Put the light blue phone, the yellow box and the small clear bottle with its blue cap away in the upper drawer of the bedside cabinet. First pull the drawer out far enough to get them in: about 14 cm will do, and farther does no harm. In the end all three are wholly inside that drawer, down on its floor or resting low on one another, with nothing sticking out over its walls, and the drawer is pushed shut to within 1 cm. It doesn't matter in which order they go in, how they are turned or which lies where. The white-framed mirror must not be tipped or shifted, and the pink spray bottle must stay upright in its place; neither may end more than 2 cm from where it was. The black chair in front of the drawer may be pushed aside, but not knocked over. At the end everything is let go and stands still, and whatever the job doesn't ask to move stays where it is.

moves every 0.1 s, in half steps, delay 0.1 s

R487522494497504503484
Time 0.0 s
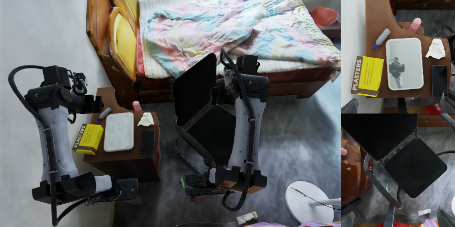C559 R552643354499587549600499505092 L418646346500589546600497505092

R474544488492508506484
R462560480491512510476
R457558477493516510484
R457556475495520511492
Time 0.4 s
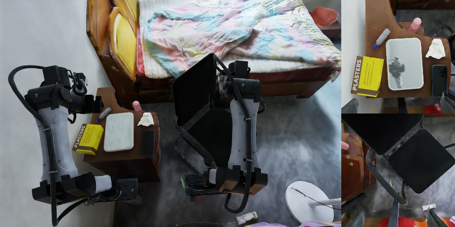C559 R548653352496590543600503503065 L418646346500589546600497505092

R472534481498518508500
R474538482495520509500
R468544482497518510500
R459558477495520511500
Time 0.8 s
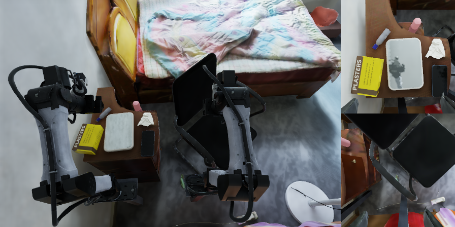C559 R542662349495592538600507496061 L418646345500589546600497505092

R470540483498516508500
R472540481496518507500
R470548483497518510500
R461560478495520511500
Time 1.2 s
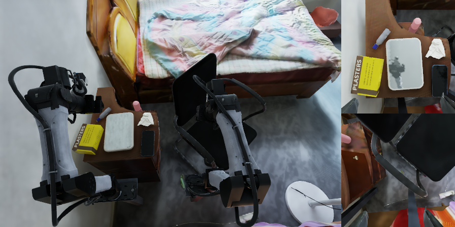C559 R536672346493594533599511489061 L418646345500589546600497505092

R472542483496518507500
R472542483496518507500
R469546485497520510500
R463560476495520511500
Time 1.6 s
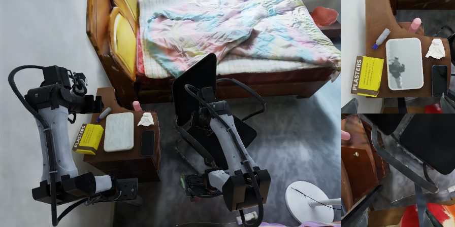C559 R530682343491595529597514482061 L418646345500589546600497505092

R472542481495516509500
R470542481495518509500
R465548483497518510500
R459562477495520511500
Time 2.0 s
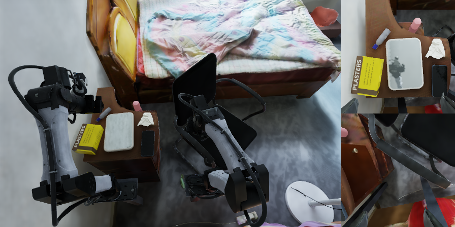C559 R525692339489596525595517474061 L418646345500589546600497505092

R470546481495516509500
R470546481493518510500
R464554481493518510500
R458568473488518511500
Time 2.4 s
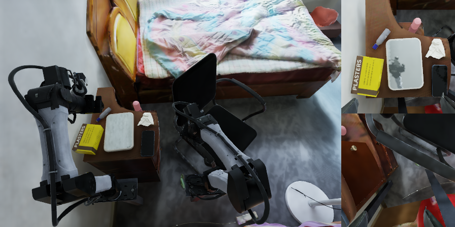C559 R520701336487596524592520467061 L418646345500589546600497505092

R470554476489516509500
R470552476488518511500
R463558478490518514500
R457570470488518513500
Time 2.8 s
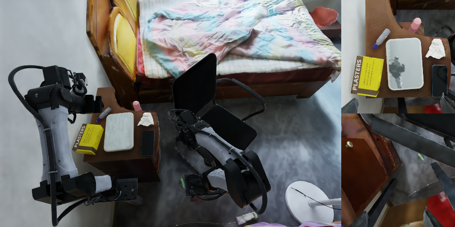C559 R515711334485597521589523460061 L418646345500589546600497505092

R469554472487516509500
R469552472488518511494
R463558476490518514494
R460572467486520512500
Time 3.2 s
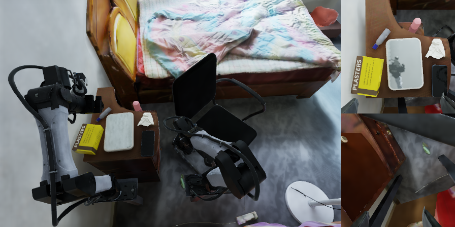C559 R509721330481596519584526453057 L418646345500589546600497505092

R474556469485516508500
R473554471486518511494
R467558478490520514494
R464572468486520512500
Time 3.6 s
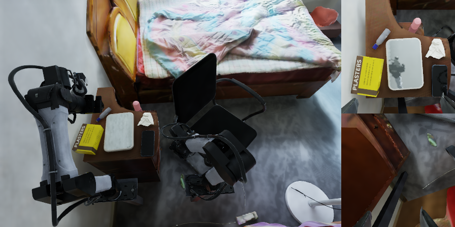C559 R504731328476596516579529446051 L418646345500589546600497505092

R476556468485516508500
R477556472485518508495
R470562483490520512495
R466576480488522513500
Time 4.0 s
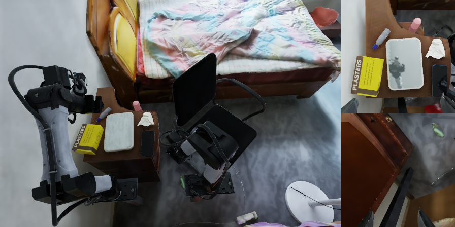C559 R498741325471595515572532438047 L418646345500589546600497505092

R483558474485518508500
R484558483487520509500
R477564499492520512500
R477580501490522512500
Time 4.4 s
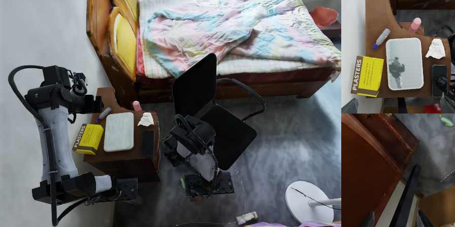C559 R494752324466593515564534431046 L418646345500589546600497505092

R483558501491516508500
R478552518497518511500
R477556535504518516500
R484574539504522516500
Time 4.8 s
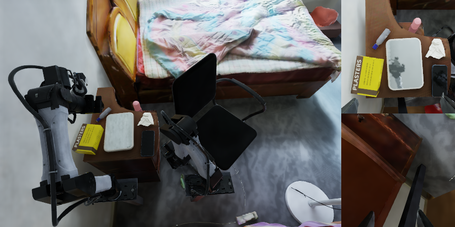C559 R492763325463591517555536425046 L418646345500589546600497505092

R496556526500516508500
R500554534500518508500
R493552550507518511500
R493566558509522511500
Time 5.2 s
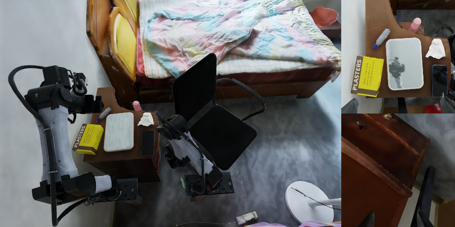C559 R491774330460589522546540421046 L418646345500589546600497505092

R499550539504516507500
R499548544507516506500
R497550558510518507500
R498560564512520508500
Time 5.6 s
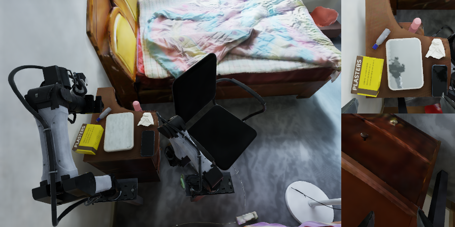C559 R490783337458586528537545419046 L418646345500589546600497505092

R501562565513522506500 L491514510495500503500
R500562569515522505500 L480528519493498504500
R501548559513520504500 L477530520490498505500
R502544557513520504500 L469540528489498509500
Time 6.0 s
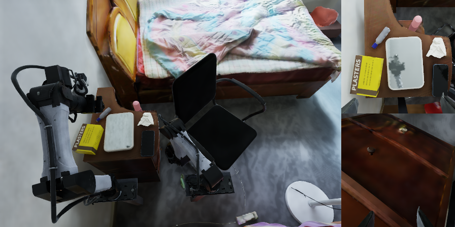C559 R489793346457582538528552419046 L417649347500590543600497505092

R501544559511520503500 L456546535488498513500
R503546561511520503500 L451554538486496512500
R502546563513520504500 L447560536481496513492
R503548561513520504500 L447560536483496514492
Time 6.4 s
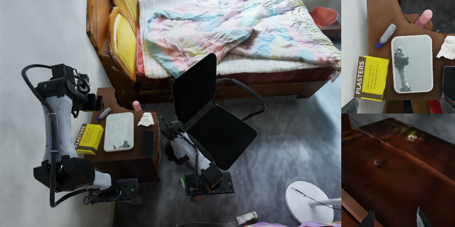C559 R488801355458578546519557420046 L412657352497593535600501506090

R504548557511518503500 L445558536483496516500
R502544557509518505500 L446560534483496516464
R500542556507516504500 L444562533483496516465
R499540554507516504500 L444560533483496516484
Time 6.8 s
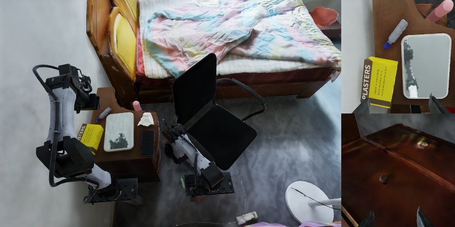C559 R487809363459574553512562422046 L405668358491596525599508507058

R498538548505512504500 L445562531483498516495
R500536542501510504500 L445562531485498516495
R499532539501508504500 L445556531487498515500
R495526536501508504500 L450554527485496514500
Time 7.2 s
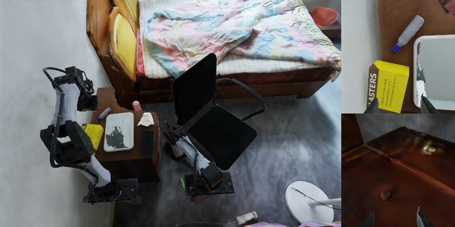C559 R485815370461573556507563423046 L399681363486598514599513506046

R493524529499504504500 L455546524488496513500
R494520525499504504500 L459534525492498512500
R498516522498502506500 L463518525498498512500
R497514518 L466508523500498513500
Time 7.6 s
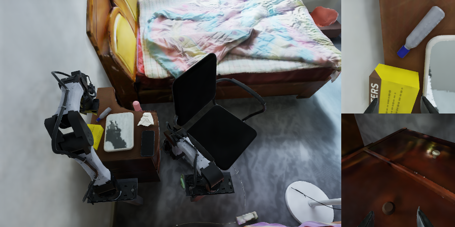C559 R484819374461573556504563422046 L395692364483598503598517505046

R498510512 L471500521503498511500
R497512511 L473500521503498509500
R496514513499502504500 L475498520504498507500
R497514516 L475502520502498507500
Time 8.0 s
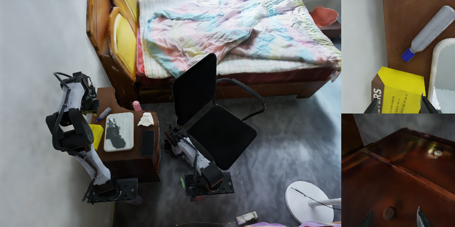C559 R483820376460573556504562422046 L393695365480598500598520505046

R497514516 L475502520502498507500
R497512516499502504500 L475502520502498507500
R497512516 L475502520502498507500
R498510512 L477496520504498507500
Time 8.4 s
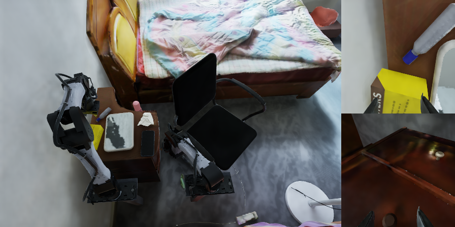C559 R483822378460573556503562421046 L392698365480598497598520505046

R500506508 L480492519506500508500
R501506504 L482488520508500507500
R501504504 L482486518507500506500
R501504504 L485486514505498506500
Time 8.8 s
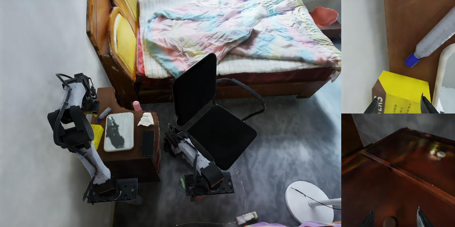C559 R482823378460573556502562421046 L391699366479598497598521504046

R501504504 L485486514507498506500
R503504503 L486490511505498504500
L492494506
L494496505
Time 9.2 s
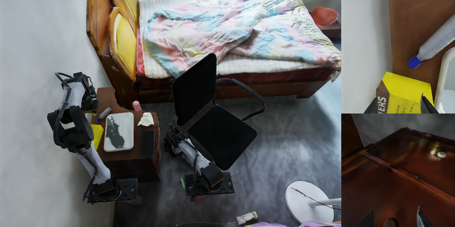C559 R482823379460573556502561421046 L390697367477597498597523505046

L499498504
hold
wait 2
R487498502496496505500 L498514499
R475496505495492509500 L499528498
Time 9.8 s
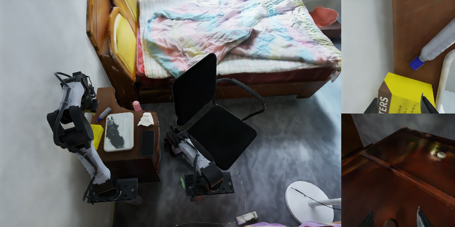C559 R483823379459573556501561421046 L389697368477597500597523506046

R466494509493490515500 L499544489
R460494507493488517500 L501558475489500497500
R460496501493486517495 L502562471487500496500
R462498495493486515495 L502564473489500497500
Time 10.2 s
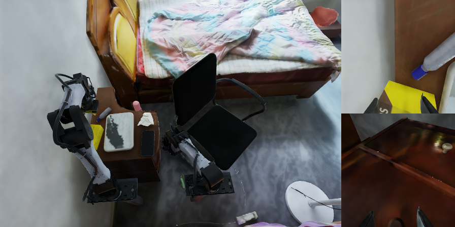C559 R478823381453571552501559419045 L388701370476597503597524507046

R465500492493488515495 L504562472490500497500
R467500490494490513500 L504556472490500497500
R476500491495492509500 L506542473489500497500
R484500491496494505500 L506530475490500497500
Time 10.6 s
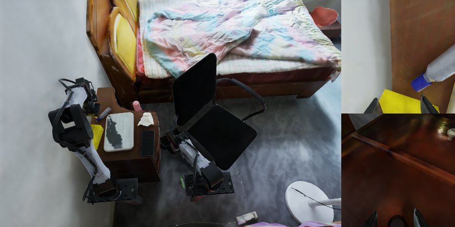C559 R473823381446569547501557418039 L387708369476597502597524507046

R490500493 L505528470490500497500
R493500496 L507530462492500498500
R493500496500498500462 L507530456492500498500
R493500496500498500462 L507526454492502498500
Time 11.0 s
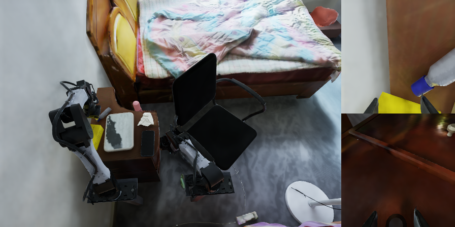C559 R472823380444569546501556417031 L387712367476597500597524507046

R494500498502498501479 L506510458494500498500
R498500499500500500479 L507504456492500500500
R514500502504504493479 L506504452490498499500
R529500502508506486490 L505502449490498499500
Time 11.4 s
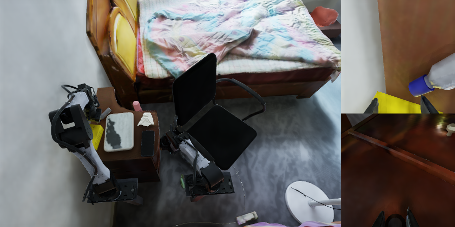C559 R472823380444569546501556417023 L388714364477597498597523506046

R549500502513510477490 L503498449490498499500
R570500502518516468490 L504494451490498499500
R577498506518516461490 L506492452490498499500
R581498508516516461490 L507494450490498499500
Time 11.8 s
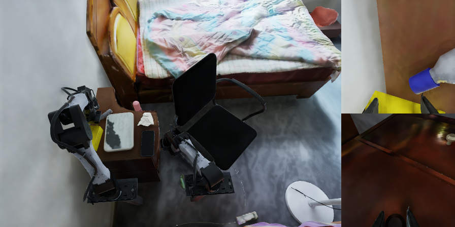C559 R477823381450569552500560420023 L387715361476597495597524505046

R583498508516516461490 L508494446488496498500
R588498507514518460490 L508494446488496498500
R586498507513518462490 L508494446490496497500
R586498507511518464490 L510494447490496497500
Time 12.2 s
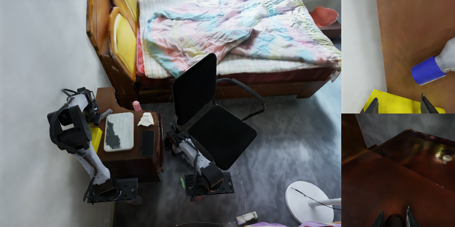C559 R484823381461571559501564423023 L387715357476597492597524505046

R569498506510514467490 L510494447490496497500
R557498505506510473490 L509494448490498499500
R546498506505508476490 L509494448490498499500
R543496504504508478490 L509494448488496498500
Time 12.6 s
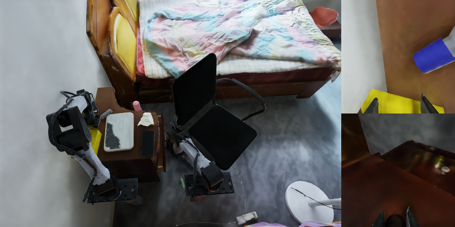C559 R488823382467571562501566425023 L387715353477597488597524505046

R543498504504508478523 L510494447488496498500
R543498504504508478523 L510494447490496499500
R536480490503506484519 L510494447490496497500
R505452489506500500500 L509492448490496497500
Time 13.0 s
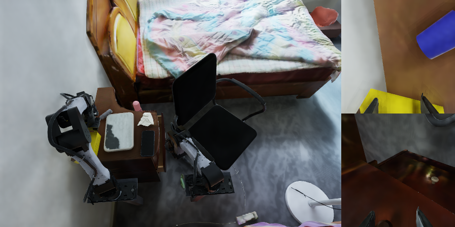C559 R496825378476575561506564424044 L388716349477596484597524505046

R485430481507492504500 L509492450490496499500
R476420476508488507500 L510492451490498499500
R472432488508488507500 L509492455492498500500
R476442476509482498500 L509492457492498500500
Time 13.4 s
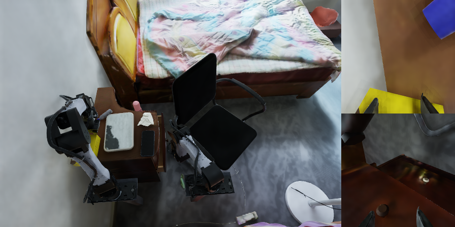C559 R501818371479575562510565424045 L388716345477596481597524505046

R483446459509474492500 L509492455490498497500
R481452465507474492500 L509492457492498498500
R480452461506468487500 L510492461494498498500
R474442461508462486500 L510492467
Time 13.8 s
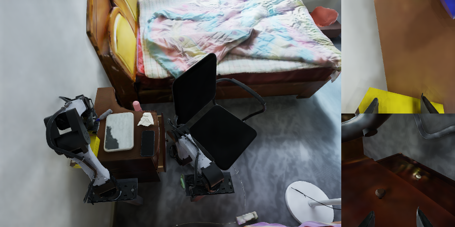C559 R504812363479576561522565427045 L388716342478595479597524506046

R468434461509456484500 L511492472
R463436462509452484500 L510492474
R457440468507450485500 L510492474
R452444471503448489500 L506492481
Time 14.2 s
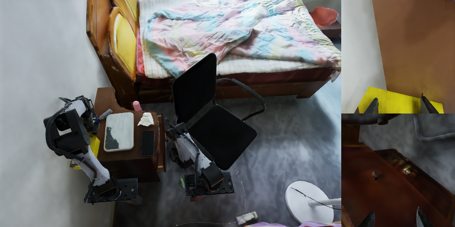C559 R505804354478578558544561434045 L388716341478595478597524505046

R446450478502446492500 L503494489
R442456478500444494500 L502498494
R438464475497442495505
R434468476495442496505
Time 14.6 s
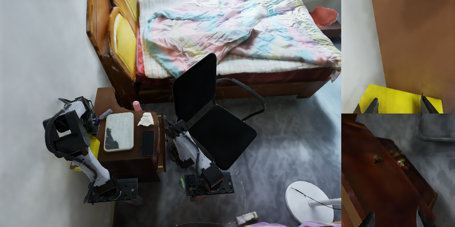C559 R503798350474582552565554446046 L389715339478595477597523506046

R431472479494442498500
R430472481496442501500
R430476483496442501500
R432482482493442502500
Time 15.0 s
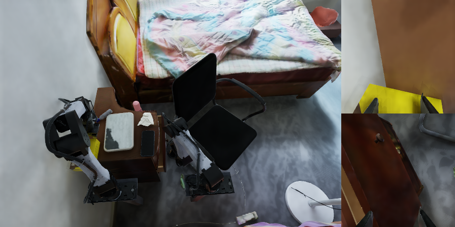C559 R499796346470587540581545463049 L389715339478595477597523505046

R431488486495442503500
R429488493496446507500
R430486502499458510500
R431484508502464513500
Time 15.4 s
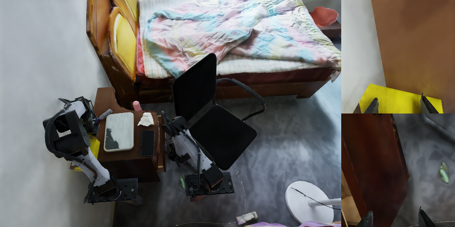C559 R498798341470592525592535481049 L389715339478595477597523505046

R434486510500468513500
R438490506498468512500
R439486509498472512500
R438484511500474515500
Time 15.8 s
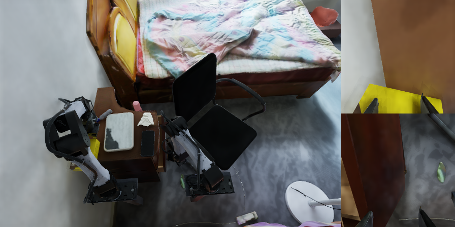C559 R496799339469593518594532493049 L389715339478595477597523505046

R438486511500474515500
R440484511500480515500
R444482512502486515500
R448480514501492517500
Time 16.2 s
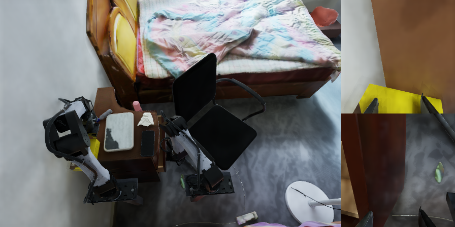C559 R494800339469594514595531502049 L389715339478595477597523505046

R450478514501496517500
R450478514501496517500
R450480514499496516500
R456482514500498515500
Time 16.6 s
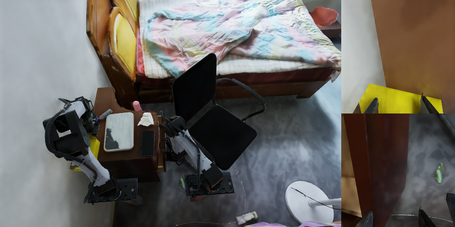C559 R492800339467594514595532505049 L389715339478595477597523505046

R472488508499500510500
R490494499498502506500
R499500496
hold
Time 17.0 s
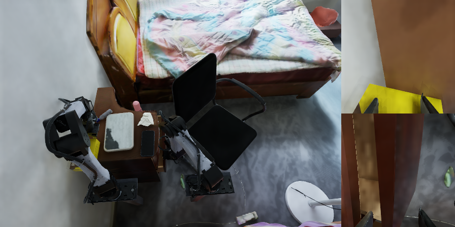C559 R487798341462592514593537506049 L389715339478595477597523505046

R503502497
R503502497
R503502497
R505502497
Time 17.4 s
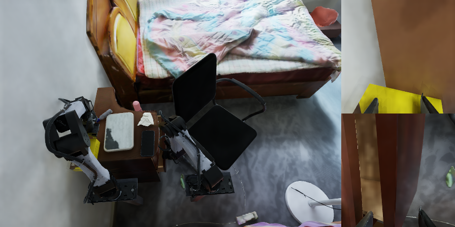C559 R487797341461591514592538505049 L389715339478595477597523505046

R505502497
R505502497
R505502497
R504502499
R494512498499500502500
R484520497498500506500
R483534495
R486546490
R495554482494500500500
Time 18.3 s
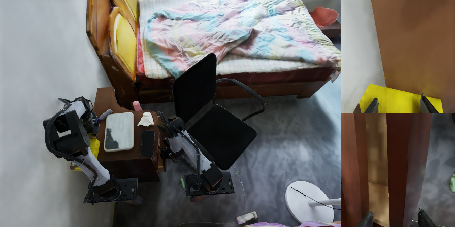C559 R484799343459590516591541506049 L389715339478595477597523505046

R499556481494500498500
R517550484495500490500
R537542488497500482500
R561532491500502471500
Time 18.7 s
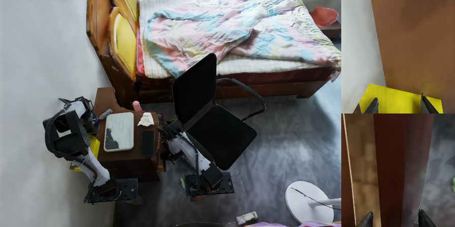C559 R483804342460590514592540506049 L389715339478595477597523505046

R579526494503502461500
R593518495506500452500
R606510500510502445500
R625506502513502435500
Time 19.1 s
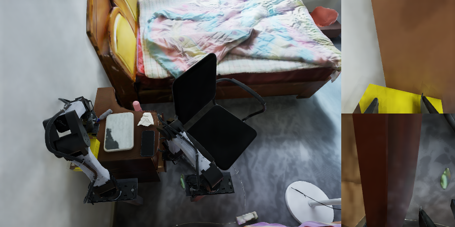C559 R488805341469594514595530507050 L389715339478595477597523505046

R640504500513502429500
R646504500512502431500
R651502499510502432500
R645500497508502440500 L498494520
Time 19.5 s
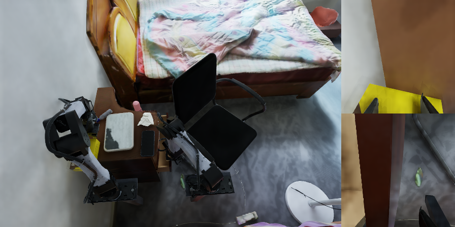C559 R499805342491598518599507508050 L389715339478595477597523505046

R638498498506502445500 L498488541
R625498495506502454500 L498468564505506497500
R610498495504502457500 L499456579512514493500
R593498495503500463500 L507462569513516491500
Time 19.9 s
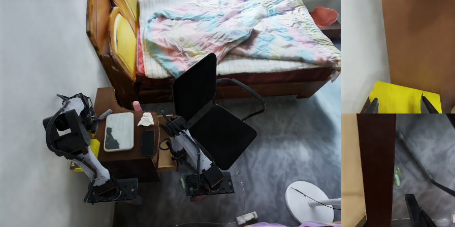C559 R512805343508598521599491508050 L388710342478595477597523505046

R575500493501500469500 L513458569515526486500
R563502492501502475500 L521454569516536480500
R561502491501504475500 L520464573517544478500
R562502489501504475500 L521480569517550478500
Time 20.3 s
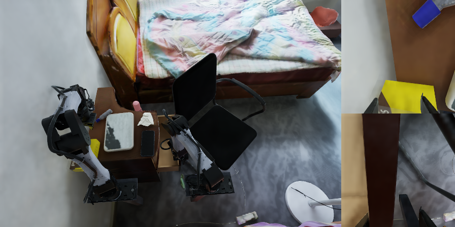C559 R515804343511597522599487509050 L388702350481597485598519496046

R561502491501504475500 L522494561515554477500
R561502491501504475500 L521502556513554479500
R545490490501504482500 L518504560513556479500
R531478488500506487500 L513506562515556479500
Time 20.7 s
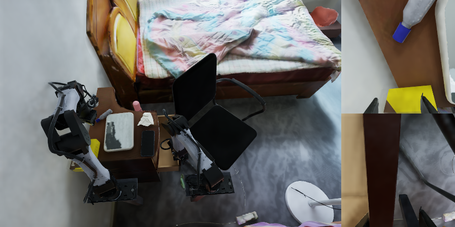C559 R515804343511597522599487509050 L390700355487599493596510474046

R512460487499506496500 L513512562515556479500
R494448486499506502500 L514514558513554479500
R495458490 L508512548511540483500
R487460494500504506500 L508510544511534484495
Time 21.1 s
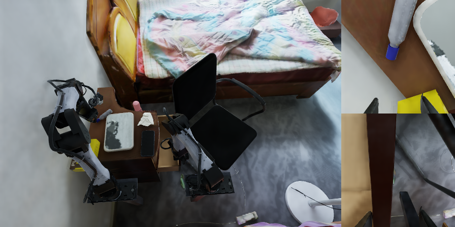C559 R515799342510597520599488508051 L392700361495600500587504451046

R478460496501502511500 L504508541510528486495
R474458496500502513500 L504508541510526488500
R464462502500500515500 L504510537510522488500
R461468503501500517500 L504510535507518490500
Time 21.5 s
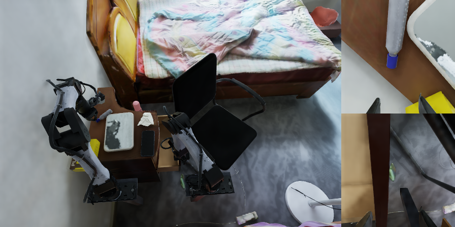C559 R515794340509598519599489506051 L393700364499600502580502440041

R466478502500500513500 L503508532507514490500
R471482500498500512500 L502508530507512492500
R468480501500500513500 L503510526507510492500
R468476501500500513500 L502510528505510491500
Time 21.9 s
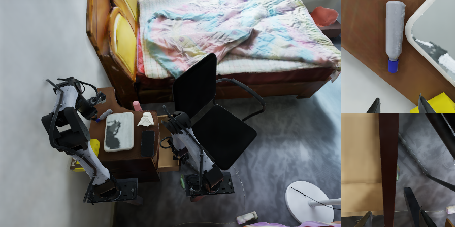C559 R513791340506598519600493506051 L393700365501600504576502435041

R468476503500500513500 L502510528505510491500
R467476505500500515500 L502510528505510491500
R470482503500500513500 L501510525507508492500
R474486503499498510500 L501508523507506492500
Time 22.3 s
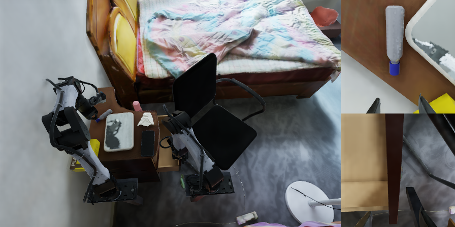C559 R512789340503598519600495506051 L393700366502600505574501433041

R476490503500498508500 L503508520504504493500
R478490504500498508500 L503508520504504493500
R478492504500498506500 L501508517502504494500
R478492504500498506500 L501506511
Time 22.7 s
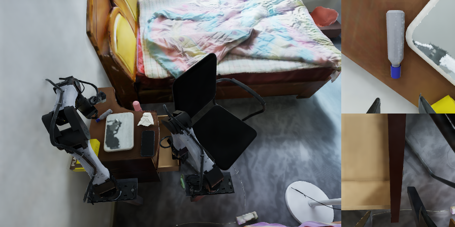C559 R511788340502598519600497506051 L393701368505600506573500431041

R482492503500500506500 L500502506
R489496503
R496498501
hold
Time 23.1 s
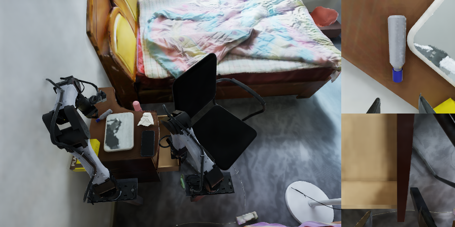C559 R509787340499598519600499506051 L394701369506600507572500431041

hold
hold
R501490477498494501500
R504480453494490505500
R502464436494488507500
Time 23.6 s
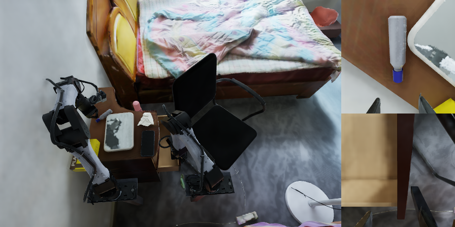C559 R509786338499598518600500507051 L393702369506600507572500431041

R499454433491486508500
R497448434491486508500
R493464460495490509500
R492456471496494507500
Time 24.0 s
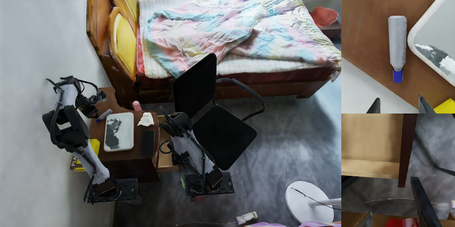C559 R510778327495599513599504514051 L393702369506600507572500431041

R492444471496496505500
R491426468496496505500
R492448479
R492448485
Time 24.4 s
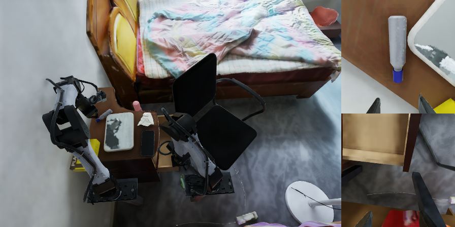C559 R508768322492599512598506517051 L393702369506600507572500431041

R495440482
R489422486
R489444497
R487444502507504504506
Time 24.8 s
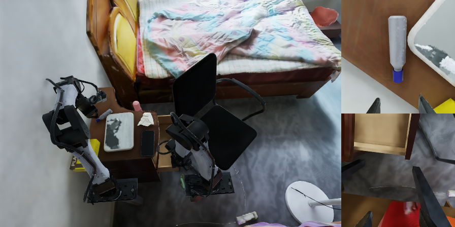C559 R507757319491599510598507518051 L393702369506600507572500431041

R495440494504504499506
R491424495506504500500
R487444509508504500500
R486444512508506500523
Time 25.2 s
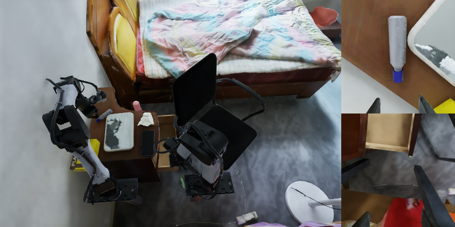C559 R506745317490599510598508517056 L393702369506600507572500431041

R486436512509508498523
R473418519514508502511
R469436528515506505500
R467436528516508503513
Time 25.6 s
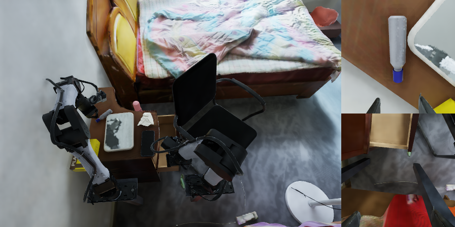C559 R505735315492599511599507516078 L393702369506600507572500431041

R471432519513508500513
R465416521514508502507
R465434527515508505500
R457438525516508503500
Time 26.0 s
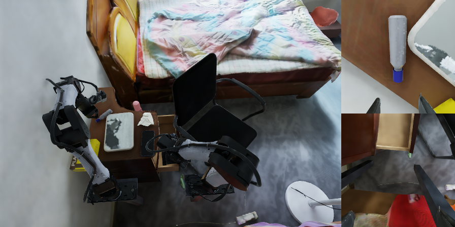C559 R502724315492599515599506514091 L393702369506600506572500431041

R453438517513508500500
R440426518516510501500
R451442523516510503500
R446452521516512503500
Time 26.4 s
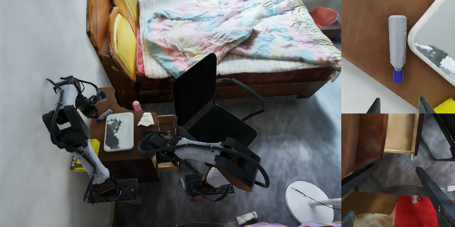C559 R495714315492598519599506513091 L393702369506600506572500431041

R439458517513512498500
R421454514516512496500
R439470517513510498500
R439480517516514496500 L500508500
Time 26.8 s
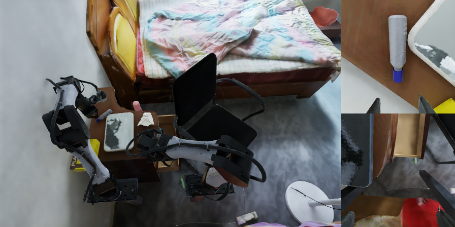C559 R485707315492597523599506511091 L393702369506600506572500431041

R431484515517516491500 L499516502
R416484515519516491500 L502522501501500498500
R434488518518514495500 L502522501
R459514525518514495500 L504528495
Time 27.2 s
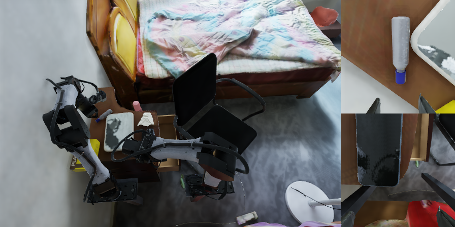C559 R474704314495596529600503507091 L393702370505600508572502431041

R479534529514512494500 L507534492
R485544529513510491500 L509538492
R486540527511506493500 L509536490497502495500
R493538525511504493500 L509532490
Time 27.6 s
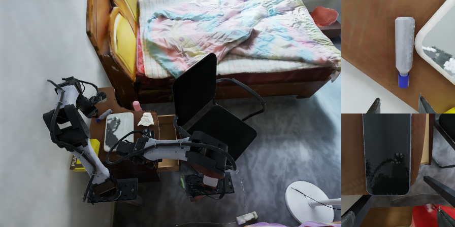C559 R470707316498594533600501502091 L392705371505599509572502431041

R496536522509502492500 L512530489497502495500
R503536520507502492500 L511526491497502495500
R509538517505502491500 L511526491497502495500
R511540518505502489500 L511526491497502495500
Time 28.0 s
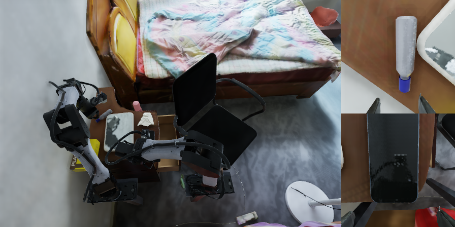C559 R468710317497594535600503502091 L392707371505599509572503431041

R513540519505502489500 L511528491495502494500
R513538519505502489500 L513526491496502493500
R514530517503502489500 L511524491497502495500
R512526516503502489500 L511518491
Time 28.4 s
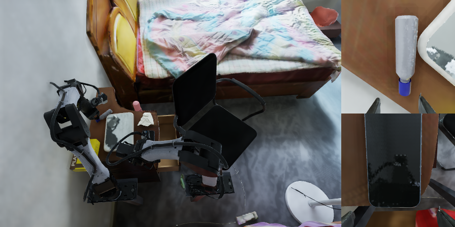C559 R468713318497594535600503502091 L392708371505600508572502431041

R512524516505502489500 L513514491497502495500
R512522516505502491500 L512512489497502495500
R512522516505502491500 L511512491
R511518514503500490500 L511512491
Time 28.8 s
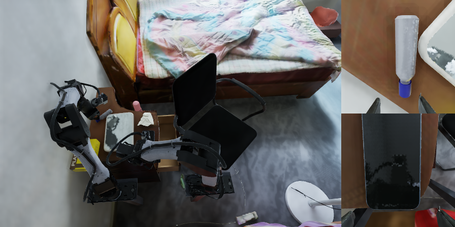C559 R468714318498594535600501501091 L392709371505600508572502431041

R508512509502500494500 L509504497
R503504505 L506500502
L503498503
hold
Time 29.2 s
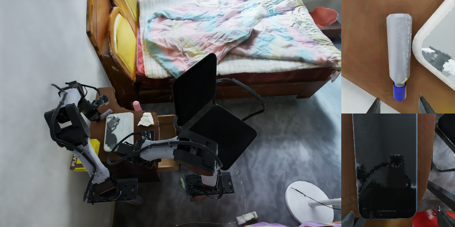C559 R470716319501593536600498501091 L393711370507599507572500430041

hold
hold
L501508502502500499500
L503518505
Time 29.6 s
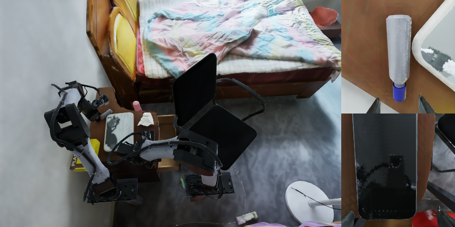C559 R470716319501593536600498501091 L393711370507599508572500430041

L505526504501500496500
L508530502
L510534503500500494500
L512536502500500494500
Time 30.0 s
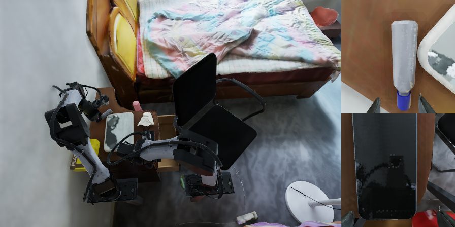C559 R470716319501593536600498501091 L393713372508599511572502430041

R498508508500498500500 L513528506502500492500
R495514515 L515520507502500492500
R497518516501496498500 L512514508503500490500
R501516511499496496500 L511514503500500492500
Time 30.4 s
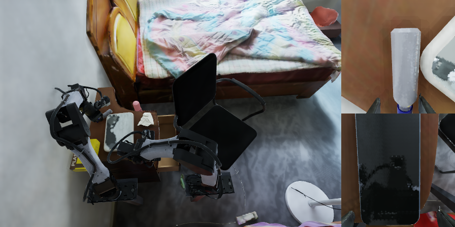C559 R469716321500593537600500501091 L395716373511599513571502430041

R500514508499494496500 L511512503500500494500
R499514510 L509512505502500494500
R497516510 L509510505502498494500
R499516510499496498500 L511512503502498494500
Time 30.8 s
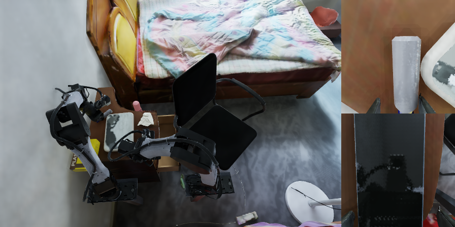C559 R468718323500593537600499503091 L396717375513598516571502430041

R500518508499496498500 L511510503500498494500
R503518503497496495500 L508510500
R507518498495496494500 L506508500
R506516500495496494500 L504508499
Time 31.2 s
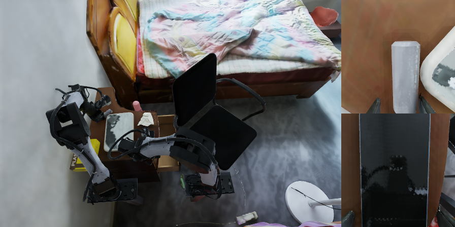C559 R467718325498593538600501503091 L396717375515597517571502430041

R507516498495496494500 L502508499
R507516498495496494500 L502508499
R507516498495496494500 L502506501
R507516498495496494500
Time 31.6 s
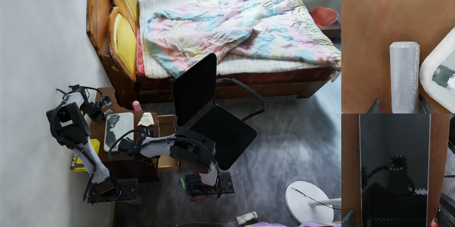C559 R467718325498593538600501503091 L397718375516597516571500430041

R507518498495496494500
R506516500495496494500
R507516498495496494500 L499496502
R507518498495496494500 L499496502
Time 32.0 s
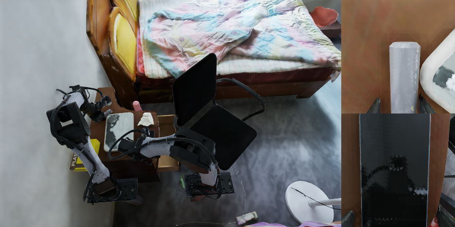C559 R467718325498593538600501504091 L397719375516597516572500431041

R507518498495496494500 L499496502
R507518498495496494500 L498496501
R507518498495496494500 L497496503
R507518498495496494500 L499496504
R507516498495496494460 L499496504502502501460
R507518498495496494460 L499496504502502501460
R506512495495496494460 L499498502502502501476
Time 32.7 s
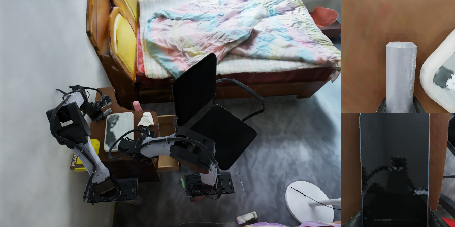C559 R468718325498592538600500504071 L397719375516597516572500431025

R506512495495498494460 L499498502502502501476
R506512495495498496460 L500498500502502501476
R506512495495498496460
R513488491495498496490 L498482506
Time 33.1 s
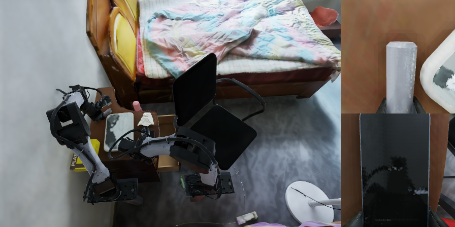C559 R468718325498592538600500504070 L397719375516597516572500431026

R518464489495498496490 L495464509
R541452489496496501490 L496448513502500501490
R555444491495494509490 L498446512
R551442497498494514490 L500454508504498501490
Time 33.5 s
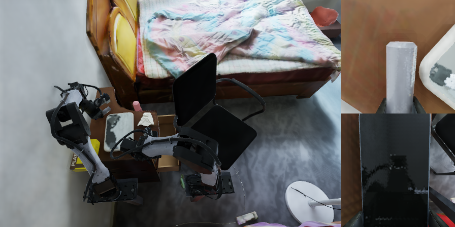C559 R474717323502594535600496505070 L396714376516597515572499431026

R554454500500492515490 L506452502504494501490
R561472497500490515490 L514446496506492502490
R574484497498488514490 L519434493505488504490
R546484499500488513490 L518436497507490504490
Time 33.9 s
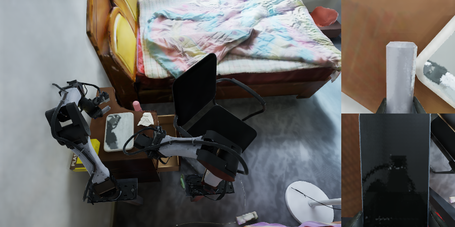C559 R486713323497594533600500506070 L397710375517598514573497432026

R535502500498490514490 L525438493506488502490
R534522500495490517490 L530442484505486497490
R549538496491492516490 L536440477502482494490
R531550495489494516490 L546450472500480487490
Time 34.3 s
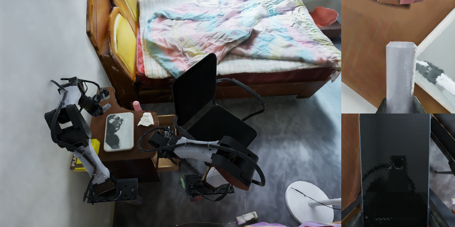C559 R496717323492595531600506507070 L400704374517597515576497435026

R508558494489494516490 L554466466497478482490
R495568494487496515490 L559480463494478477490
R497554489488496507490 L547484470495482482490
R497556489486498506490 L547480470495482482490
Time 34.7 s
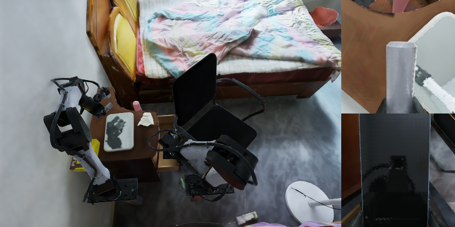C559 R500728324485595527599513506070 L407700370523596515581489443026

R489560497488500511490 L552480467496480480490
R490574497486502511490 L559480463495480475490
R497556489486500506490 L548480471497484480490
R494556492486500506490 L548480471496482480490
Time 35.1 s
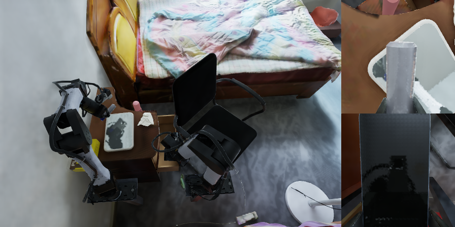C559 R500740324483596522599517504070 L413699367531594514584479450026

R484562504488500511490 L553482468494482477490
R486576504488502511490 L559482463493480475490
R490556497488500507490 L548482471496484480490
R486552504489498509490 L549482469496482480490
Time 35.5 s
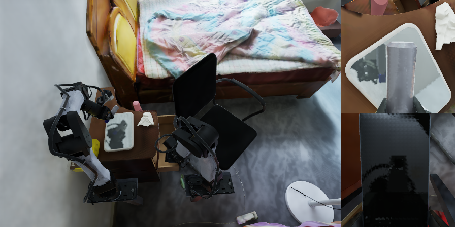C559 R501752324481597518598519500070 L419698363540591514585469458026

R473558519494498513490 L554482466494482477490
R469570528493498515490 L560482461493480475490
R471550521495496511490 L547482474496484480490
R469548526495496511490 L547482474497482480490
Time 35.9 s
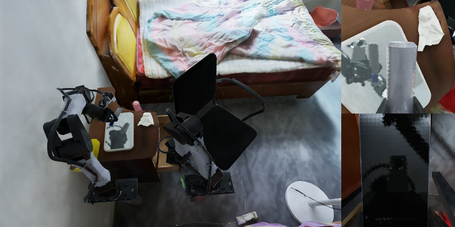C559 R501763325479597514598521497070 L426697358548587513584458467026

R464554535498496514490 L550484473496480478490
R462570543497496516490 L558484465495480475490
R471550529497496511490 L545484474496484480490
R469548526497496511490 L548484473494482477490
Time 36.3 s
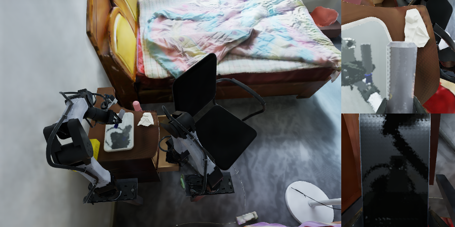C559 R500774329477597512597523496070 L433696355555582515582449475026

R462554535498496514490 L553486470495480475490
R461562540500496515490 L558486465493480473490
R464566537498496512490 L566482461493478469490
R462562535499494510490 L566482461491476468490
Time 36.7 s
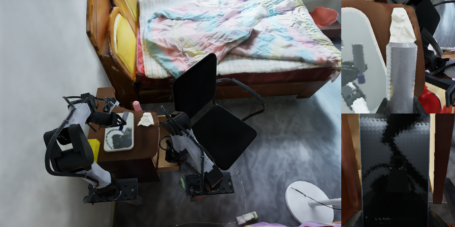C559 R497784334475596511597526495070 L439695351562576518578440484026

R462554535501494511490 L561484462490478470490
R467540528501496511490 L556484467490478472490
R473530521499496510490 L549486469489480474490
R474522517500496508490 L545488470488484476490
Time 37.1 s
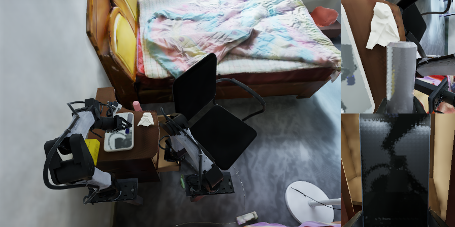C559 R495794338473596511596527496070 L448694347569568523571430493026

R474516517500496508490 L538490472490486478490
R475512513500496508490 L532492476493488483490
R478508510498496508490 L523494480493492488490
R481504507498496508490 L521494479495494488490
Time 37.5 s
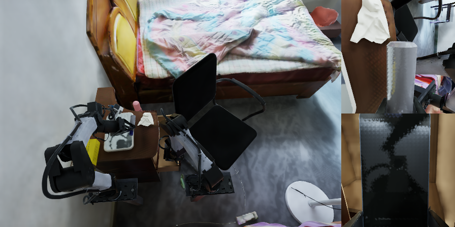C559 R494797339473595511596528496070 L452693344573563526565424500026

R481500507498498508490 L521496479497494489490
R481500507500498508490 L525496478497494489490
R481500507500498506490 L525494478497492489490
R481500507500498506490 L520496481495494490490
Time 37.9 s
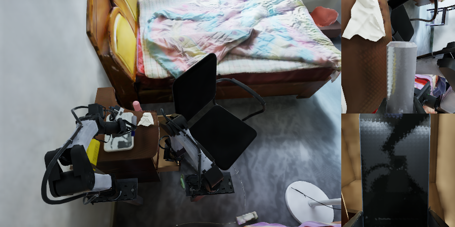C559 R494797339472596511596528496070 L454692343575560527562421503026

R483498507500498506490 L513498483496496493490
R487498502 L510500486
R494500498 L508502488
L508502488
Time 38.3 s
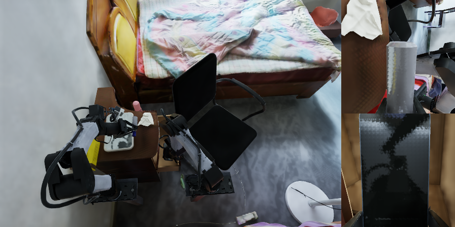C559 R492797340470595511595531497070 L455692343576559528560420506026

L508500488
L507500490
L504500495
hold
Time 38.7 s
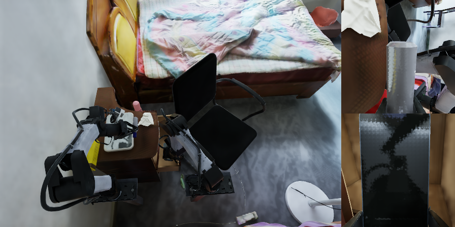C559 R492797340470595510595531497070 L456692341577558528559419506026

hold
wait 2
R495518511
R490536518
R487552523499500502490
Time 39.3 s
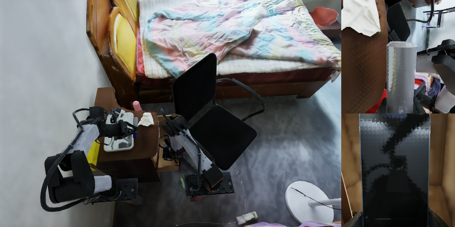C559 R491799341469594511595531497070 L456692341577558528559419506026

R489558522
R489562524499498502490
R487560530
R483560535503496503490
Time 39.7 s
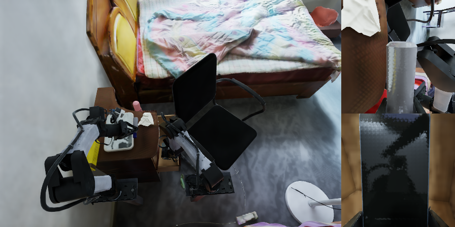C559 R488809346468594511595532497070 L456692341577558528559419506026

R483558537505496504490
R480558538505496504490
R483558537505496504490
R483554537505496504490
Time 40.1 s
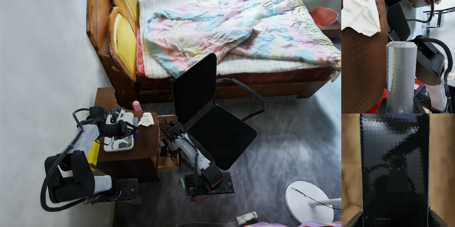C559 R484820352466593513594534500070 L456692341577558528559419506026

R484550539505498504490
R484542539506498502490
R484538541506500502490
R485532542506500502490
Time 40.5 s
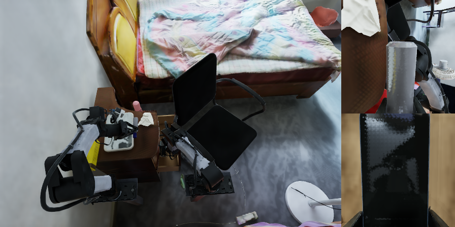C559 R481830357464592516593536501070 L456692341577558528559419506026

R488530540506502500490
R496520526
R505512510
R513508500
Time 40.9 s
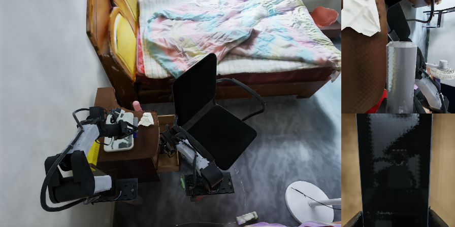C559 R477833363463591519593538503070 L456692341577558528559419506026

R513508498
R513508500499502498514
R513508500499502498513
R511506497499502498512
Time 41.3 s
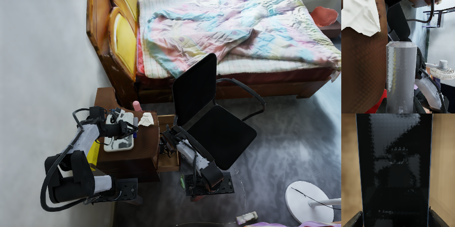C559 R478834363463591519593538503076 L456692341577558528559419506026

R507504496
R503502497
R503502497
R507482492
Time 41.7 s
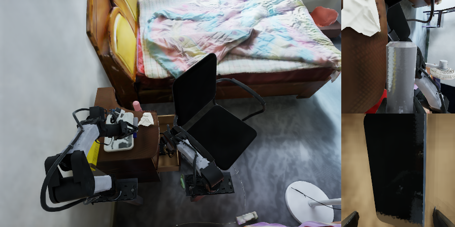C559 R478834363463591519593537502082 L456692341577558528559419506026

R512462487
R518438474497498497488
R504408493501498498488
R484408525508498502493
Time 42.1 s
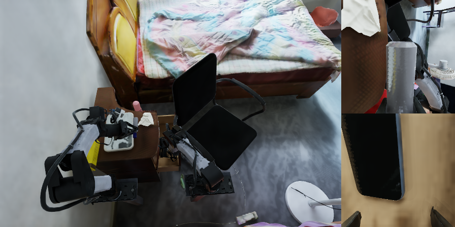C559 R486833353468594512594533500074 L456692341577558528559419506026

R480406525509500505483
R493410504504498501483
R501424490501498498492
R498420491502500499491
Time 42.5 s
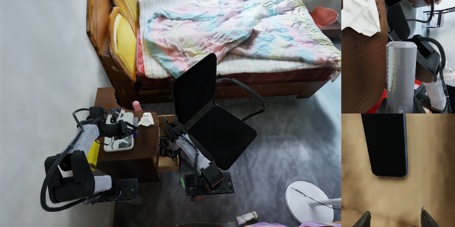C559 R487822350468594510595532500054 L456692341577558528559419506026

R498412493506500500491
R503408490505502497500
R502408486
R498404487506502500500
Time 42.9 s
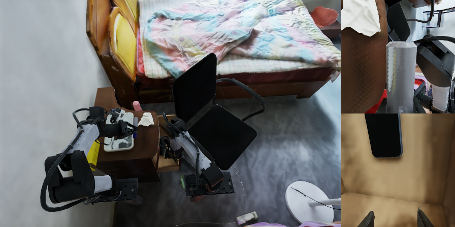C559 R491812344471595508596529499046 L456692341577558528559419506026

R494400486508502500500
R487422500510500503500
R490424497508502502500
R500420485506502500500
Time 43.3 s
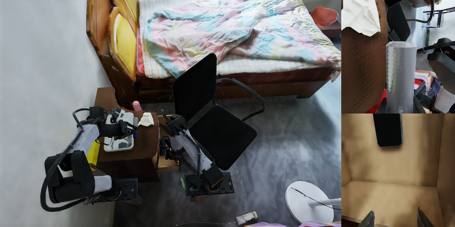C559 R493801340473596509596528499046 L456692341577558528559419506026

R502404478506502500500
R492424493508502502500
R489424495507500506500
R492418485505498510500
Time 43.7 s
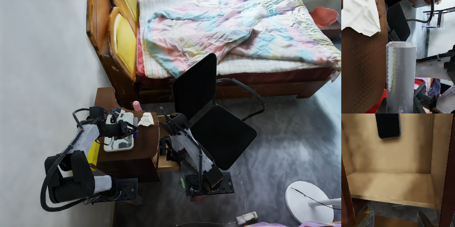C559 R496791335474596509597526499046 L456692341577558528559419506026

R495404475505496512500
R485426487505496512500
R479424487504496514500
R474416482502496515500
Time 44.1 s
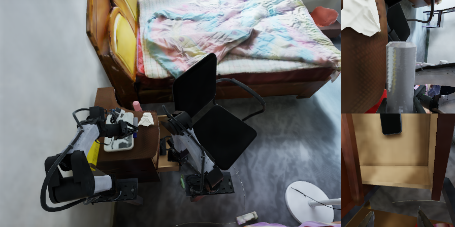C559 R498781332473596510596527499046 L456692341577558528559419506026

R474400476501494517500
R470422487502496515500
R476422491500498515500
R483416487498498514500
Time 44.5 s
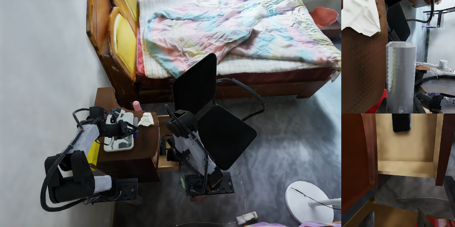C559 R497769329469595509595531501046 L456692341577558528559419506026

R479398492501500517500
R480422498502500515500
R483422507502502515500
R494418505500502513500
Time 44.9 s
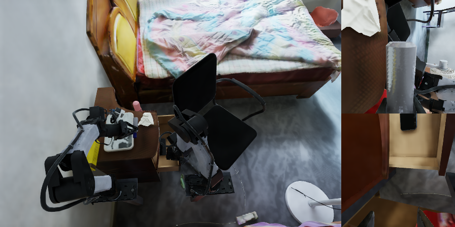C559 R496758328466594508594534501046 L456692341577558528559419506026

R493400510504504516500
R489422516506502516500
R494426513504502516505
R504424507500502513505
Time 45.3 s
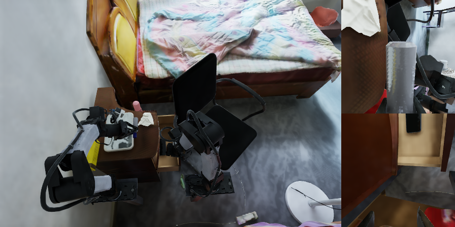C559 R496746329463592508593538499047 L456692341577558528559419506026

R500404521506502516500
R491420524509500517500
R487420530511500518507
R491412529507500517507
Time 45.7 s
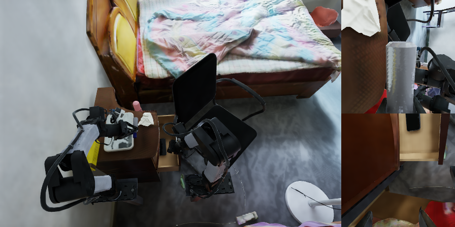C559 R499736329461592507592540495052 L456692341577558528559419506026

R494396534511502520500
R485414537513500519500
R486416531513500519500
R491412524507500517500
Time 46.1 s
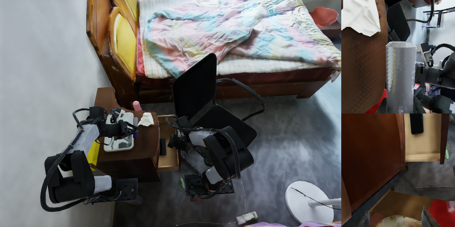C559 R500725332457590508590544492056 L456692341577558528559419506026

R493394529509500517500
R486412533513498519500
R483412530513498519500 L516502496498504499490
R485410521507500517500 L530506490498506499490
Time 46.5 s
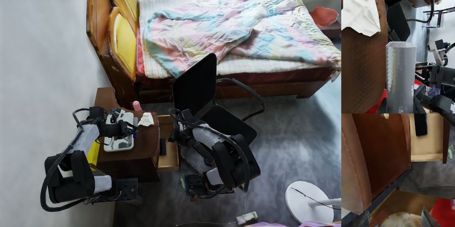C559 R501714335454588509588547490056 L457692341577558528559419505026

R484392526509500519500 L541510487498510501490
R481410528513500519500 L529508488498506501490
R472412525511498518500 L533510487498506501490
R466410517506498516500 L543512483498508501490
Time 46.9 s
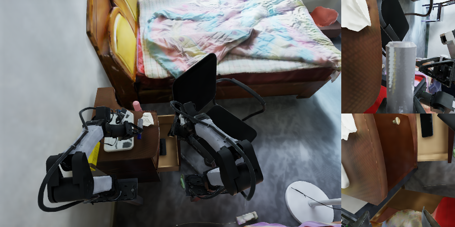C559 R501703338450586510585551489056 L463693340579557524559419501026

R460398521505500518500 L552514480496510501490
R465418519506500516500 L536512486495506503490
R457442512502500515500 L534512485495504503490
R451458504495498515500 L538512486497506503490
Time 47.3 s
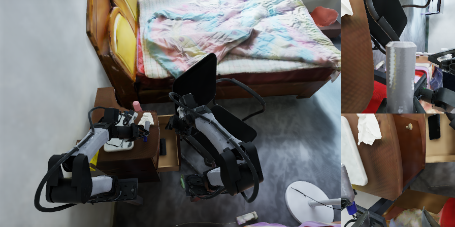C559 R497692342446584511583555489056 L470695337580557519558419497026

R447466503493498515500 L541512483497506503490
R451468502494498513500 L534512485497504503490
R460472501495498511500 L520510489
R466480500499498510500 L515508492497500503490
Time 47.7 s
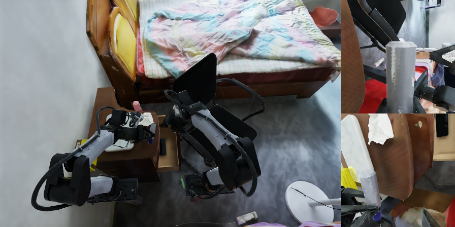C559 R492689343444582509581557487056 L477696334581557514558419494026

R471490498500500508500 L514506496
R472496496500498508500 L514506496499502502490
R475502494498498506500 L514508496
R477506493498498506500 L514508496499502504490
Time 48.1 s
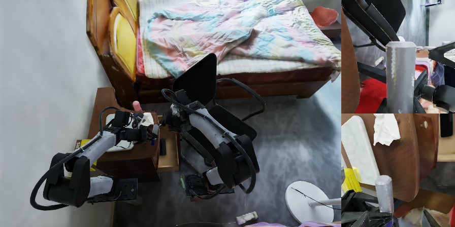C559 R489689344442581509580558487056 L480697333581557513558419493026

R478508491 L514510494
R483506489 L509510497
R488508484 L502508499
R490508484 L498508501
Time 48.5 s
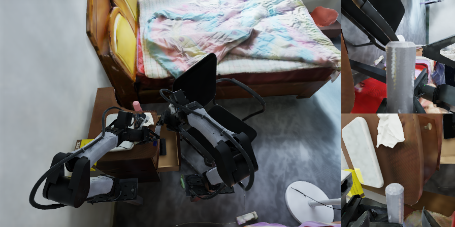C559 R487689345441580509579560488056 L482697332581557512558419493026

R492506485 L498506501
R492506485 L498506501
R495502488 L498506501
R496498493 L499506502
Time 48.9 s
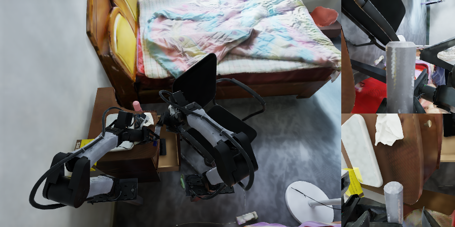C559 R486691344441580508579559487056 L482698332581558512559419493026

R497496497 L500504500
R497496497
R498496499
hold
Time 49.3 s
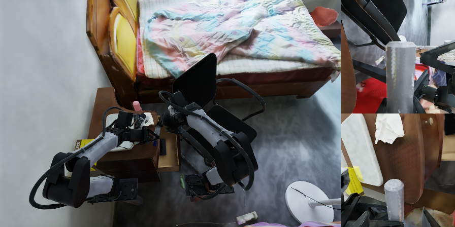C559 R486691343440580507579560487056 L482698332580559512559420494026

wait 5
R491508503
R481516507
R484518504
R487528502495502496500
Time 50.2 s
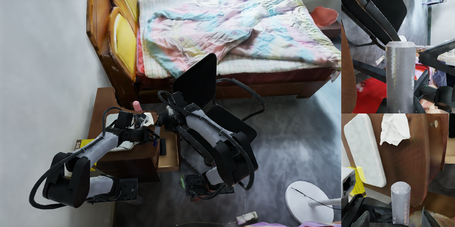C559 R483690344439578509578562490056 L482698332580559512560420494025

R489536503493504494500
R489540503493502494500
R495536503493504494500
R497534503496504493500
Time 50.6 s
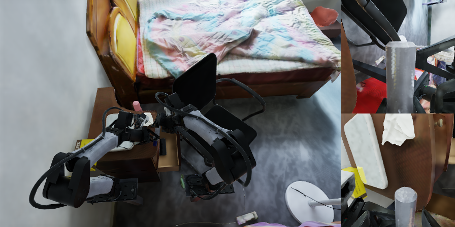C559 R481692344438578509577563490056 L482698332580559512560420494025

R495532503496504493500
R495534503496504493500
R496536505494504492500
R501532504494504492500
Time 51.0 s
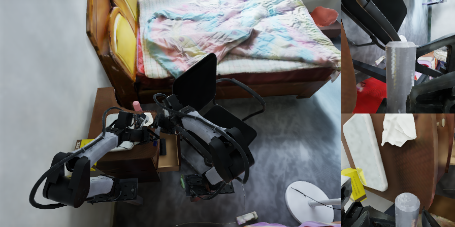C559 R479695344438578509577563490057 L482698332580559512560420494025

R503526503496502493500
R505520504498502493500
R503520503498502493500
R505520504498502493500
R505520504498502493460
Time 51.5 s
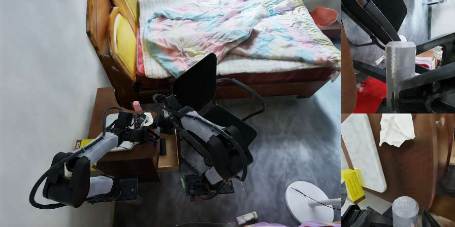C559 R478696344438578508577562489057 L482698332580559512560420494025

R503516503497502495460
R503510503499502498465
R496498501499500502475 L502496499
R496498501499500502475 L502496499
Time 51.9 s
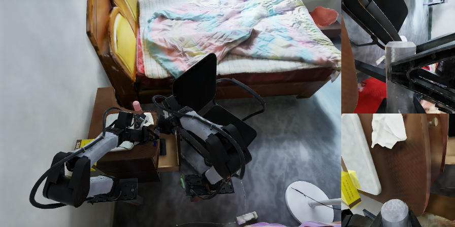C559 R480699345441580508579560487026 L482699333580559512560420495026

R496498501499500502475
R496498501 L502496499
R498498501 L502496499
R498496501 L502496499
R498496501 L502496499
R498496501 L502496499
R498496501 L502496499
L502496499
R498496501 L502496499
L502496499
R498496501 L502496499
R498496501 L502496499
L502496499
L502496499
R498496501 L502496499501502498524
L502496499501502498524
R498496501 L500498500501502498519
R501496502 L491504508
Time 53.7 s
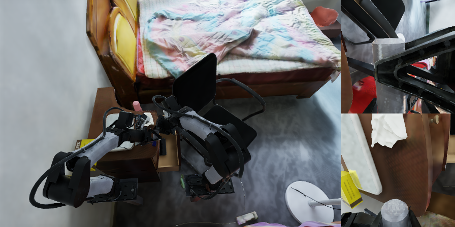C559 R479699344440580507579560486025 L483698331582557510558418493048

R503496503 L488506511503496505500
R503496503 L490508512501494504500
R503496503 L471492506501496504500
R503496503 L451478502500494506500
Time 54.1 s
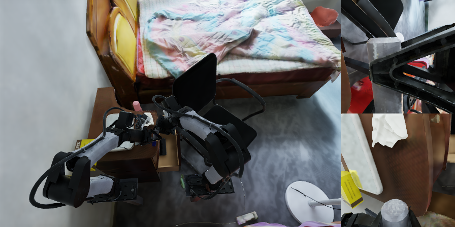C559 R479699344440580507578560486025 L483698331582557509557418493048

R519494499 L438456504507496504500
R537492496 L438434513516502501500
R544492492 L446438513519504499500
R555510477505496491490 L448440520524504509506
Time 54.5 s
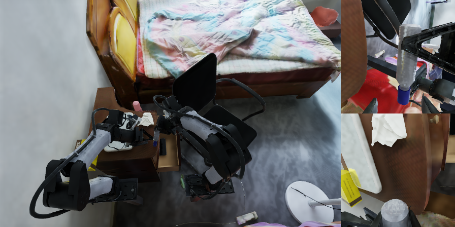C559 R480698344440580507579560487025 L472693329579561509561421502048

R562536454501494482490 L446440521524502518506
R565554442499492477490 L444442525525500522500
R567568445502494473490 L445452530523496528507
R564574448505492470490 L446460528519494533507
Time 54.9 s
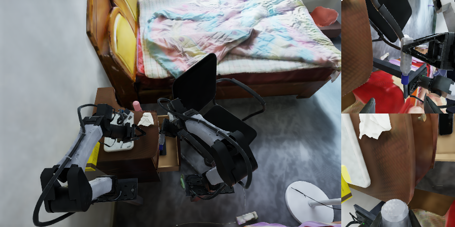C559 R487700339445583507583555491025 L464684331575564513565424497055

R562580446503492468490 L444462525516492536500
R549560462503494476490 L456472520512494529500
R537568467506494479490 L454474520512492529507
R529580473508494481490 L451470519510490530507
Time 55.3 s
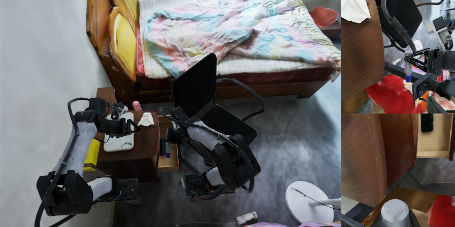C559 R494710334455589507589545495025 L458678334566573519575434493061

R532598464504494478490 L443462523511488534500
R534582464498496479490 L454470520510490528500
R533590466496496480490 L453472517510490528506
R526594475501496484490 L447470516508490529506
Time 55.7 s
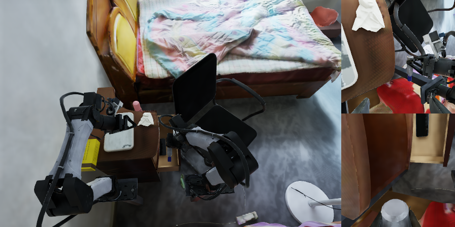C559 R495719332458590511591542501025 L452673336555579525583444494067

R526610470499494481490 L440460520511488534500
R530590461496496480490 L451470519508490528500
R531588465495496482490 L451476517506490529507
R526592476501496484490 L447474516505488531507
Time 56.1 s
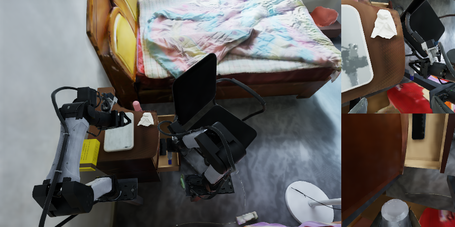C559 R495731332461591514592539506025 L446668339544584531589455494073

R528608475499496481490 L440466520507486533500
R536588465495498482490 L449476516504488528500
R536584469497498482490 L447478517504488528506
R529586481502498486490 L444476519503488530506
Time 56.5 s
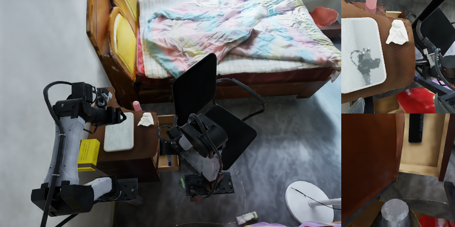C559 R494744333463591517593536510025 L440662341532587537594467496079

R529602481501496484490 L437468521504486535500
R535580473494496484490 L449476516502488528500
R527574485498496485490 L448478514502488528506
R512574508507496492490 L445476515502486530506
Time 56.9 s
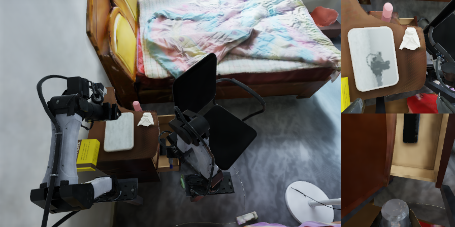C559 R495756332465592518594533512025 L435658343520589541598479499085

R513588512509496490490 L439468517505486533500
R524570497502498488490 L450478514503488526500
R524566503502500488490 L455484510501488523500
R515566519505502491490 L460488507500490521500
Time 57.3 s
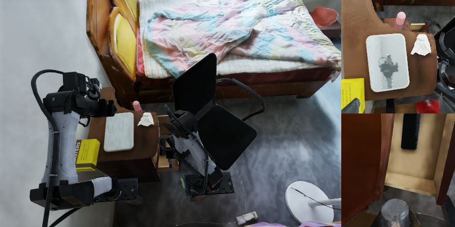C559 R493767336465591522593532516025 L429653345508589545599490501088

R513576527505502489490 L460484509500490521500
R517578528504504487490 L469488507499492516500
R516574538506506487490 L475494505498492512500
R518564539505508489490 L480500503498494508500
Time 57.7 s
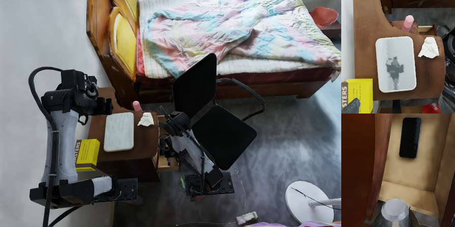C559 R490778342466590526594530519025 L426651346502589546600496503088

R518564539503510489490 L483500501498494508500
R516568538503510489490 L485500502498494506500
R519564527500508487490 L485500502498494506500
R520572516495508488490 L487498502499494504500
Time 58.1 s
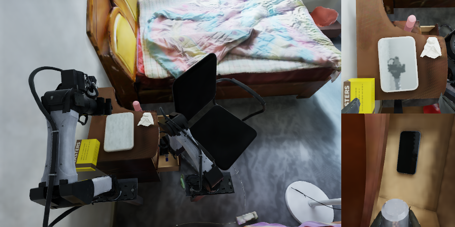C559 R487787352467589532594528518025 L425651346500589546600498504088

R519580514493508488490 L491500502
R521566506495508490490 L496500501
R521570498492506491490
R516580494489504495490
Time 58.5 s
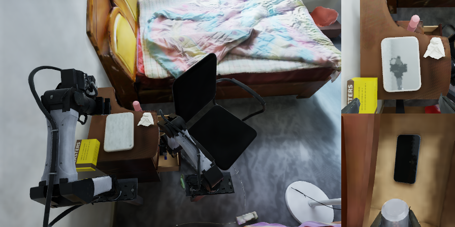C559 R484797357469589532595527517025 L424651347497589545600500506088

R514594489486502498490
R515596479483500501490
R515594471480496503490
R510590467480494504490
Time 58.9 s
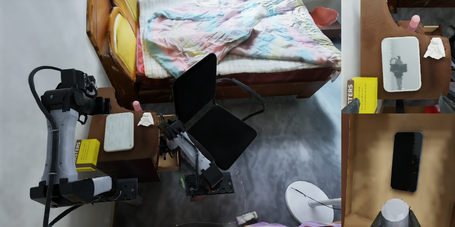C559 R482810359468590530595528517025 L424651347497589545600500506088

R508586465479494506490
R507582462477494506490
R513560464482496503490
R510550466484494504490
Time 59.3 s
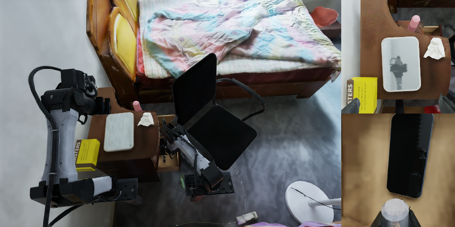C559 R480822358464591522593533518025 L424651347497589545600500507088

R512548468485496502490
R514550467485496500490
R519546464485498500490
R521540465486498498490
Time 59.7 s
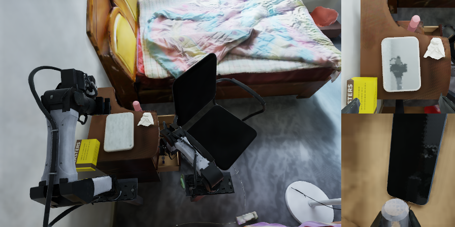C559 R478827357461590518591536519025 L424651347497589545600500507089

R521536465486498498490
R520534466488498498490
R520534466488498498490
R523536465488498498490
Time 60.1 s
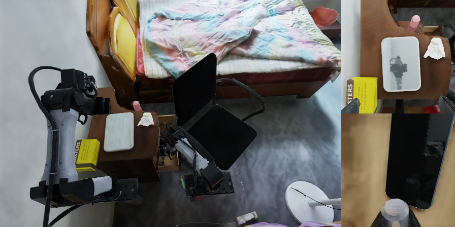C559 R477830356460590515591537519025 L424651347497589545600500507089

R523536465488498498490
R525530466489500497490
R526524468489500497490
R526520470490502497490
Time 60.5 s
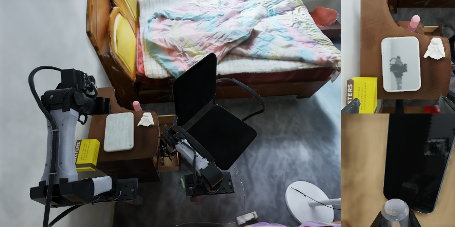C559 R477833355459590513590538520025 L424651347497589545600500507089

R525520472490502497490
R526520470491502495490
R525520472491502495490
R524518474493502496490
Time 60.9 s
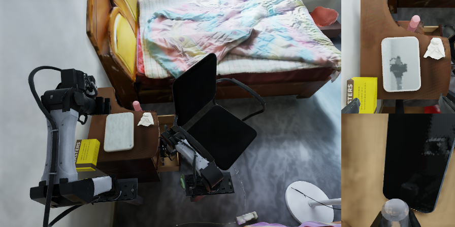C559 R477833355459590512590538520025 L424651347497589545600500507089

R518512482494502498490
R511504491
R506500493
R504500495
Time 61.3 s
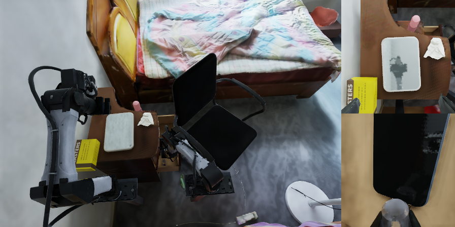C559 R479835353460591510591538518025 L424651347497589545600500507089

R501500496
hold
hold
R500498500500500500522
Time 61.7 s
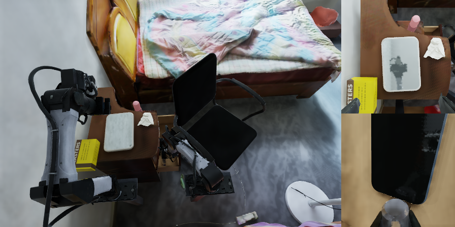C559 R480835352460591510591538518025 L424651347497589545600500507089

R499498502500500500522
R499498502500500500518
R497498503
R499498504
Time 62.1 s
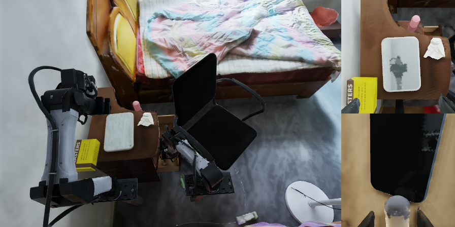C559 R480835351460591509591538518046 L424651347497589545600500507089

R499498504
R502478499
R509456492
R513424500501508498500
R503396526505516497500
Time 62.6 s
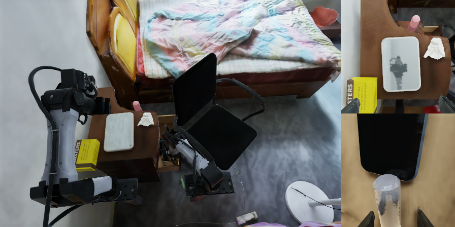C559 R485834345463593505592536516046 L424651347497589545600500507089

R499376546507524496500
R503372545507530492500
R515374519507526492500
R524374497507522492500
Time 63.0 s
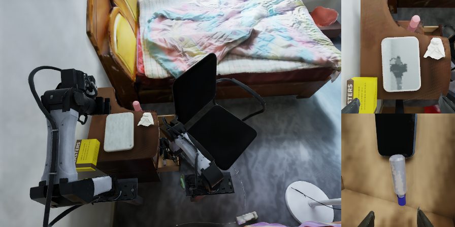C559 R487816344466594506594533507046 L424651347497589545600500507089

R527374481507514492500
R528374469507510492500
R520372468509504497500
R514370467508500500500
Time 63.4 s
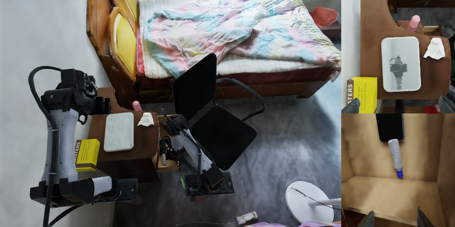C559 R494796337471596507596529499046 L424651347497589545600500507089

R505372462505494510500
R497372460503490518500
R488370455501486523500
R479368450500484527500
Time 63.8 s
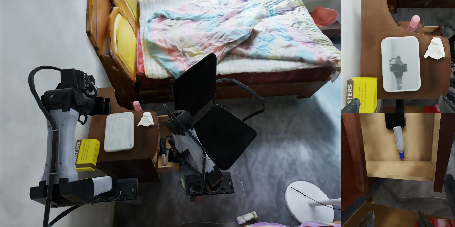C559 R498775328469595506595531500046 L424651347497589545600500507089

R472368448500482529500
R469370445499482531500
R460370444500482534500
R455370443500484535500
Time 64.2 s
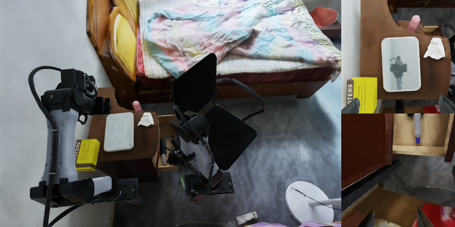C559 R497754318457590502590543505046 L424651347497589545600500507089

R438370450500486535511
R428372454499490537511
R413380463497494537530
R408386464494498534525
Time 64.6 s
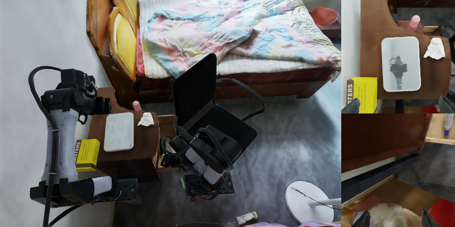C559 R489733310442581498580558513063 L424651347497589545600500507089

R397398469491500529522
R380392483493504529511
R382406496493506525506
R397424503494508521500
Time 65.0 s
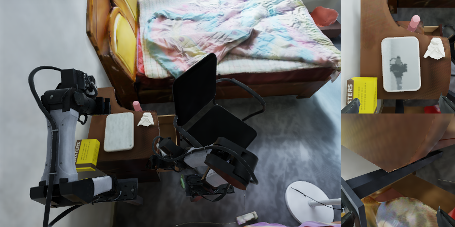C559 R473719304431572493571570513091 L424651347497589545600500507089

R407436505495508517500
R432458505497508511500
R428460510498506512500
R417460513500506513500
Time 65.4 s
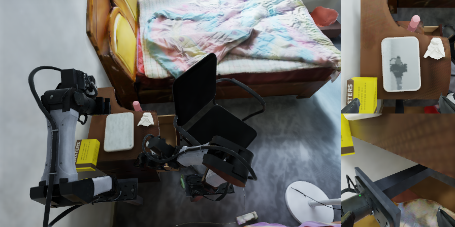C559 R461711303425566491565575509091 L424651347497589545600500507089

R402456514502506515500
R423462513502504513500
R423468513500506513500
R416470510500506513500
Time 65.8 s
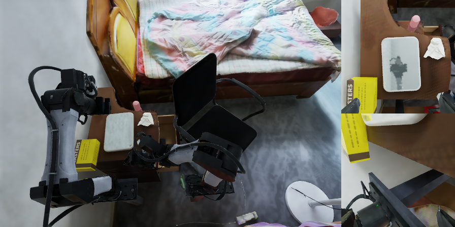C559 R450707304422561491561579507091 L424651347497589545600500507089

R399468509502506515500
R422470508502506513500
R422478508500508513500
R415482506500508513500
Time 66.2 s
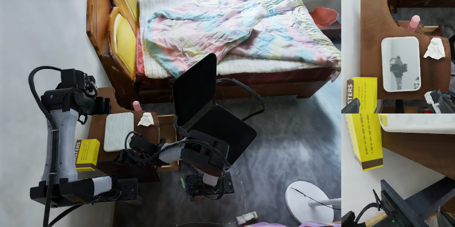C559 R438705305418557491556582505091 L424651347497589545600500507089

R399482503502508515500
R422484502500508513500
R427488501500508513500
R427494499500510513500
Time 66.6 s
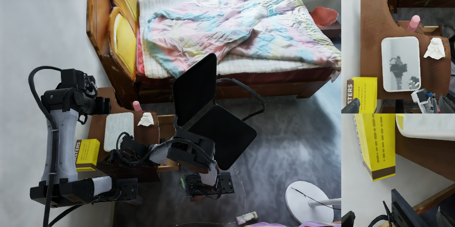C559 R427705305415552493552585503091 L424651347497589545600500507089

R426496497500510513500
R435498495501510511500
R444494500502508509500
R458490502502508507500
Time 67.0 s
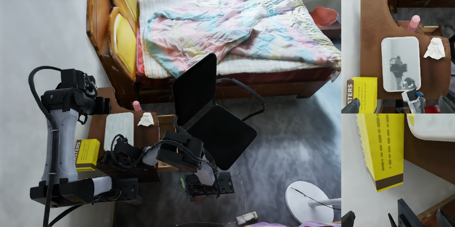C559 R418707304413548494548588501091 L424651347497589545600500507089

R462488501502506509500
R463490499503506509500
R461494497502506507500
R463496497502504507500
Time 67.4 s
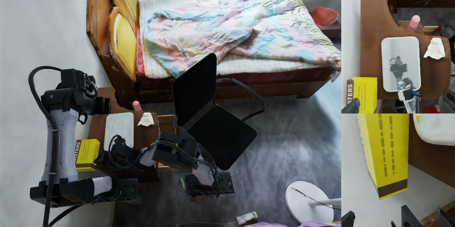C559 R414708304412546496547589500091 L424651347497589545600500507089

R463492497502504507500
R465492498504506507500
R468490497504504507500
R471490498504504507500
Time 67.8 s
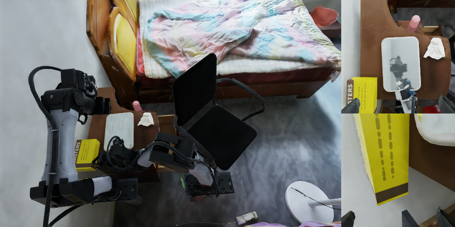C559 R412709304411546497546589499091 L424651347497589545600500507089

R477488499502504507500
R479486500503504505500
R480486498503502505500
R480486498503502505500
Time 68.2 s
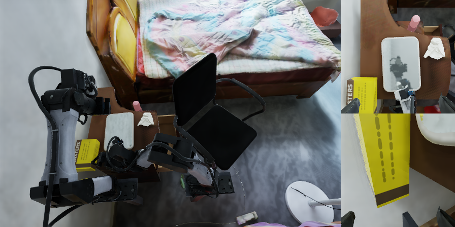C559 R411709304411545497545589499091 L424651347497589545600500507089

R484490497
R492496500
R496498501
hold
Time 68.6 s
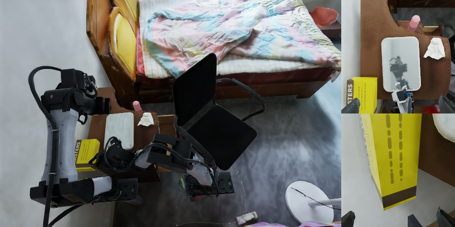C559 R409708303410543498543590499091 L424651347497589545600500507089

hold
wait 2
R478500498
R457502496500496500500
R449510495
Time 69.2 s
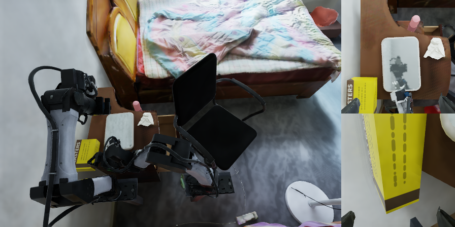C559 R406707304409543499543591500091 L424651347497589545600500507089

R454518494
R460522494
R464524495
R466522500
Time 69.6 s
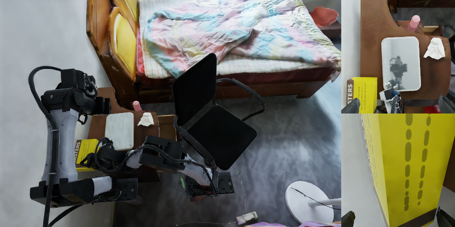C559 R397709303409542497542591500091 L424651347497589545600500507089

R466522500
R481516501
R492510500
R501502502501500498487
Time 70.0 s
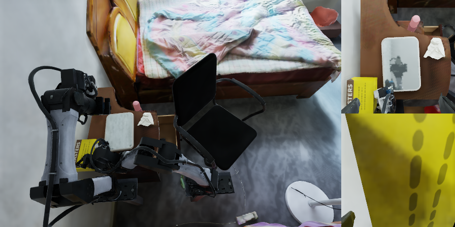C559 R392712303409542497542591500091 L424651347497589545600500507089

R501494504501500498487
R503484505501500498484
R501474504501500498490
R498460506501500502489
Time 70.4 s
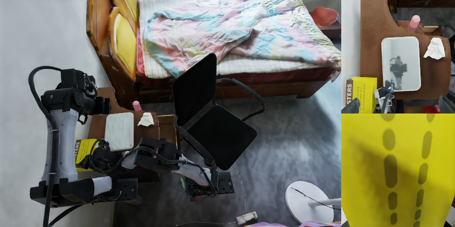C559 R393713302410544497544590500072 L424651347497589545600500507089

R498446506501500504493
R498442506501500504490
R501438504502500507493
R501436504502500507477
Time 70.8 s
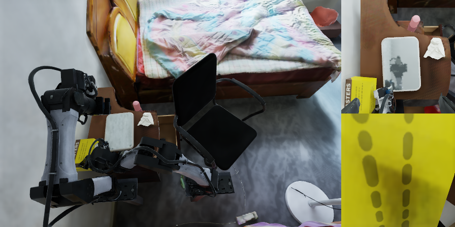C559 R392712302411546497546589500062 L424651347497589545600500507089

R501440504502500507480
R500434506500502506460
R500432508502500507460
R507410517502500509460
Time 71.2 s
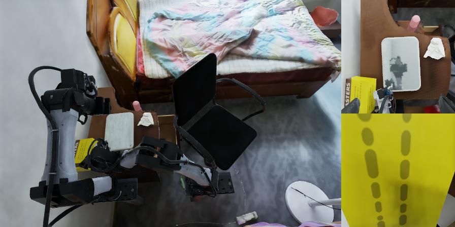C559 R393710302412547497547588500054 L424651347497589545600500507089

R517394526502502509460
R548376535502502507460
R575366541503502505460
R594386541506502502460
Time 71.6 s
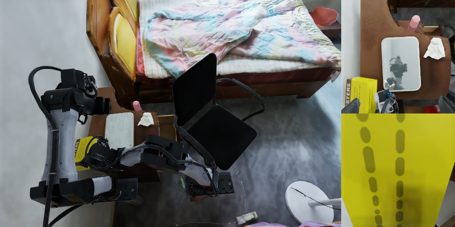C559 R397703304414550497550586499051 L424651347497589545600500507089

R596416529507500498460
R598450513506498493460
R572470505506496495460
R573470507506498495490
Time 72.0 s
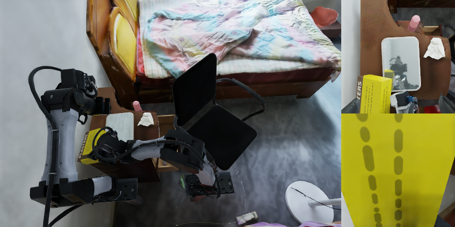C559 R410694308416554500554584498050 L424651347497589545600500507089

R583466510506498495490
R599464511506500493490
R569458512506500500490
R571462509507500498490
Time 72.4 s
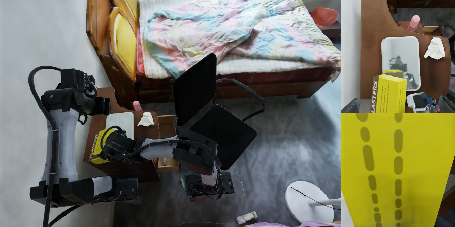C559 R422693309420560501560580497050 L424651347497589545600500507089

R583474508506500493490
R601480511507500492490
R571474513507500498490
R571474509507500498490
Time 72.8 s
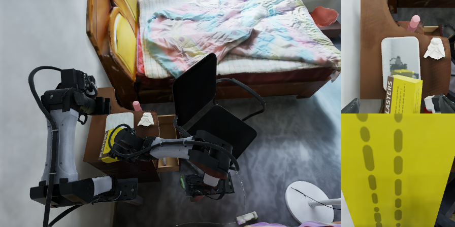C559 R433691310424565503565576497050 L424651347497589545600500507089

R582482506506500493490
R600488507507500492490
R571482509507500498490
R571486507507498498490
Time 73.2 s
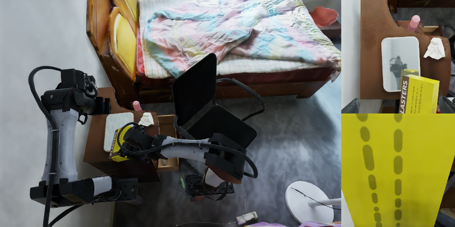C559 R445690311428569505569572496050 L424651347497589545600500507089

R582496504506498493490
R601500505505500489490
R570492502506498495490
R566494501506498495490
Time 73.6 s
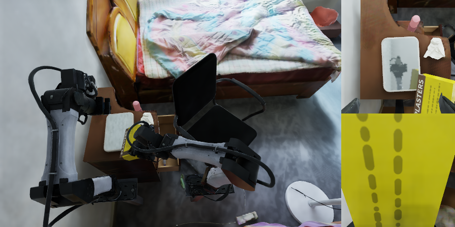C559 R457690312433574507574568496049 L424651347497589545600500507089

R579506501504498493490
R598512502503500489490
R569504500506498495490
R565506499506498495490
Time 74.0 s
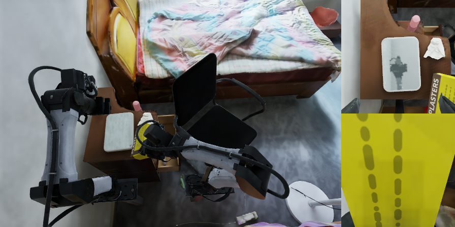C559 R468691313438578509578563494049 L424651347497589545600500507089

R576518498505498491490
R594526499503500489490
R566516497504498493490
R562522496504496493490
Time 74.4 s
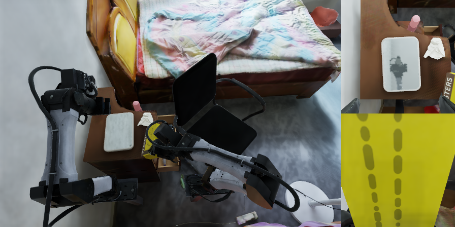C559 R480693313443581511581558493049 L424651347497589545600500507089

R568534495503496490490
R585548496502498486490
R561534493502496492490
R550542494502492492490
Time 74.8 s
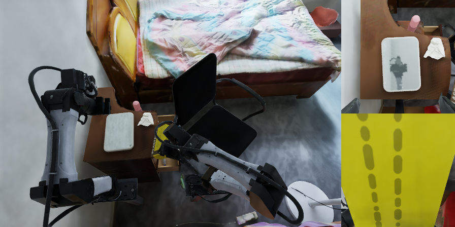C559 R490698314449585513585552492049 L424651347497589545600500507089

R550556494499492489490
R558574494498492487490
R540554491498492491490
R528562492498488491490
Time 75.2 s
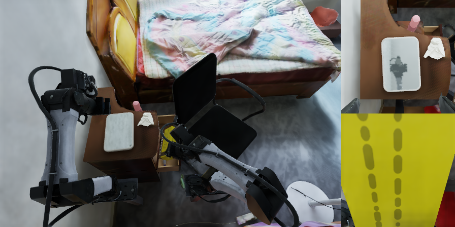C559 R498705315455588513588546492049 L424651347497589545600500507089

R520572496496488493490
R526594495493488488490
R525570487493490489490
R519568487492488491490
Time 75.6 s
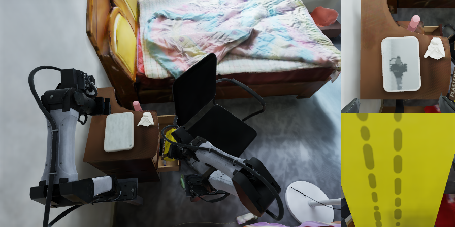C559 R500716316459591510591541495049 L424651347497589545600500507089

R510572495495490494490
R512592493493488489490
R518570480490490491490
R517566484492490491490
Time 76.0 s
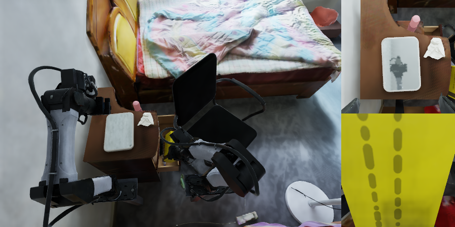C559 R499728318462592507593538499049 L424651347497589545600500507089

R510570495496492493490
R510588495495490490490
R519564485492492491490
R518562489494492492490
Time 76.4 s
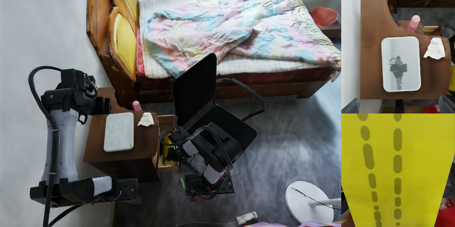C559 R498740319465594504594535502049 L424651347497589545600500507089

R508564502498492493490
R510582503497492491490
R510554503498494493490
R504548516501496496490
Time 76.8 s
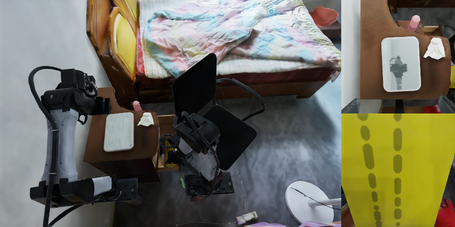C559 R499752319469595500595531504049 L424651347497589545600500507089

R501554525503496497490
R503572532504496493490
R509550517502498494490
R511548520502498492490
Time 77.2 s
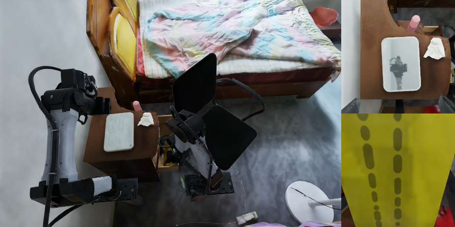C559 R497762323471596501595529506049 L424651347497589545600500507089

R507554531504500493490
R506568542506500493490
R513546527504500495490
R513538525504500493490
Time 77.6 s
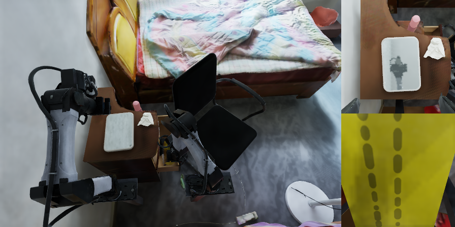C559 R497773328474596503596526507049 L424651347497589545600500507089

R508536529504500493490
R505540533506502493490
R508534528506502493490
R511526520504502493490
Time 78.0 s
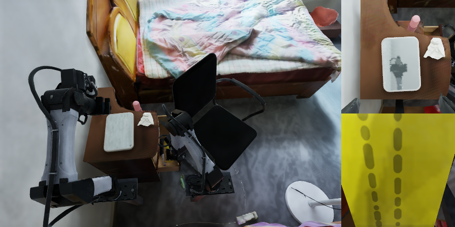C559 R496780333476597506597523507049 L424651347497589545600500507089

R513514512502502494490
R511510512
R512512510501502496490
R512514508
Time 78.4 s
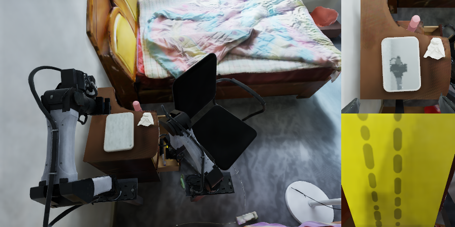C559 R495783336478597508597522507049 L424651347497589545600500507089

R515514505500502494490
R515512507
R514512508
R513508504
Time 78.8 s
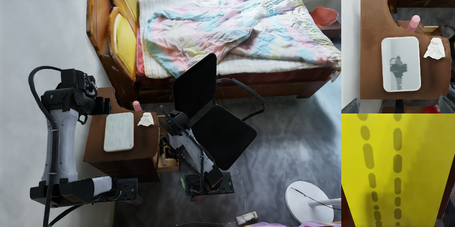C559 R495785338479597509598520507049 L424651347497589545600500507089

R517504499
R516500496
R516500494
R516500494
R516500494
R514500496
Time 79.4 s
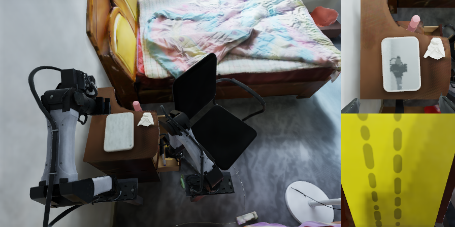C559 R495786339480597510598520506049 L424651347497589545600500507089

R512500495
R508500494
R506500493
R504500493
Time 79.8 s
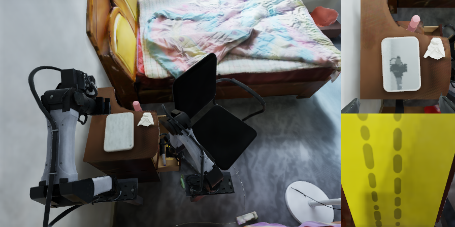C559 R496786339480598509598519506049 L424651347497589545600500507089

R501498496
R501498498
hold
hold
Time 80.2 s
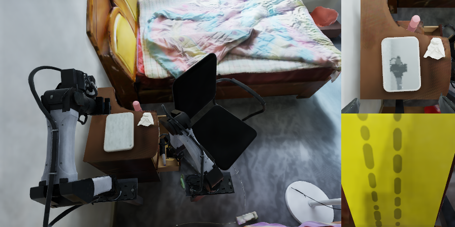C559 R497787338481598508598519506049 L424651347497589545600500507089

hold
R497498503
R493514517502500499490
R491530531501500496490
R484548545
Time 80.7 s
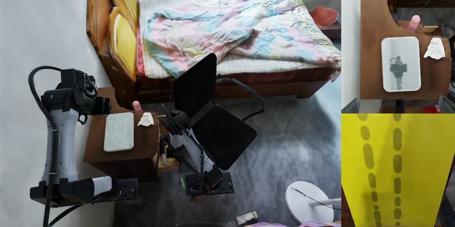C559 R497787339481598508598518506049 L424651347497589545600500507089

R485558552503500497490
R486560552504500495490
R488560553504498495490
R487558550504498495490
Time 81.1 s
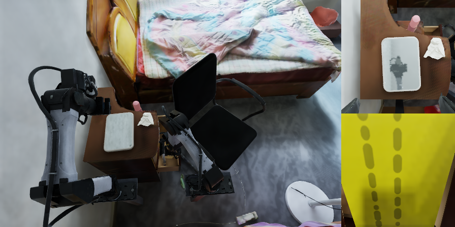C559 R494796346484598508599516506049 L424651347497589545600500507089

R488556548
R489554543502500494490
R491554537
R492552533502500494490
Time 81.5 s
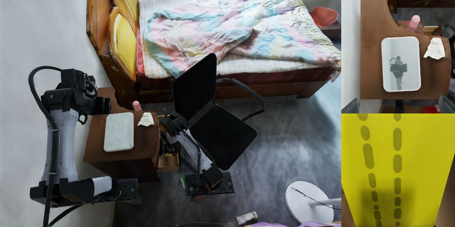C559 R493806352487599508599513506049 L424651347497589545600500507089

R493552531
R494550527501500496490
R494548527501500496490
R494546525502500494490
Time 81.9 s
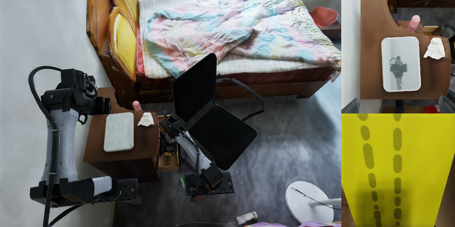C559 R491814356489599507599510506049 L424651347497589545600500507089

R492544527
R494532521
R497518511
R498508506
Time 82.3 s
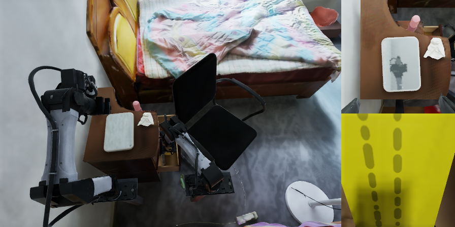C559 R491819358491599507599508506049 L424651347497589545600500507089

R497506510
R497506510502498501515
R498506508502498501515
R499504504500500500513
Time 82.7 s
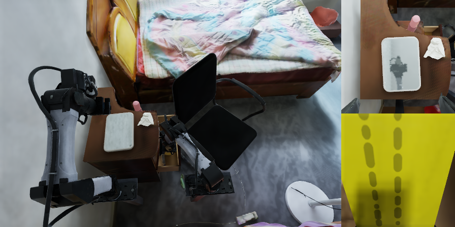C559 R491820359491599508599508507056 L424651347497589545600500507089

R503506497
R501504496
R501502498
R501482490503500503500
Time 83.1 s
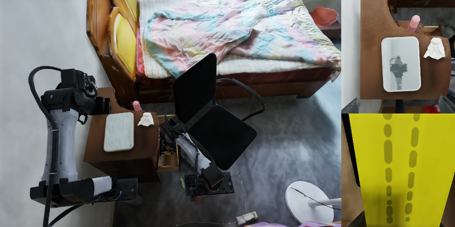C559 R491820360491599508599508507063 L424651347497589545600500507089

R501462482505500504500
R507440469507500504500
R498414479508502507500
R505404476508504502500
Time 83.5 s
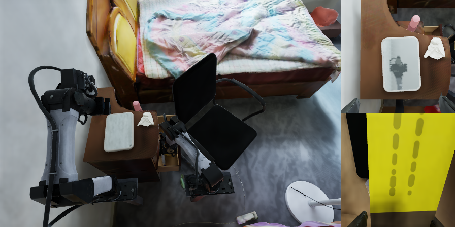C559 R492817355488599510599511508062 L424651347497589545600500507089

R511402472506504500500
R520402460509504498476
R520398456513502500476
R513410462513502500470
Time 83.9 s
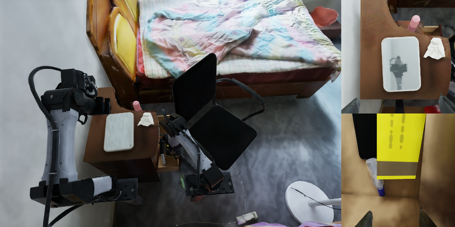C559 R497804347489599512599510506045 L424651347497589545600500507089

R511428470513502500482
R502452488510502501491
R493464502508502502500
R486472512507502504500
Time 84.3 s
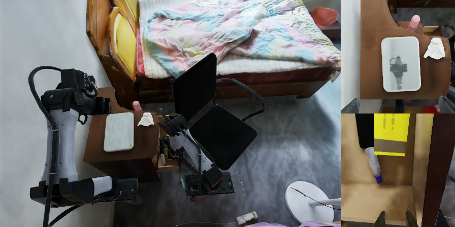C559 R501797341491598515599508507021 L424651347497589545600500507089

R481472515507502504500
R481472515507502504500
R481472515507502504500
R483478514507500504500
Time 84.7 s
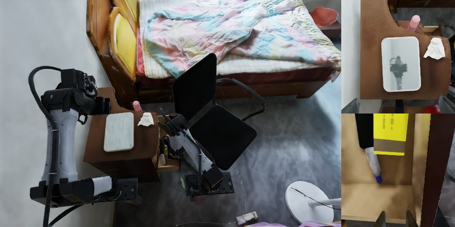C559 R501795341490598516599509506021 L424651347497589545600500507089

R491488508
R501496498
R501500496
hold
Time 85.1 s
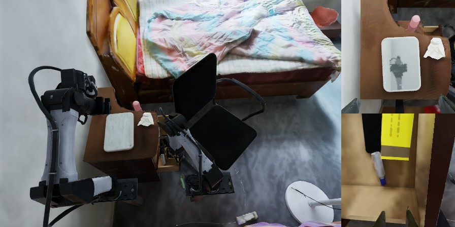C559 R499793343489598519599510506021 L424651347497589545600500507089

hold
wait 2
R525500493500500494494
R551500484500500487494
R576500477501500482490
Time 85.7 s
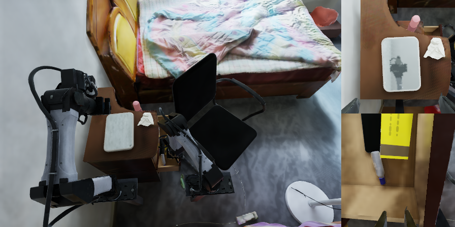C559 R500793342490598519599509506017 L424651347497589545600500507089

R588500476501498477493
R597502477501500475500
R574502484502498480500
R566526482499496481494
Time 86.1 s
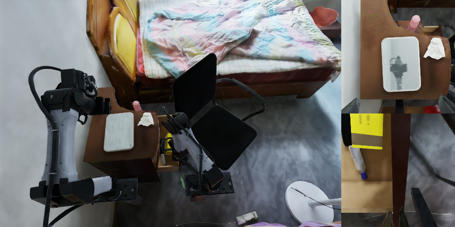C559 R512792338499598520600500506006 L424651347497589545600500507089

R568548476499496481494
R565552471495498482500
R555570462490498484500
R530580478495498490500
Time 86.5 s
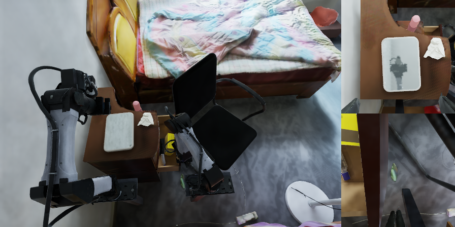C559 R519796336506597522600493506000 L424651347497589545600500507089

R510580482498498501500
R501570475500498508500
R478548477501498523500
R463534470498500533500
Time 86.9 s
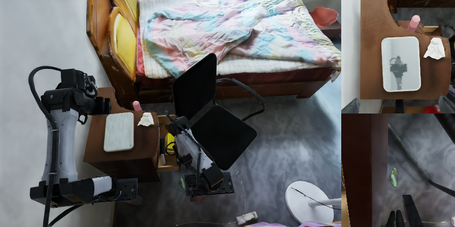C559 R518805338503596527600496506000 L424651347497589545600500507089

R451526469496500543500
R443526466491500550500
R429526466487496559500
R421524464482494561500
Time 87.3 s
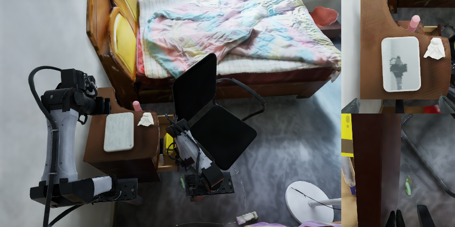C559 R512807339486593534599513506000 L424651347497589545600500507089

R415524464475492562500
R405522468471490562500
R396518471468486564500
R387514473468484566500
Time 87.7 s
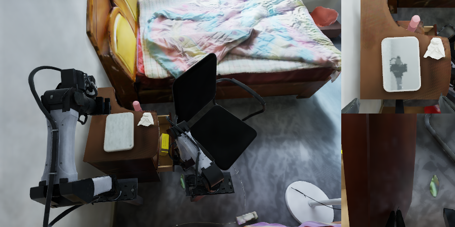C559 R502809338464589528593536505000 L424651347497589545600500507089

R385512474469482562500
R385510472473482557500
R393508468477482549500
R401506468478484546500
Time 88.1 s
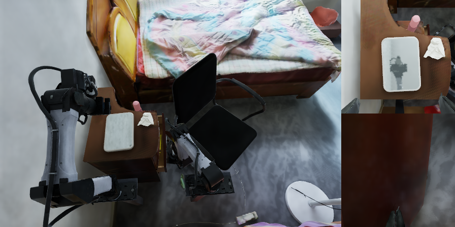C559 R487812339442579519581559504000 L424651347497589545600500507089

R415506468482486540500
R429506471483490535500
R440506472487492530500
R445508473488492526500
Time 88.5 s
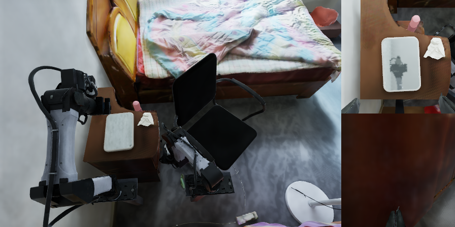C559 R474812339428568514569572504000 L424651347497589545600500507089

R462508474490492520500
R476506476492492514500
R476500476494490513500
R476500476497488511500
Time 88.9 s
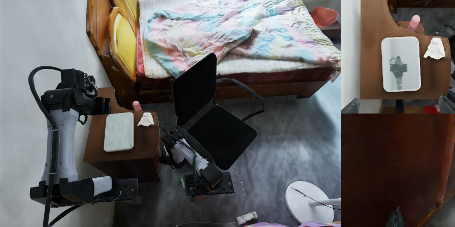C559 R471813339425565514566575500000 L424651347497589545600500507089

R476500476497486511500
R476500476497486511500
R498492479499486504514
R520486481499488496507
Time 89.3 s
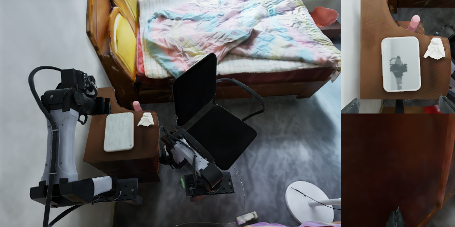C559 R471813338426565514566575499002 L424651347497589545600500507089

R546478485503488484509
R560466503509492478500
R563470513511496476500
R566472516517500470530
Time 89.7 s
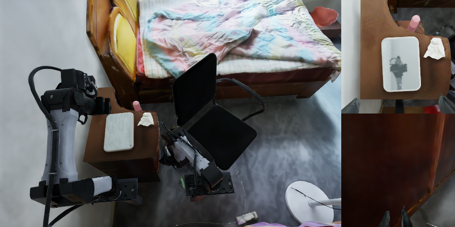C559 R477809336431572511572569501012 L424651347497589545600500507089

R569470514519504464530
R566466516523506459540
R562464523525510457535
R550472521523508465536
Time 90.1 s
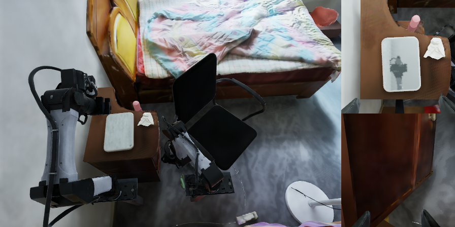C559 R486802337445581518583556504064 L424651347497589545600500507089

R541482516519508470520
R527494508512504481508
R518498503508500488500
R510500503504498493500
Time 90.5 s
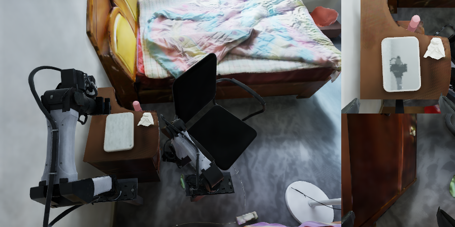C559 R492799340457586528590544504091 L424651347497589545600500507089

R506500500
R504500499
R503502497
R503502497
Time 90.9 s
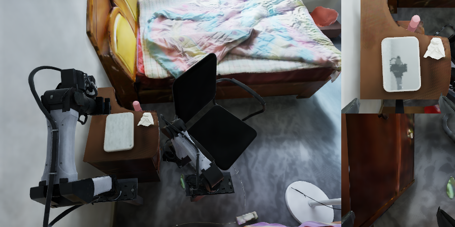C559 R492799341458586529591542504091 L424651347497589545600500507089

R503502497
R503502497
R503502497
hold
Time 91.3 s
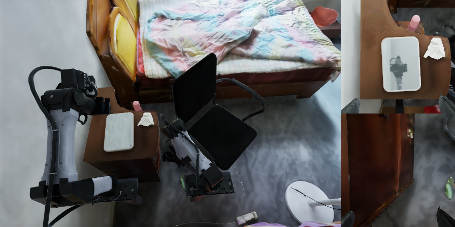C559 R493799340459586529591542506091 L424651347497589545600500507089

hold
hold
hold
hold
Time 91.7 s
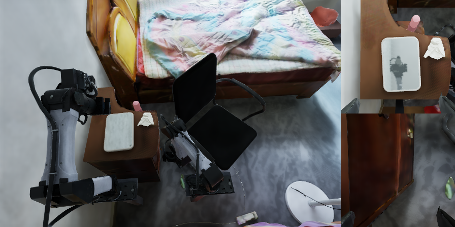C559 R493799340459586529591542506091 L424651347497589545600500507089

hold
hold
hold
hold
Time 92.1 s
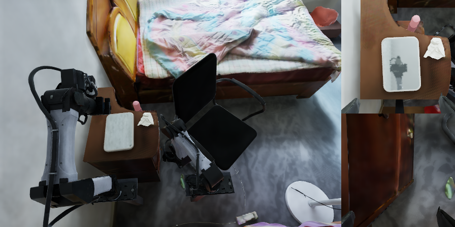C559 R493799340459586529591541506091 L424651347497589545600500507089

hold
hold
hold
hold
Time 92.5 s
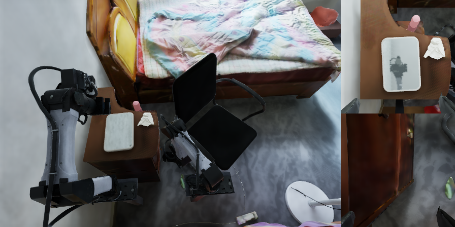C559 R493799340459586529591541506091 L424651347497589545600500507089

done
